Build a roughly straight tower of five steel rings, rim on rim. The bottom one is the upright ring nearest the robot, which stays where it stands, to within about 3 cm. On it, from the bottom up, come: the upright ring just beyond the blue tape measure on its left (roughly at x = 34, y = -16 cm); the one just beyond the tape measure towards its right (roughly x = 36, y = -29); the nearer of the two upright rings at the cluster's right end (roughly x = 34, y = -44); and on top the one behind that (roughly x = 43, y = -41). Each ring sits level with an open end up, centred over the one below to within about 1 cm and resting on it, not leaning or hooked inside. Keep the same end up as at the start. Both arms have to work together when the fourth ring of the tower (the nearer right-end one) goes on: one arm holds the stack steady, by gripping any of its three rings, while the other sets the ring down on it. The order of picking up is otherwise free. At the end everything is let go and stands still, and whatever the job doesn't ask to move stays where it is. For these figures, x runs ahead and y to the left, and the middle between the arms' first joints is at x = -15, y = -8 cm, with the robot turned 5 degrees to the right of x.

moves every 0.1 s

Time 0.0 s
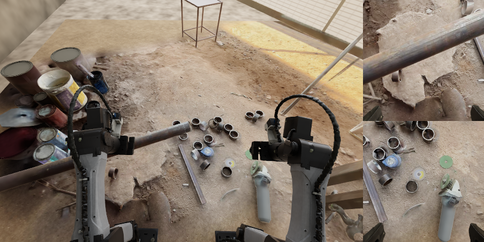C551 R586647329503587550600499495093 L448650335502589545600499498094

R493510508499497500493
R486521517499494500493
R486521517499494500500
R485523521499494500490
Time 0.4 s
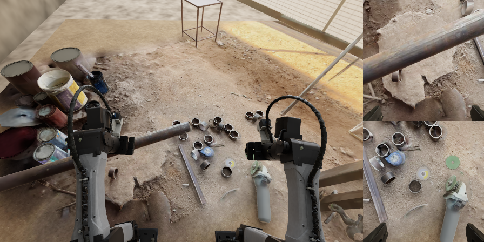C551 R582652332500588548600499501085 L448650335502589545600499498094

R485522525501494500490
R481527528500492500495
R480531530500492501490
R480530531500492501490
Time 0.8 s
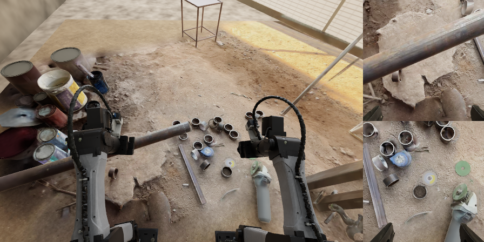C551 R577662339496589546599499510070 L448650335502589545600499498094

R479529531501491501495
R478528531501490501491
R477529531501490501491
R476530531501489501494
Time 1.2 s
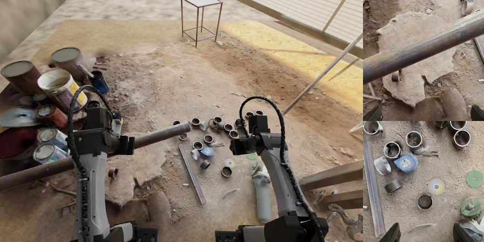C551 R570672347492590544598500519059 L448650335502589545600499498094

R475530530501489501490
R475530530501489501490
R475530530500489501495
R475531530500489502490
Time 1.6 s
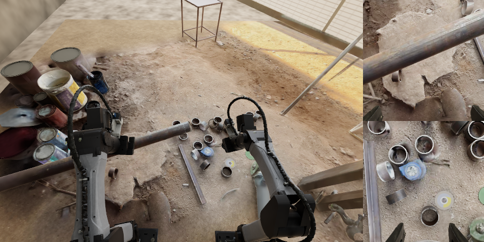C551 R564682356487590541596500528047 L448650335502589545600499498094

R475531529500488502490
R474530529500488502495
R474528529501488502491
R473526530501488502491
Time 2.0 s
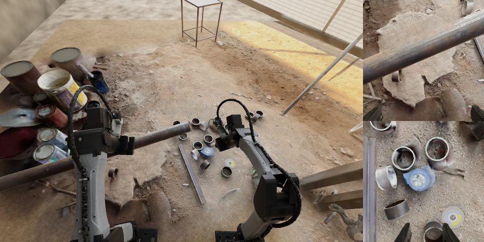C551 R557694363483592536593502538034 L448650335502589545600499498094

R473523532502488502495
R473522534503490502500
R472523533502492502500
R473525532502493502500
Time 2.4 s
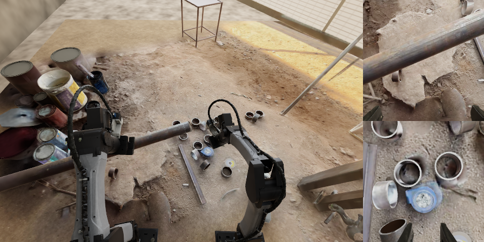C551 R551702371480592535589503545031 L448650335502589545600499498094

R474523530502495502500
R478520526502497502500
R481515523501498502500
R485509518
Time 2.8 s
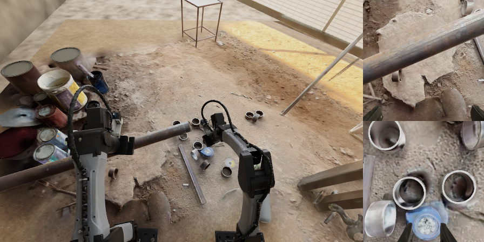C551 R545711379478591535587502549031 L448650335502589545600499498094

R489510513501500501500
R493512507
R494513504500501500500
R496515502
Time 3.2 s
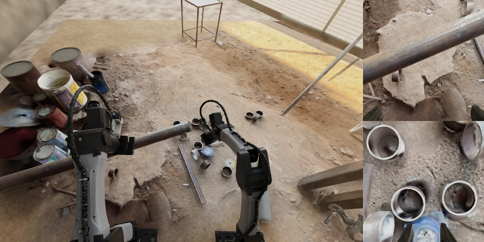C551 R543712382478590537587502549031 L448650335502589545600499498094

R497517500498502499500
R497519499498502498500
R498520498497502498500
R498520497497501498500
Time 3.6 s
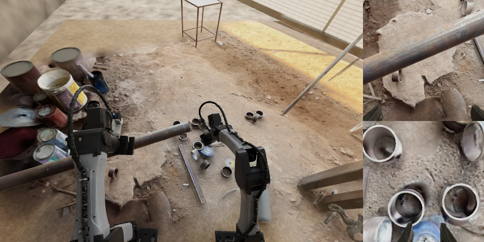C551 R543715383479590538588500548031 L448650335502589545600499498094

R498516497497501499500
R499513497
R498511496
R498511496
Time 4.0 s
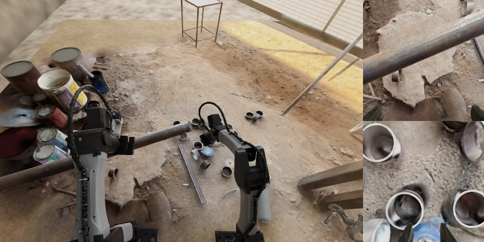C551 R543716384479590538588500548031 L448650335502589545600499498094

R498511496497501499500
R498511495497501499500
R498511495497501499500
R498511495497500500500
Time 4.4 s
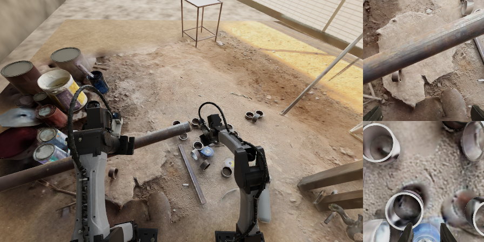C551 R543716384480590538588500547031 L448650335502589545600499498094

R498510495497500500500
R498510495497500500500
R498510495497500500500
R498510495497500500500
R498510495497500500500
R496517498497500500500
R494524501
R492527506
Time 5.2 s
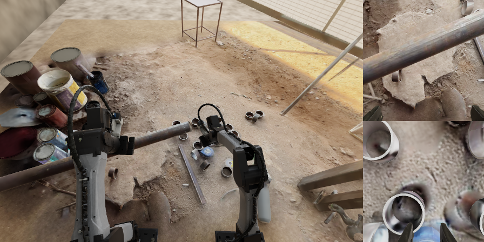C551 R542721383480591536588500548031 L448650335502589545600499498094

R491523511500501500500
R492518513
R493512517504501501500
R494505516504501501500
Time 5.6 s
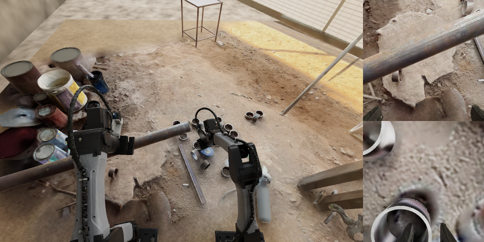C551 R540729384480592534588501548031 L448650335502589545600499498094

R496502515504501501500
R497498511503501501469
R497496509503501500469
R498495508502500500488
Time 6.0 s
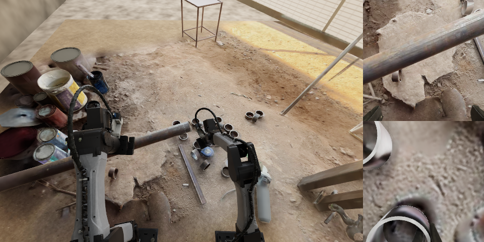C551 R540730386480591537588501547008 L448650335502589545600499498094

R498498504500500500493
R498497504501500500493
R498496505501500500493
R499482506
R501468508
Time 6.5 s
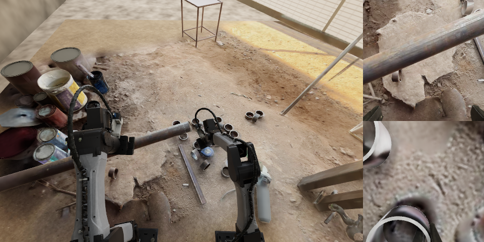C551 R540730386480591535588501547008 L448650335502589545600499498094

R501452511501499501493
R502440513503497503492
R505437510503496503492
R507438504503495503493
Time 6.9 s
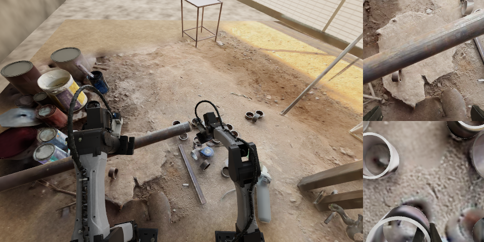C551 R539720389479591535587502549008 L448650335502589545600499498094

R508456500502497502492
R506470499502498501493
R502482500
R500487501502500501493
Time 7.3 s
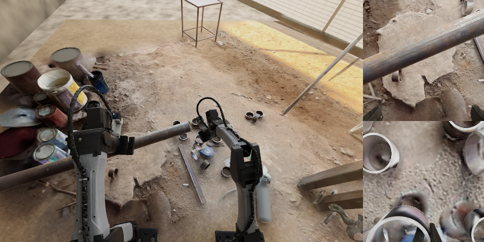C551 R541717389479592533587502550008 L448650335502589545600499498094

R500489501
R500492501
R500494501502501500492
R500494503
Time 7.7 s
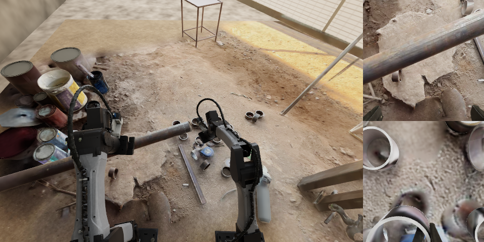C551 R541718388479592532587502550008 L448650335502589545600499498094

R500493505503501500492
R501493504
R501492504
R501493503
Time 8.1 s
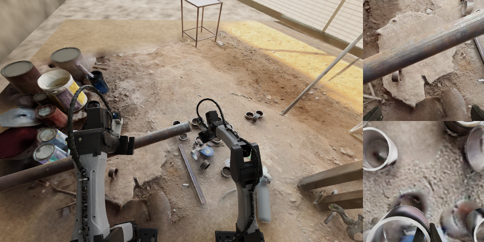C551 R542719388480592533587502550008 L448650335502589545600499498094

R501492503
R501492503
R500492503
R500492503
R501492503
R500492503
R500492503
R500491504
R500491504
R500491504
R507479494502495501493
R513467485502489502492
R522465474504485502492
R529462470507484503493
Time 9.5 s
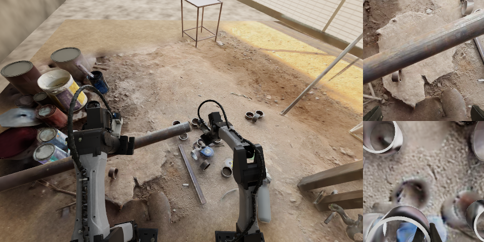C551 R545717382477593529583503556008 L448650335502589545600499498094

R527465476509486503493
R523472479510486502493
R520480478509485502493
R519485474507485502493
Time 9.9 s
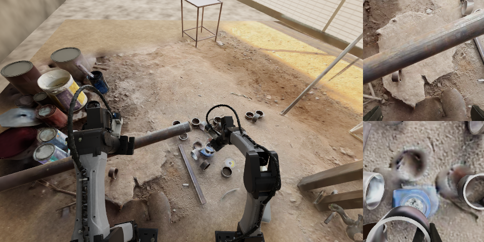C551 R555714372474592529576501564008 L448650335502589545600499498094

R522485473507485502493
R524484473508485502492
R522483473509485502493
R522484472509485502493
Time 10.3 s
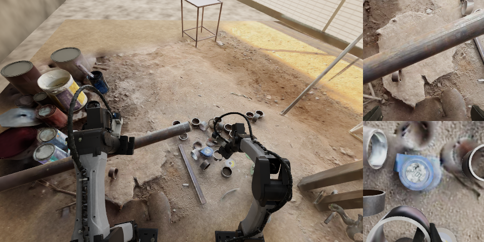C551 R563714363471592528570500571008 L448650335502589545600499498094

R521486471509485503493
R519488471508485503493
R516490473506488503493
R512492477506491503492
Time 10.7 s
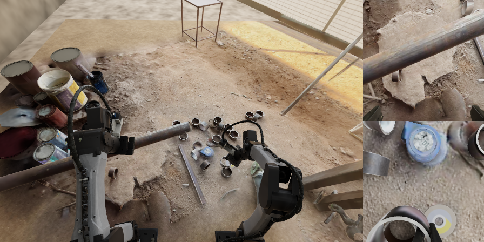C551 R572714353468590529563498578008 L448650335502589545600499498094

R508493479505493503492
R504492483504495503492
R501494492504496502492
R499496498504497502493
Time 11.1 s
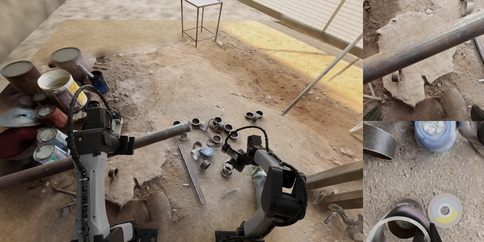C551 R575716348467590528560497580008 L448650335502589545600499498094

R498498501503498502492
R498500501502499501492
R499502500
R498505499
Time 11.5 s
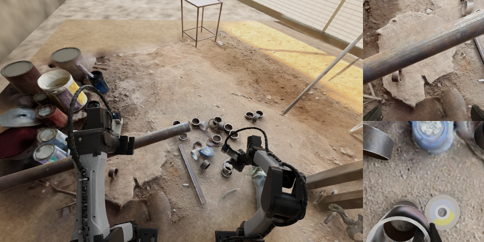C551 R575716349468590530560495580008 L448650335502589545600499498094

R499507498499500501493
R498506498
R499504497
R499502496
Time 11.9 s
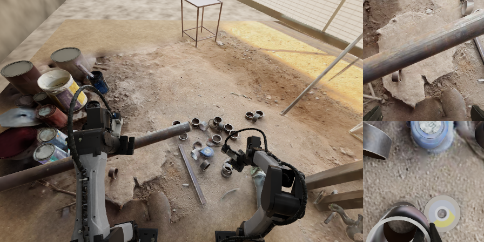C551 R575718349468590531560494580008 L448650335502589545600499498094

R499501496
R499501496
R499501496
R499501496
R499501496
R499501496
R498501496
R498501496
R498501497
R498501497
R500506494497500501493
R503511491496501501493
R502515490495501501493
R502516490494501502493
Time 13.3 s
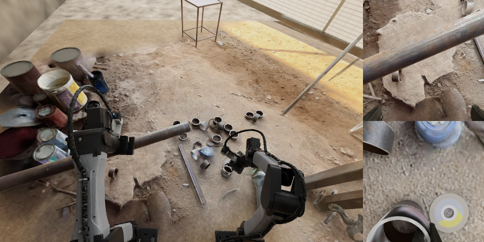C551 R575721347467590527560498580008 L448650335502589545600499498094

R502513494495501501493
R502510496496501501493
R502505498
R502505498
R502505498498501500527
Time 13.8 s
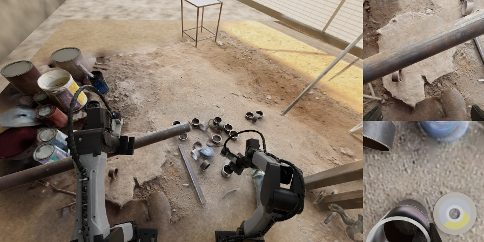C551 R575723346467591525560500580011 L448650335502589545600499498094

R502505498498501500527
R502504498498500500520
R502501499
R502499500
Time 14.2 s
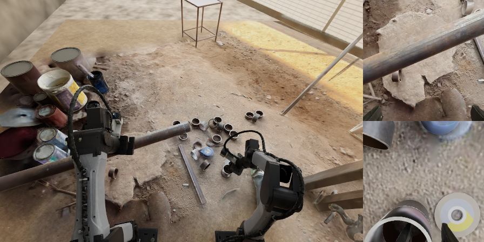C551 R575725346466591524560501580034 L448650335502589545600499498094

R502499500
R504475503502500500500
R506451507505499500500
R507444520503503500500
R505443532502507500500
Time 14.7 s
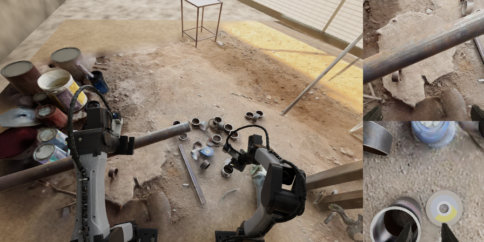C551 R577715351467591527562499579034 L448650335502589545600499498094

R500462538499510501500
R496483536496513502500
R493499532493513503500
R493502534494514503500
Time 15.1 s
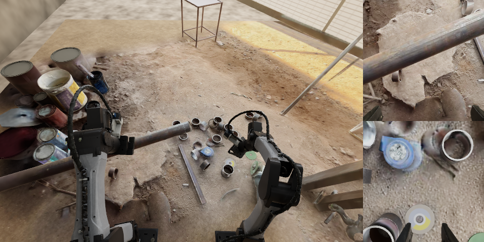C551 R577708363469590531568499573034 L448650335502589545600499498094

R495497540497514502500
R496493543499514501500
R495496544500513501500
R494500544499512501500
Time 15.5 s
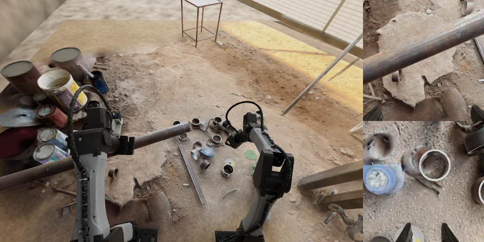C551 R576708378471590533578502563034 L448650335502589545600499498094

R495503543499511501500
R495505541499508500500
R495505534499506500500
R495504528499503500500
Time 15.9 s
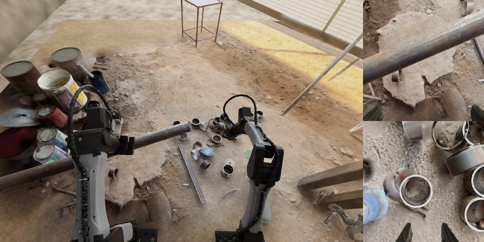C551 R575711390472590535582503558034 L448650335502589545600499498094

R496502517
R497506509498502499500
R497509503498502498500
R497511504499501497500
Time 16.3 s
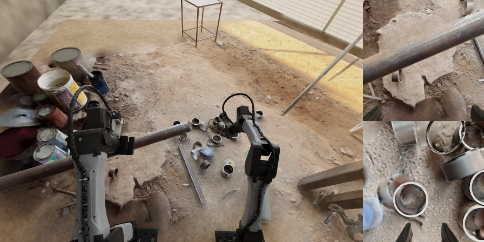C551 R574714394473590534583504556034 L448650335502589545600499498094

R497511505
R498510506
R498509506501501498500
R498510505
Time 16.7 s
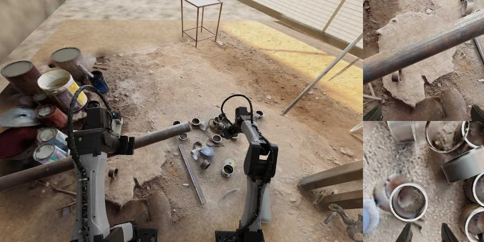C551 R574716395474591533583503555034 L448650335502589545600499498094

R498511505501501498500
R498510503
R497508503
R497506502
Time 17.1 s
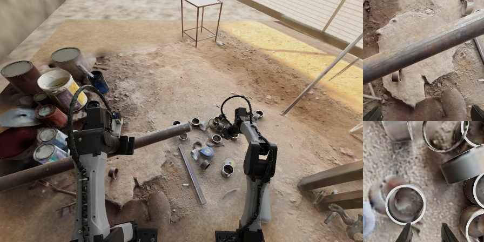C551 R574718395475591534584502555034 L448650335502589545600499498094

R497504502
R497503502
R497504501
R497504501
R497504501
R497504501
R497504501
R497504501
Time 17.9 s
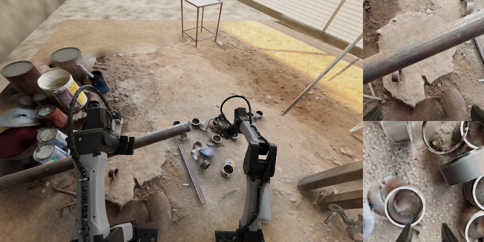C551 R574719396476591534584502555034 L448650335502589545600499498094

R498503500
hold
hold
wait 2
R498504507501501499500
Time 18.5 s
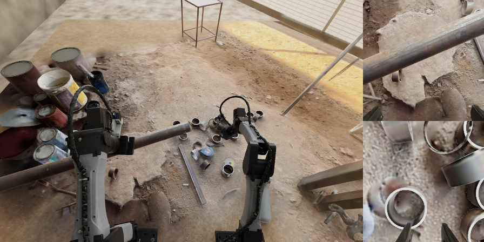C551 R574719396476591534584501555034 L448650335502589545600499498094

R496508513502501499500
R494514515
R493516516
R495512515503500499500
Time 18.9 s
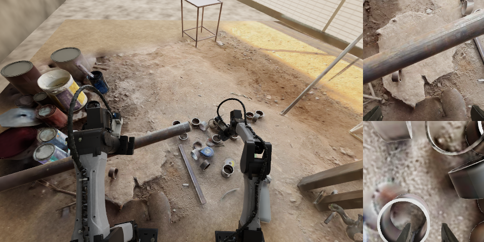C551 R572727397477592532584502555034 L448650335502589545600499498094

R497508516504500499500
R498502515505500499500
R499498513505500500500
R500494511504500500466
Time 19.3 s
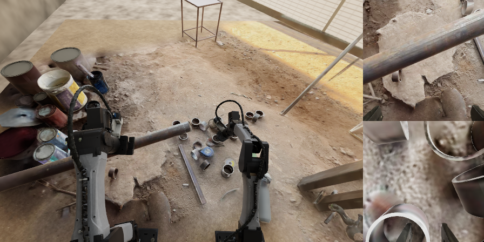C551 R571730399477591534584501555024 L448650335502589545600499498094

R500494509503500500466
R500494507503500500487
R500494507503500500493
R500494507503500500493
R500494507503500500493
R502476503
R503458499503500500493
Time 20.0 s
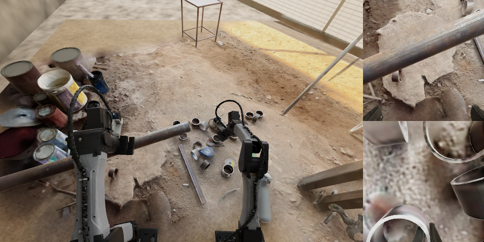C551 R571730399477591534584501555008 L448650335502589545600499498094

R501447487502498501493
R500436475502495503493
R501430472504494503493
R500432472506492503493
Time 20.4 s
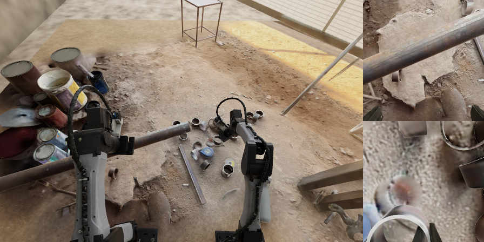C551 R570720392476592531582503557008 L448650335502589545600499498094

R501454483505494502493
R502477491503497502493
R501492497
R500497498501499501493
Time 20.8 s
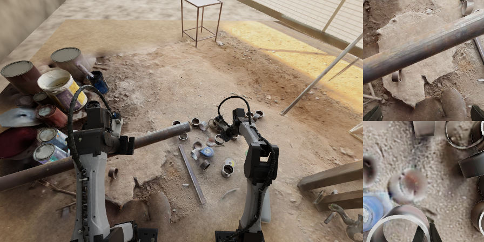C551 R570715389475592531581502559008 L448650335502589545600499498094

R500497501
R501497504502500501493
R501500504
R501503503500501500493
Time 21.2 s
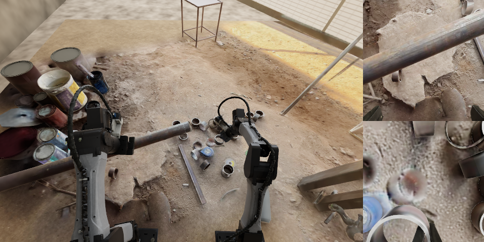C551 R570716389475591532581502559008 L448650335502589545600499498094

R501502502
R502500502
R502496502
R502494503
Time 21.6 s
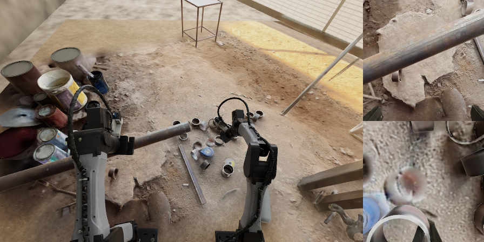C551 R570718389475592530581503558008 L448650335502589545600499498094

R502494503
R502494503
R502494503
R502494503
R502493503
R502494503
R501494503
R501494503
R502494503
R502494503
R503482490504495501493
R503470477505491502493
R503463464506487502493
R504450463509485502493
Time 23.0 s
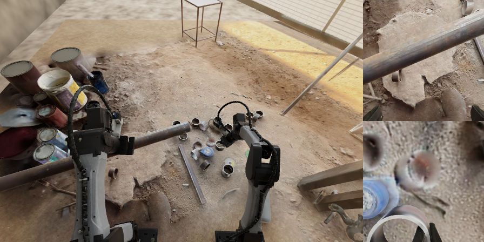C551 R571718381473593526578504563008 L448650335502589545600499498094

R504447469511486502493
R502455466511485502493
R499466460508484502493
R499474458507485502493
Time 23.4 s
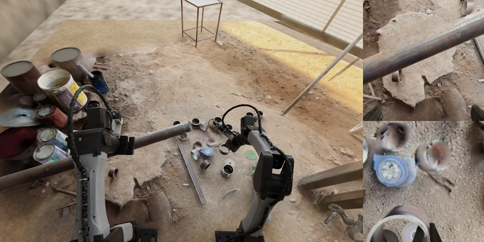C551 R572709371470591529571500571008 L448650335502589545600499498094

R500477459507486502493
R501480458507487502493
R501482460508488502493
R501486465507491502493
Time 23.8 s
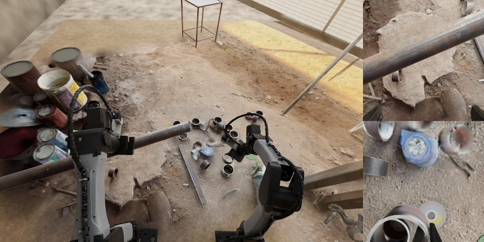C551 R574708355467591527562500578008 L448650335502589545600499498094

R500488471507494502493
R500490477506495502493
R499490483506496502493
R499493492506497502493
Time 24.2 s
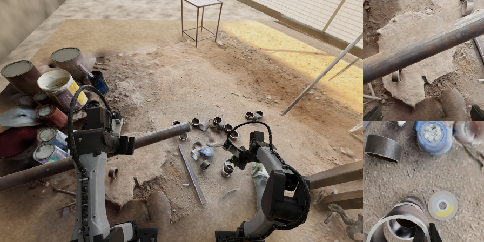C551 R575709347466590527560499580008 L448650335502589545600499498094

R499495498505498501493
R499497501504499501493
R500497502504499501493
R500500501503499500493
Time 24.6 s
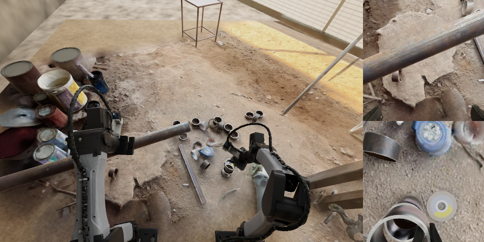C551 R575710348467590529560497580008 L448650335502589545600499498094

R500502499
R500504499
R500503499500500500493
R499502498
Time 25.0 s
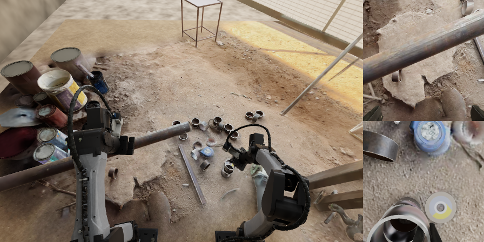C551 R575711348467590530560495580008 L448650335502589545600499498094

R499500498
R500499497
R500499497
R500499497
R499499496
R499499496
R499499496
R500499496
R500498496
R499498497
R499498497
R499498497
R499505495498500501493
R499511492496500501493
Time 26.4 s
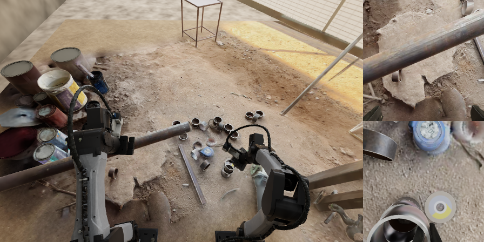C551 R575712348468590530560495580008 L448650335502589545600499498094

R499514492495500501493
R499514492495500501493
R499510494496500501493
R499507495497500501493
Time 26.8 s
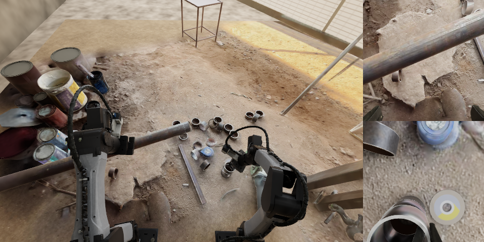C551 R575716347467591526560499580008 L448650335502589545600499498094

R499506496 L514505498503503499500
R499506496 L528511496506505498500
R500505496 L529510495507505497500
R500505496497500501527 L531506496510505497500
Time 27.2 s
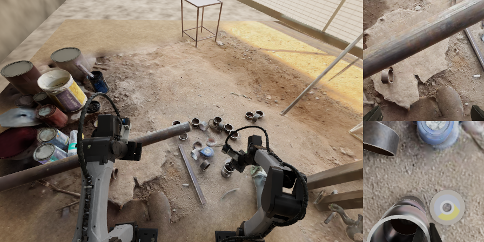C551 R575716347467591526560499580008 L455654332506589545600498492094

R500506496497500501527 L532505500512504496500
R499505496498500501520 L538511500512506495500
R499501497 L529506502510504496500
R499500497 L527504504511503496500
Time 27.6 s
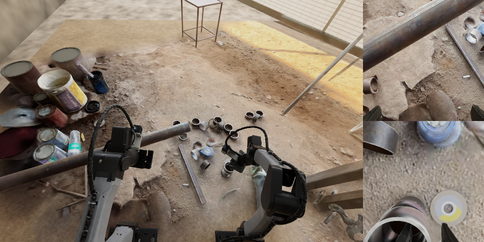C551 R575717347467591525560500580034 L466659329513585552598495482094

R499500496 L530504504512503496500
R499500495 L538510501512504495500
R499500495 L528504502510502496500
R501485495500499501500 L526502505511501495494
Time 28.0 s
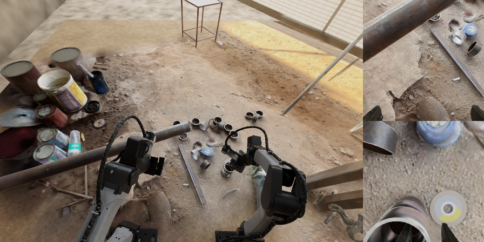C551 R575717347467591525560500580034 L478663328521579557596494474092

R503470496 L527502505512501495494
R504455498503499501500 L534508501513503495500
R504452500505499501500 L529504502511502495500
R508460507504501503500 L529502505512501494500
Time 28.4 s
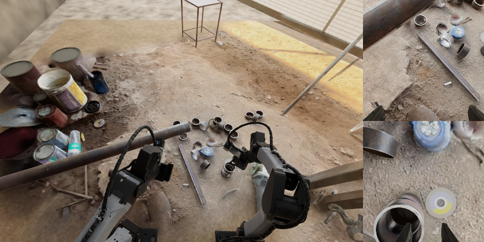C551 R577709348468591527561497579034 L488668326527574561594493466088

R510472513501502506500 L532502506513502494500
R513480520499503507500 L538506503514504494500
R508488514498502507500 L529501503512502494500
R507494517500503507500 L528498506512501493500
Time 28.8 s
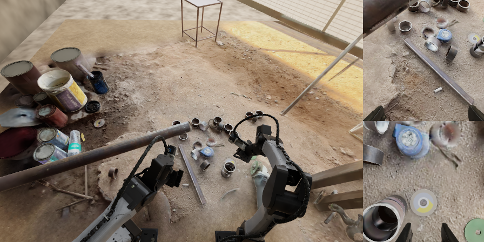C551 R581703355466589530563498577034 L499673324534569564591494458088

R508496523502503507500 L530498506513501492500
R514496535504505507500 L536503503514503493500
R513496531504505506500 L531502502511502494500
R513496531504505506500 L532501504512502493500
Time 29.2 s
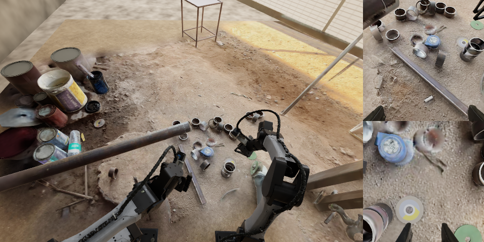C551 R585705364464587533566499575034 L508676322540563567588495452088

R513495532504505506500 L535500505513502492500
R515495538504506507500 L540505502513504492500
R511496528503505506500 L532501502511503493500
R511497527503505506500 L532497504512502491494
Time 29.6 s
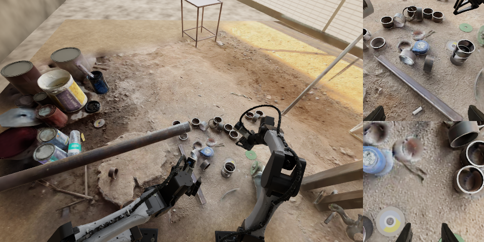C551 R590705375463585538570499571034 L520682321547555569584497446087

R511497529503505507500 L535496504513503490494
R515496538504506507500 L542502500513505491500
R512497528502505506500 L532500501511504493500
R511499526502504507500 L532498504512504492500
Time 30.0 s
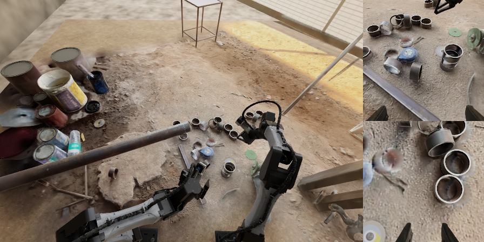C551 R594706386463582543574498567034 L530686320553548570580498440082

R511500529502504507500 L534498506514505490500
R514501537503505508500 L541506505514507491500
R510503526501504507500 L531503503512506493500
R508504519499503506500 L531498506512506490500
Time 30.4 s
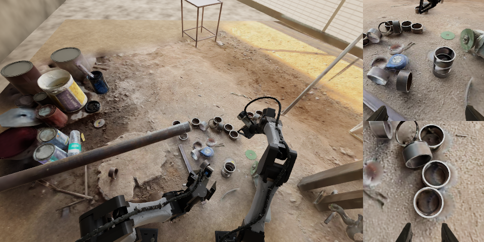C551 R598708397462580547577499564034 L540693321559541570576501435082

R506504518498501505500 L533497509512507487500
R508504524500501504500 L539507510511509488500
R505505516499500504500 L529505506509508490500
R500516504496501503500 L530499508509508488500
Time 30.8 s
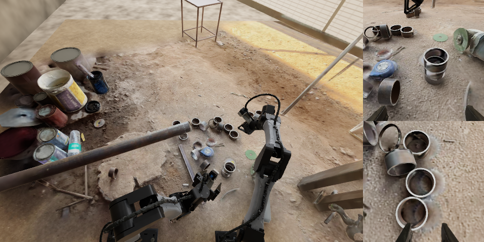C551 R601709405462578549577497563034 L548701323564537568572503431082

R498522499495501502500 L531493513510508486500
R498525499496501501500 L531501516509508487500
R500527501496501500500 L528501515509507488500
R501523500497501500500 L524495512509507488500
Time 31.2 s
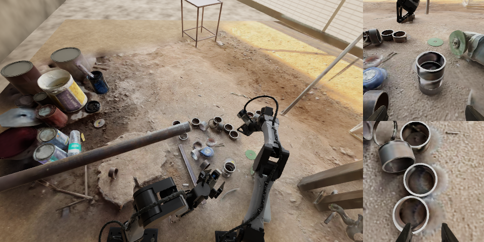C551 R601714405462579547578500562034 L554708327569530566568501427082

R500515500 L522489510508506489500
R500505500 L518489509507506490500
L514491508506505492500
R499502500 L511495507505504493500
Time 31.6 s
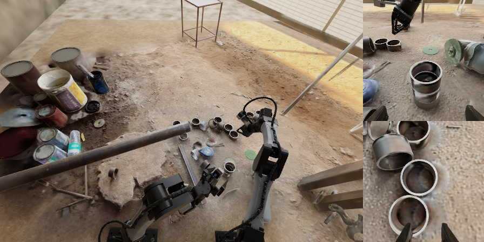C551 R601718405462580546578501562034 L559708329574522563565500424082

R499502499 L510497506504503495500
R499502499 L510497506504503495500
R499502499 L509497506504503495500
R499502499 L508498506504503496500
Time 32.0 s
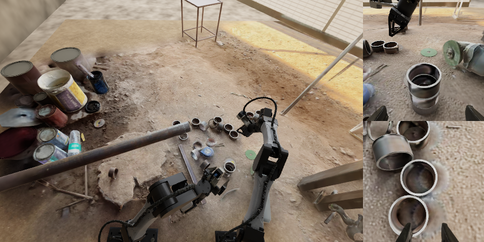C551 R601718405462580547579501562034 L562710331576519562563500422082

R499502499 L505497504503502497500
R499502499 L504495503503502497500
R499502499 L504494502503501497500
R499502499 L503494502503501497500
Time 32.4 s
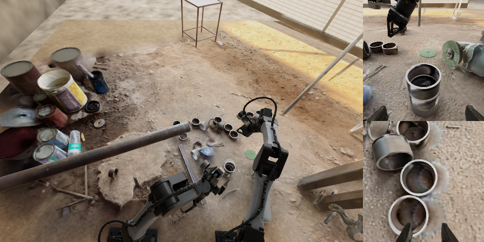C551 R601718405462580547579501562034 L562710331577518561562500422082

R499502499 L503495503503501498500
R499502499 L503496502502501498500
R499502499 L503496502502501498500
R499502499 L503496502502501498500
R499502499 L503497502
R499502499 L503497502
R499502499 L503496502502501498500
R499502499 L502496502
R499502499 L503496502502501498500
R499502499 L503496502
R499502499 L503496502
R497511501 L510503509
R495520503 L517509516
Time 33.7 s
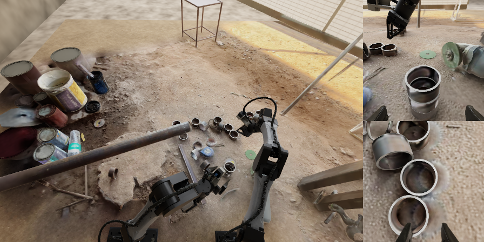C551 R601719405462580546579501562034 L564710332577516561562500422082

R494527505 L522514521
R494529507 L522516521
R495524509 L520514518
R497518510 L519513516
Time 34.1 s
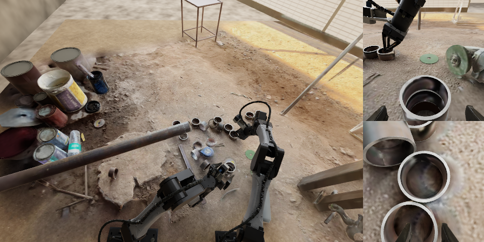C551 R598727405461581544578504562034 L570713338578514562562499422082

R499510510 L516513514
R500505509 L514513513
R502503506502501499466 L508512509
R503502504501501499466 L503511504500501503500
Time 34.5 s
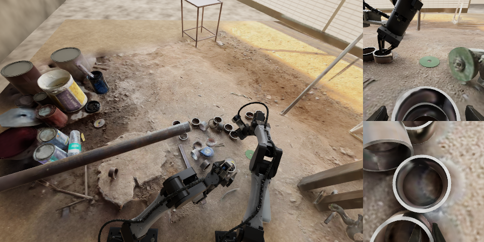C551 R597730407462580545578502562013 L575715342578513561562499421082

R503501503501501499486 L500509501
R503501502501501500489 L500507501
R503502502501500500489 L500507501
R503502502501500499489 L500506501
R503502502 L500504500499500501490
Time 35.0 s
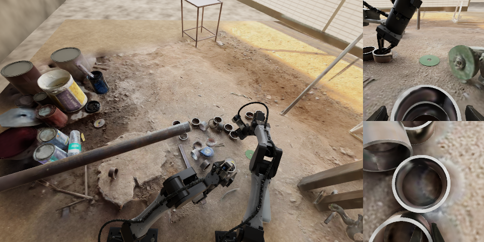C551 R597730408462580545579502562012 L575716342578514561562500421082

R503502502 L499501499499500501490
R503502502 L499501499499500501487
R503501502 L499500499500500500492
R503502502
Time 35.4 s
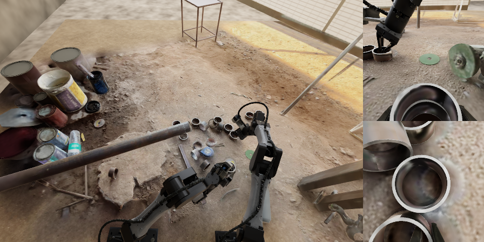C551 R597730408462580545579502562012 L575716342578515561562500421065

R503502502
R503502502
R503501502
R504487498 L499499499500500500494
R506473494 L499499499500500500494
R507466492
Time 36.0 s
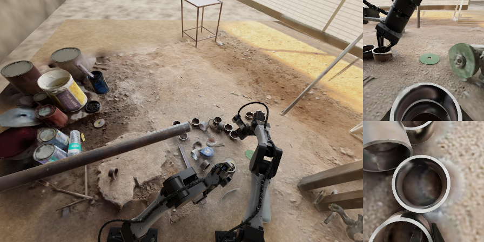C551 R597730407462581545579502562012 L575717342578515561562500421060

R503453487502498501490 L500499500500500500495
R500439483503496502490 L500499500500500500495
R500435484505496502490
R500430486508494501490 L500499499500500500490
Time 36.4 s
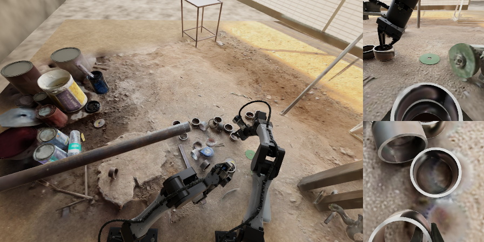C551 R597725402460582540577506563012 L575717342578515561562500421059

R497433486509493501490 L500499499500500500490
R496443487509493502490 L500499499500500500490
R497460493507495502490
R499473499506498501490
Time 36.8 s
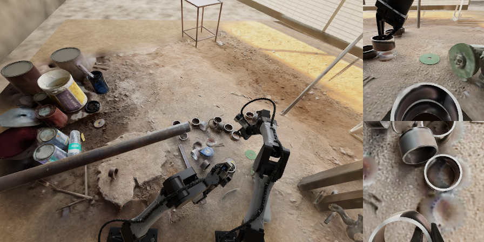C551 R596717399459582540575505566011 L575717342578515561562500421058

R501480503505499500490
R501483504505500500490
R502484505505500500490
R502487505504501500490
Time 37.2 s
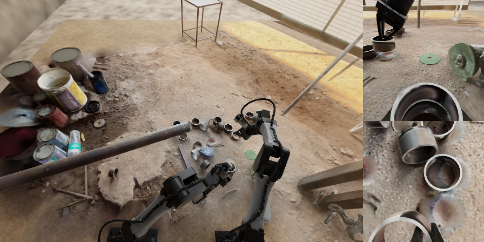C551 R596718399459582541574505567011 L575717342578515561562500421058

R502490505503501500490
R502493505
R503494505
R503493504
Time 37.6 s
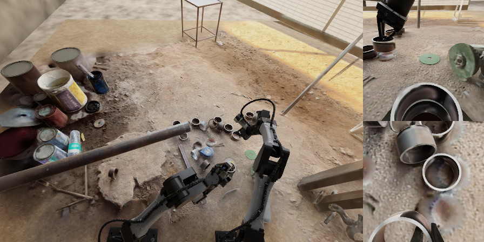C551 R596719399459582541575505566011 L575717342578515561562500421058

R503491504
R503488504503501500490
R503488504503501500490
R503488504503501500490
R502488504503501500490
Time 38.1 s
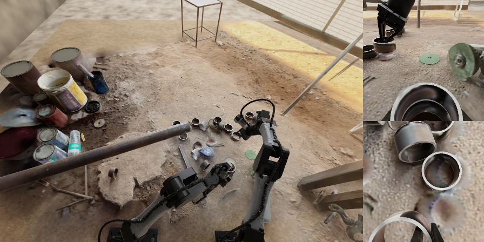C551 R597719399460582540575504566011 L575717342578515561562500421058

R502487504503501500490
R503487504503501500490
R503487504503501500490
R502487504503500500490
R502487504503500501490
R502487504504500501490
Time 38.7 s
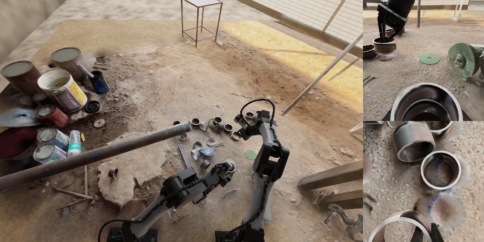C551 R597720399460582540575504566011 L575717342578515561562500421058

R502487504504500501490
R501486504504500501490
R501486504503500501490
R496472491504494501490
R491457478505487502490
R484451467506482502490
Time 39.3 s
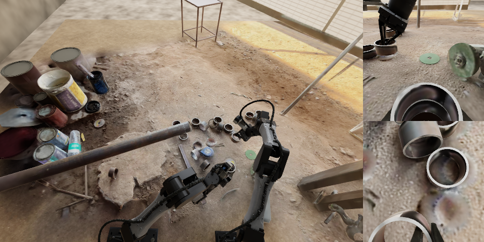C551 R596721396458583536572506570011 L575717342578515561562500421058

R478441462508478502490
R483439471511481501490
R483442472512481501490
R481452467510480502490
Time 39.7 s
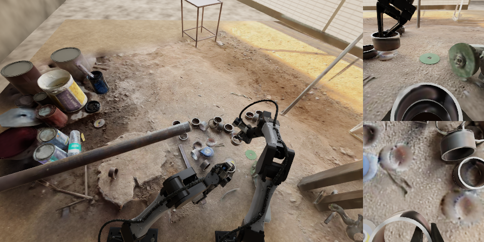C551 R590712386452582531558503582011 L575717342578515561562500421058

R481461467508482502490
R479462464507481503490
R478460463508480502490
R479459465508481503490
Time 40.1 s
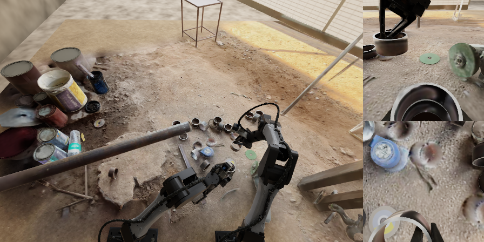C551 R586709376448582523543502590011 L575717342578515561562500421058

R477457463509481503490
R476456461509481504490
R475458459508482504490
R474461458508482504490
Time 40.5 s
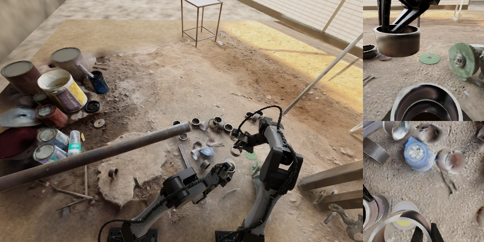C551 R582704365444581517527499596011 L575717342578515561562500421058

R471466456508483504490
R472471459507485504490
R472476462506489505490
R474480468506493504490
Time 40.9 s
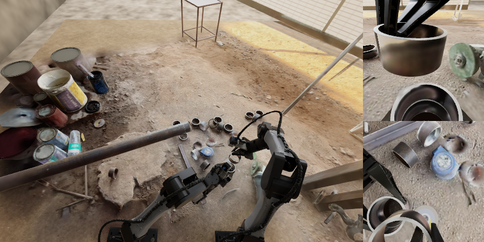C551 R576702353442581511515497599011 L575717342578515561562500421058

R476483471505496504490
R481482481506498504490
R488486492506499503490
R493490499505500502490
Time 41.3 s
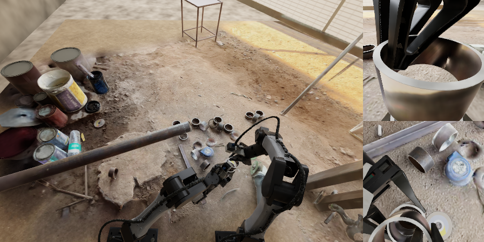C551 R572703347441580510512497599011 L575717342578515561562500421058

R494493500504500502490
R494494500503499501490
R494496498
R494497498
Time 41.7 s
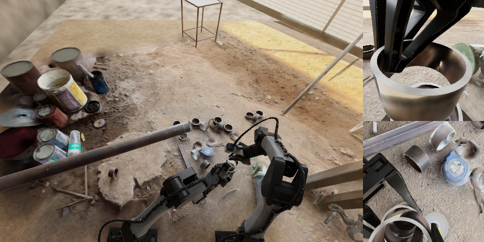C551 R572704349442581512512494599011 L575717342578515561562500421058

R495500496500500501490
R496500496
R496499496
R496497496
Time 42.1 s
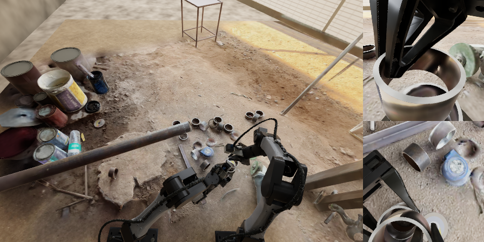C551 R572705349443581512511493599011 L575717342578515561562500421058

R496496495
R495495494
R495495494
R495495494
R495494494
R495494494
R495494494
R495494494
R495494494
R495494494
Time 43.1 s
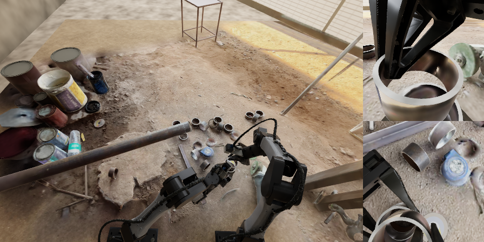C551 R572706349443581512511493599011 L575717342578515561562500421058

R496494494
R497494496
R498494498
R498494499
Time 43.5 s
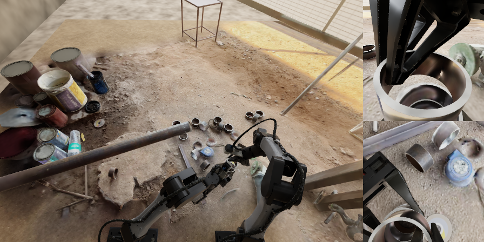C551 R571706348442581510512496599011 L575717342578515561562500421058

R498494499
R499494500
R499493500
R499493501
R499493501
R499493501
R499493501
R499498498500500501490
R500503496498500501490
R499505496
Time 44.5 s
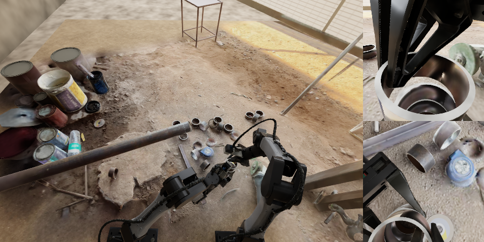C551 R571706347442581510512496599011 L575717342578515561562500421058

R499506495497500501490
R500508496497500501490
R500508498497500501490
R500508498497500501490
R500508498497500501490
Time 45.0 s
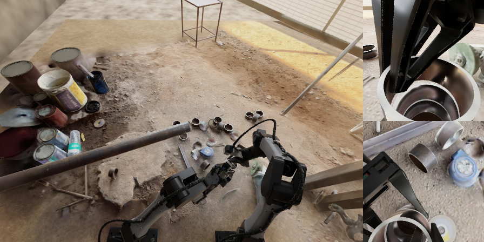C551 R571707346442581509512497599011 L575717342578515561562500421058

R500508498497500501524
R500507498497500501524
R500506498498500501519
R501505499
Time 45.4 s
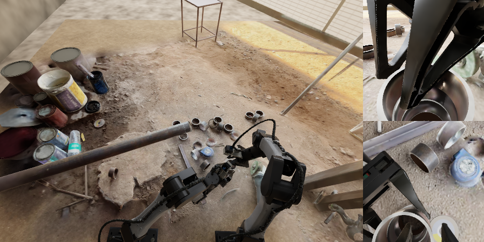C551 R571707346441581508512499599034 L575717342578515561562500421058

R501504500
R501504500
R501504500
R501504500
R506491501 L500500500500500500523
R512476503 L500500500500500500523
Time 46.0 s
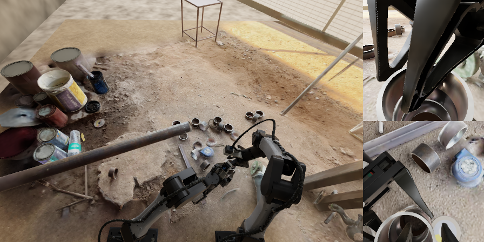C551 R571707346441580506512501599034 L575717342578515561562500421072

R515467505 L500500500500500500516
R516468511501505500500
R514477512499511502500
R512489518498517502500 L490492492
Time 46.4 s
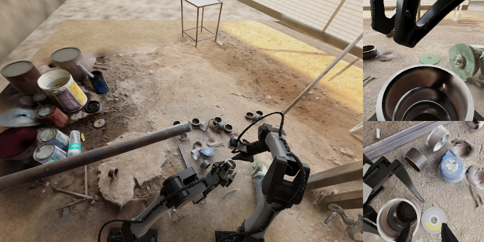C551 R575698350441580511517499599034 L575716342578515561562500421080

R513495526499522501500 L480484485
R511499524500518500500 L479484485
R512502527501518499500 L477480484499499500500
R512504527501518498500 L475481481498498501500
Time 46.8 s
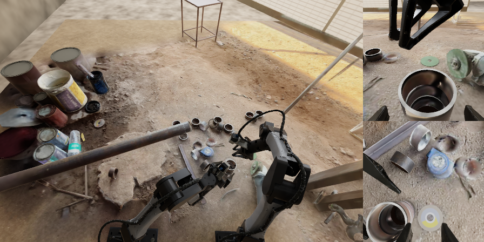C551 R576698355443580518533502594034 L569709338578515561562500421080

R513506529501519498500 L469483476497498504500
R513507530500520498500 L469481476495496506500
R514509530500521498500 L468482477493495508500
R514509530500521497500 L467488478491494510500
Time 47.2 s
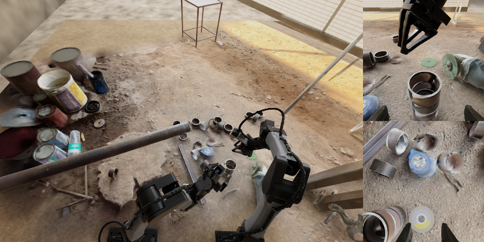C551 R579699361446580527550504586034 L561697330576517562563500422080

R515509533500523496500 L465494478490493512500
R516508537500525496500 L463501478488493514500
R514508531500520496500 L470512483489494514500
R515507533501522496500 L479522491491495512500
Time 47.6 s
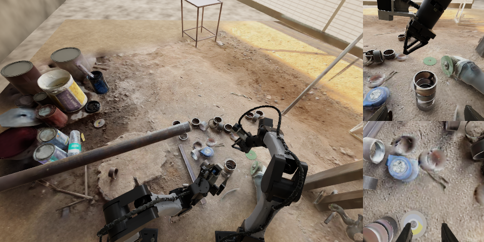C551 R581701368453581534566507574034 L553687324573523564566498425080

R517504538502524496500 L487531496493496511500
R519503544502527496500 L490533498494497510500
R520502547503529495500 L492527498496498508500
R522500551503531495500 L493524498497498506500
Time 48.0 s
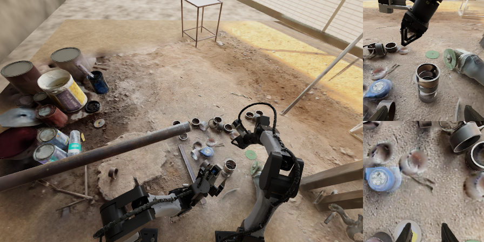C551 R583704375461583539580509559034 L552689324571528564567499426080

R523498552504532494500 L494522498497498505500
R525497554505532494500 L494521498497498505500
R525497554505532494500 L495520498497499505500
R526498552505532495500 L495520498497499505500
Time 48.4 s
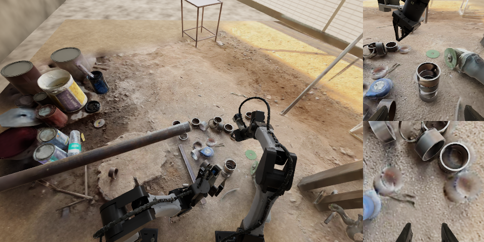C551 R587706388476585546594509532034 L551690324571529565568500426080

R525498551505533495500 L495520498497499505500
R525498550505530495500 L495520498497499505500
R524499550505527494500 L495519498497499504500
R524500550505519495500 L495519498497499504500
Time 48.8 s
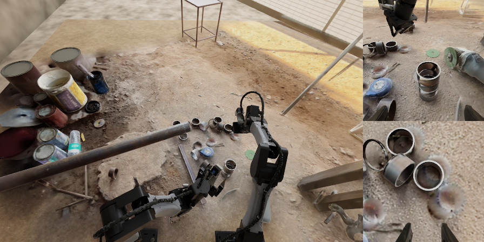C551 R591709401490586550599507508034 L551690324571529565568500426080

R523503544504513495500 L495519498497499504500
R521504537504508496500 L495519498497499504500
R516502525503505496500 L495519498497499504500
R513504516502505495500 L495519498497499504500
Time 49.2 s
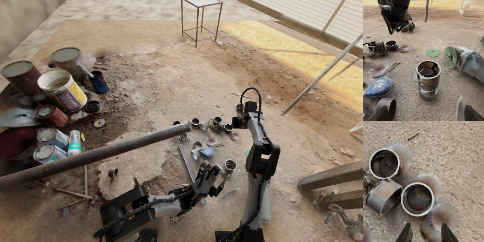C551 R594712410493586551600507502034 L551691324570530565568500426080

R511505512503504495500 L496517498498499504500
R512506512504504494500 L497512499499499503500
R511507513505504494500 L499505500
R510508514505504494500
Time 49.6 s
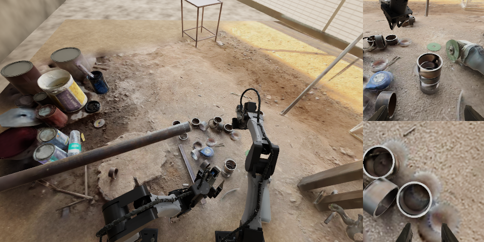C551 R595714410495587549600506500034 L550694323569533564568500427080

R510508514505504494500
R508509514505504495500
R508509514505503495500
R507507514505503495500
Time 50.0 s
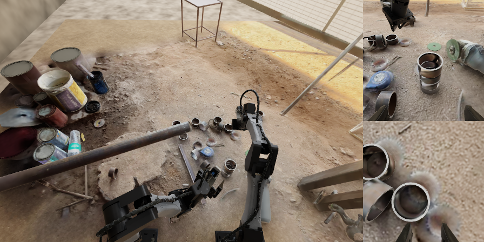C551 R595717411496587549600505499034 L550695324569533565568501427080

R507504514505503495500
R506501513505502495500
R506498513506502495500
R507496514506502495500
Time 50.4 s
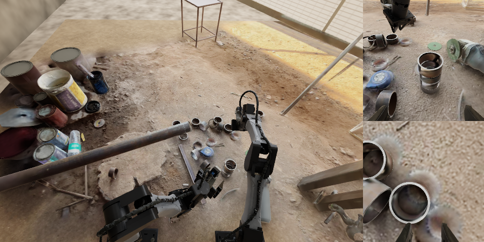C551 R595719411497588548600505498034 L550695324569533565568501427080

R507496514506502495500
R507496513506502495500
R507496513506502495500
R507496513506502495500
R507496513506502495500
R507496513506502495500
R505497512506502495500
R504498509504501497500
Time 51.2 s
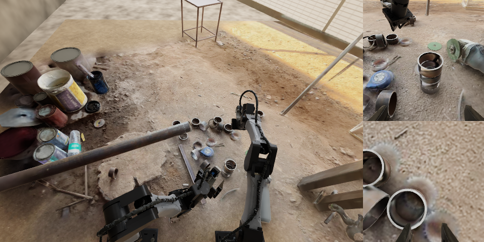C551 R596718413500586552600502498034 L550695324569533565568501427080

R502500505502501498500
R502500503
R502499503
R501499503
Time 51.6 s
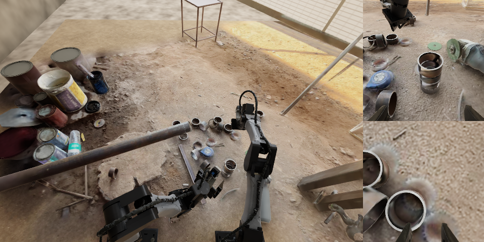C551 R596718413500586552600501497034 L550695324569533565568501427080

R501499503
R501499503
R501499503
R501499503
R501499503
R500499503
R500498502
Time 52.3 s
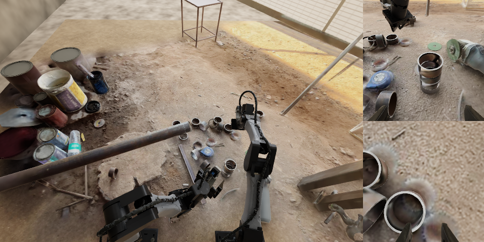C551 R597719414501586552600501497034 L550695324569533565568501427080

R500497502
R501495502
R501495502
R501501508503500500500
R502506515504500500500
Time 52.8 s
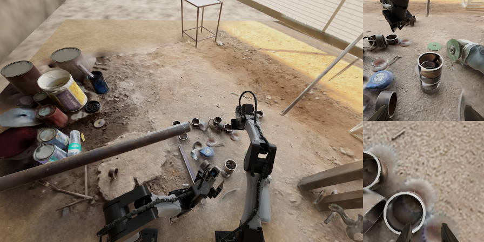C551 R597720414501585552600501497034 L550695324569533565568501427080

R502513517504500500500
R501516516504500499500
R500514512
R500509512
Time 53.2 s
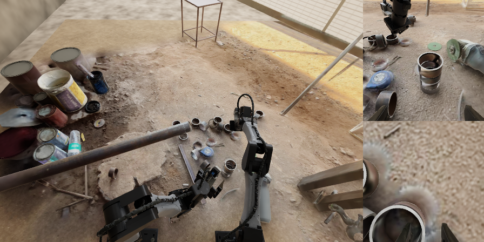C551 R597727417501585553600501497034 L550695324569533565568501427080

R501503511503500500500
R502499510503500500500
R502495507503500500466
R502493505502500500466
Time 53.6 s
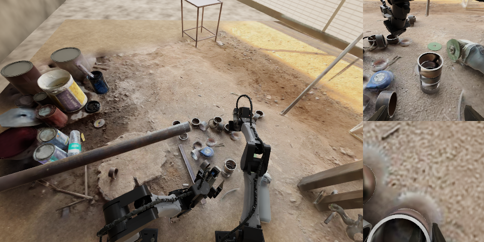C551 R597729419501584554600501497012 L550695324569533565568501427080

R502493503502500499486
R502495502501500500491
R502494502501500500491
R502494502501500500491
R505474498
R509455495502499500491
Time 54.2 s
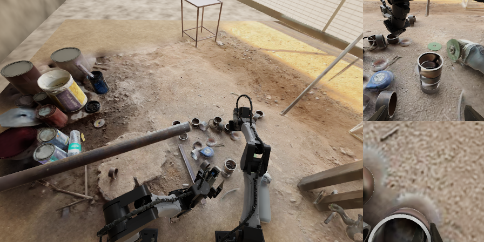C551 R597729420502584554600500497010 L550695324569533565568501427080

R508447488501497501491
R505438482501495502491
R504426484506492501491
R505419486510491500491
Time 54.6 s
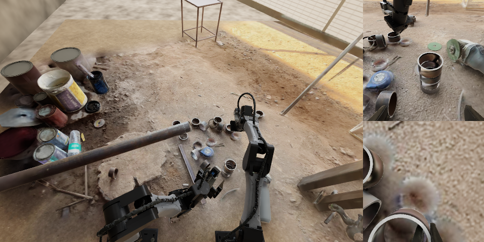C551 R597723413498587550600502500010 L550695324569533565568501427080

R504439493509493499491
R503461498507496499491
R502481501504498500491
R501491499502499500491
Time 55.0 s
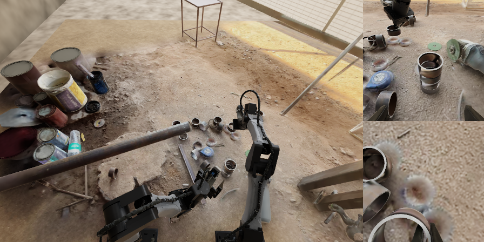C551 R597716412498585552600501503010 L550695324569533565568501427080

R501490500502500500491
R502493500501500500491
R503494500
R504496500500501499491
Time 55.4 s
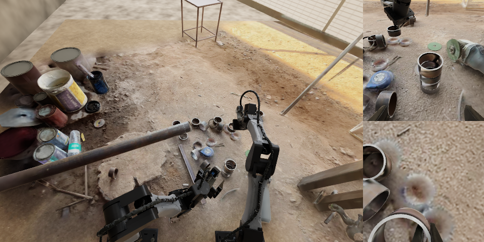C551 R597717412498586552600501503010 L550695324569533565568501427080

R504499500
R504500500
R503498500
R503495501
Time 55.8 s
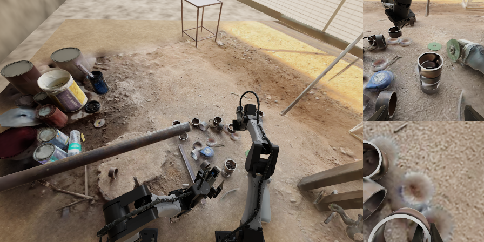C551 R598718411499586551600500502010 L550695324569533565568501427080

R502494501
R502494501
R502493501
R502494501
R502493501
R502494501
R502494501
R502494501
R502494501
R502494501
R502494501
R498479490503493501491
R493463478505486501491
R486455468505480501491
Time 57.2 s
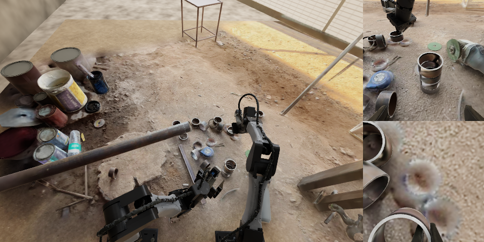C551 R595721405494589546600502508010 L550695324569533565568501427080

R486440469510477500491
R489438479513479499491
R487448476511479499491
R485461472508478499491
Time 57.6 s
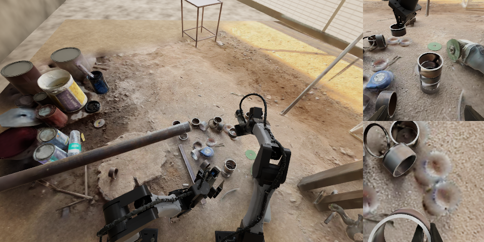C551 R593709397487586549597502524010 L550695324569533565568501427080

R484471467505479499491
R483470464505478500491
R483466462506478500491
R484465466507479500491
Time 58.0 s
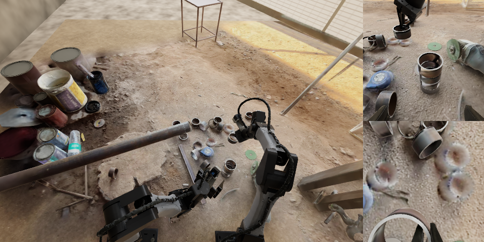C551 R588705385477586547590501543010 L550695324569533565568501427080

R483464464507479500491
R482464463506478501491
R481468461505479502491
R481469458504478502491
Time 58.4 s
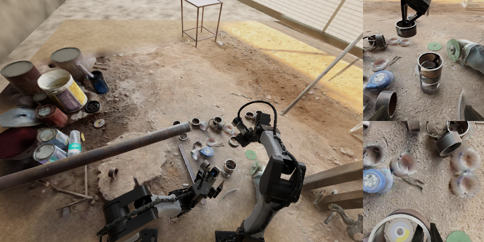C551 R584698375470584545581497558010 L550695324569533565568501427080

R479470455504478502491
R479472455504478502491
R478476452503479503491
R477480450503479503491
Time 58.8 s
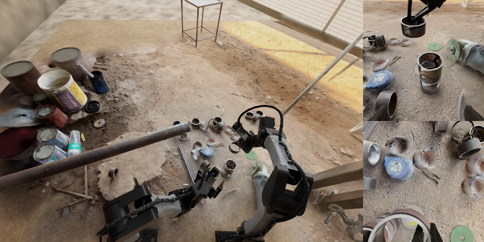C551 R580692364463583541569495572010 L550695324569533565568501427080

R479484453502482503491
R479489455502487504491
R481493460502491504491
R483496464502494504491
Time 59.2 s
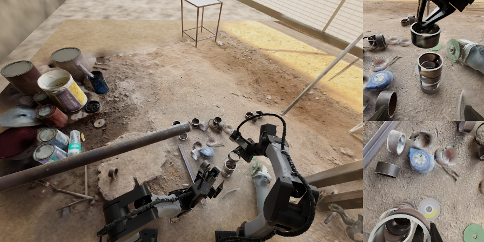C551 R576692351458583537561495579010 L550695324569533565568501427080

R486494472502496504491
R491497484502497503491
R494499493502498502491
R496502498
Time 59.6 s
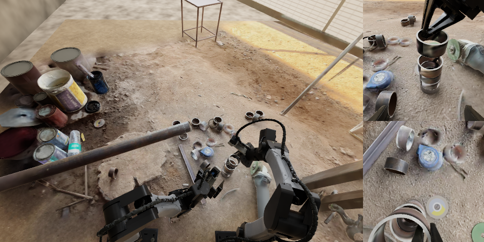C551 R574693347458583537560495580010 L550695324569533565568501427080

R496503499
R496504498500499502491
R497506498
R497508498498499501491
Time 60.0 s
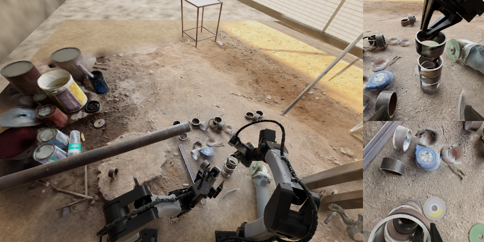C551 R575694348458582538560493580010 L550695324569533565568501427080

R497509497
R496507495
R497504494
R497502494
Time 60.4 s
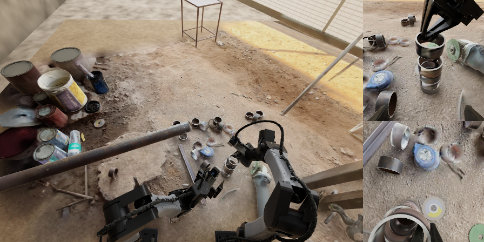C551 R575695349459583538560493580010 L550695324569533565568501427080

R496502494
R496502494
R496502494
R496502494
R496502494498500502491
R496502494498500502491
R497502494
R497499496
R497499497
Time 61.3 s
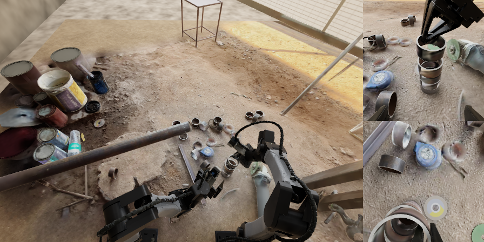C551 R575696348459583537560494580010 L550695324569533565568501427080

R497498497
R497498497
R497498497
R497498497
R497498497
R497498497
R497498497
R498498498
R498497499
R498497499
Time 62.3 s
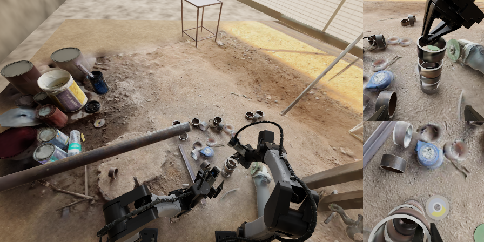C551 R575697347459583537560495580010 L550695324569533565568501427080

R498497500
R498504500498499501491
R498512500496499501491
R497516499495499501491
R497517499494499502491
R498515499495499501491
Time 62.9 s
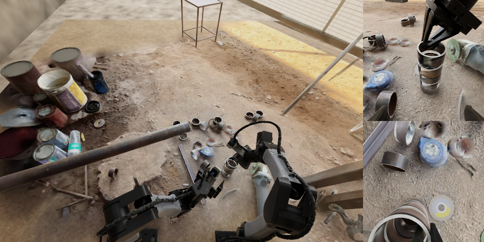C551 R574700347457584533560499580010 L550695324569533565568501427080

R499513500496499501491
R499509500
R499506501
R499506500498499500525
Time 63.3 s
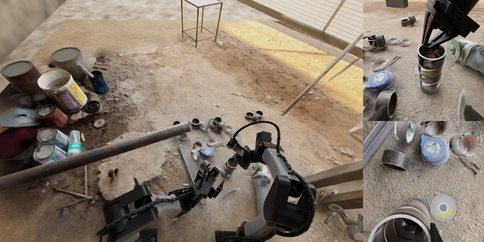C551 R574701347457585532560501580012 L550695324569533565568501427080

R499506500498499500525
R499506501498499500520
R499505501
R499505501
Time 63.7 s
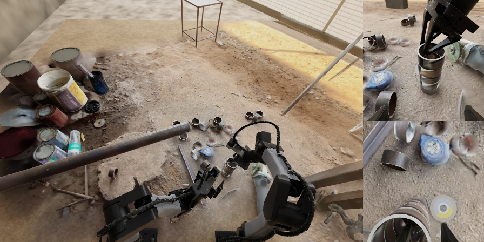C551 R574702347457585531560501580033 L550695324569533565568501427080

R500504501
R503479500502499501500
R506455499504498501500
R516438493505498501500
R526430487505498500500
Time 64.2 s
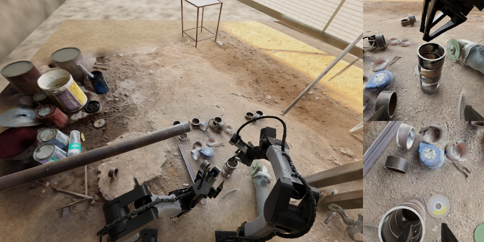C551 R577691348457583534560499580033 L550695324569533565568501427080

R525452480
R517477479497498501500
R507495480494497501500
R506498486495497501500
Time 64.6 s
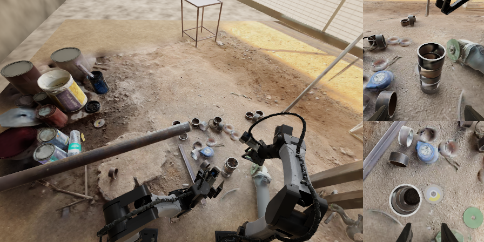C551 R583682343457583534561499580033 L550695324569533565568501427080

R509496491497498500500
R511497494
R511499494
R510501495497499500500
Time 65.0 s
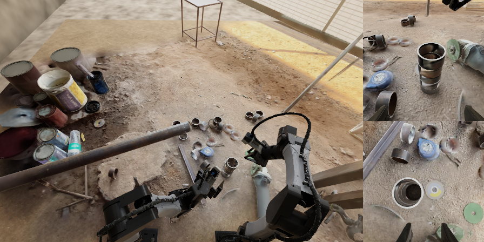C551 R585681341457584533561500580033 L550695324569533565568501427080

R508501497
R506500499
R505500499
R505500499
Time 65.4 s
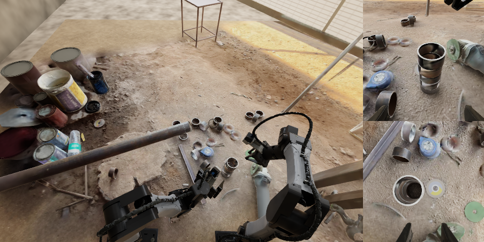C551 R586681341456584532560501580033 L550695324569533565568501427080

R505501499
R505501500
R504501500
R504501500
R505501500
R505501500
R504501500
R505501500
R505501500
R505501500
R505501500
R504501500
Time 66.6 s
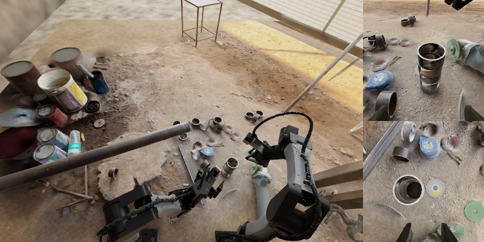C551 R586681341456584532560501580033 L550695324569533565568501427080

R504501500
R502500499
R502500499
hold
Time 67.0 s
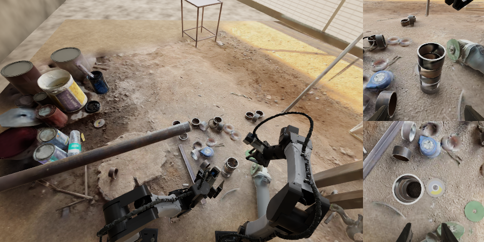C551 R587681341456584531560502580033 L550695324569533565568501427080

R502500499
R502500500
hold
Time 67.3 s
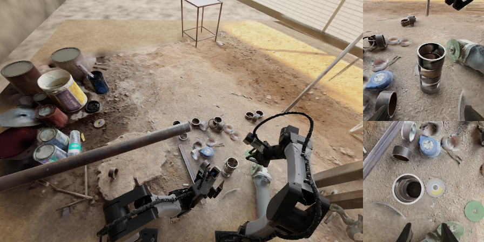C551 R587681341456584531560502580033 L550695324569533565568501427080

done
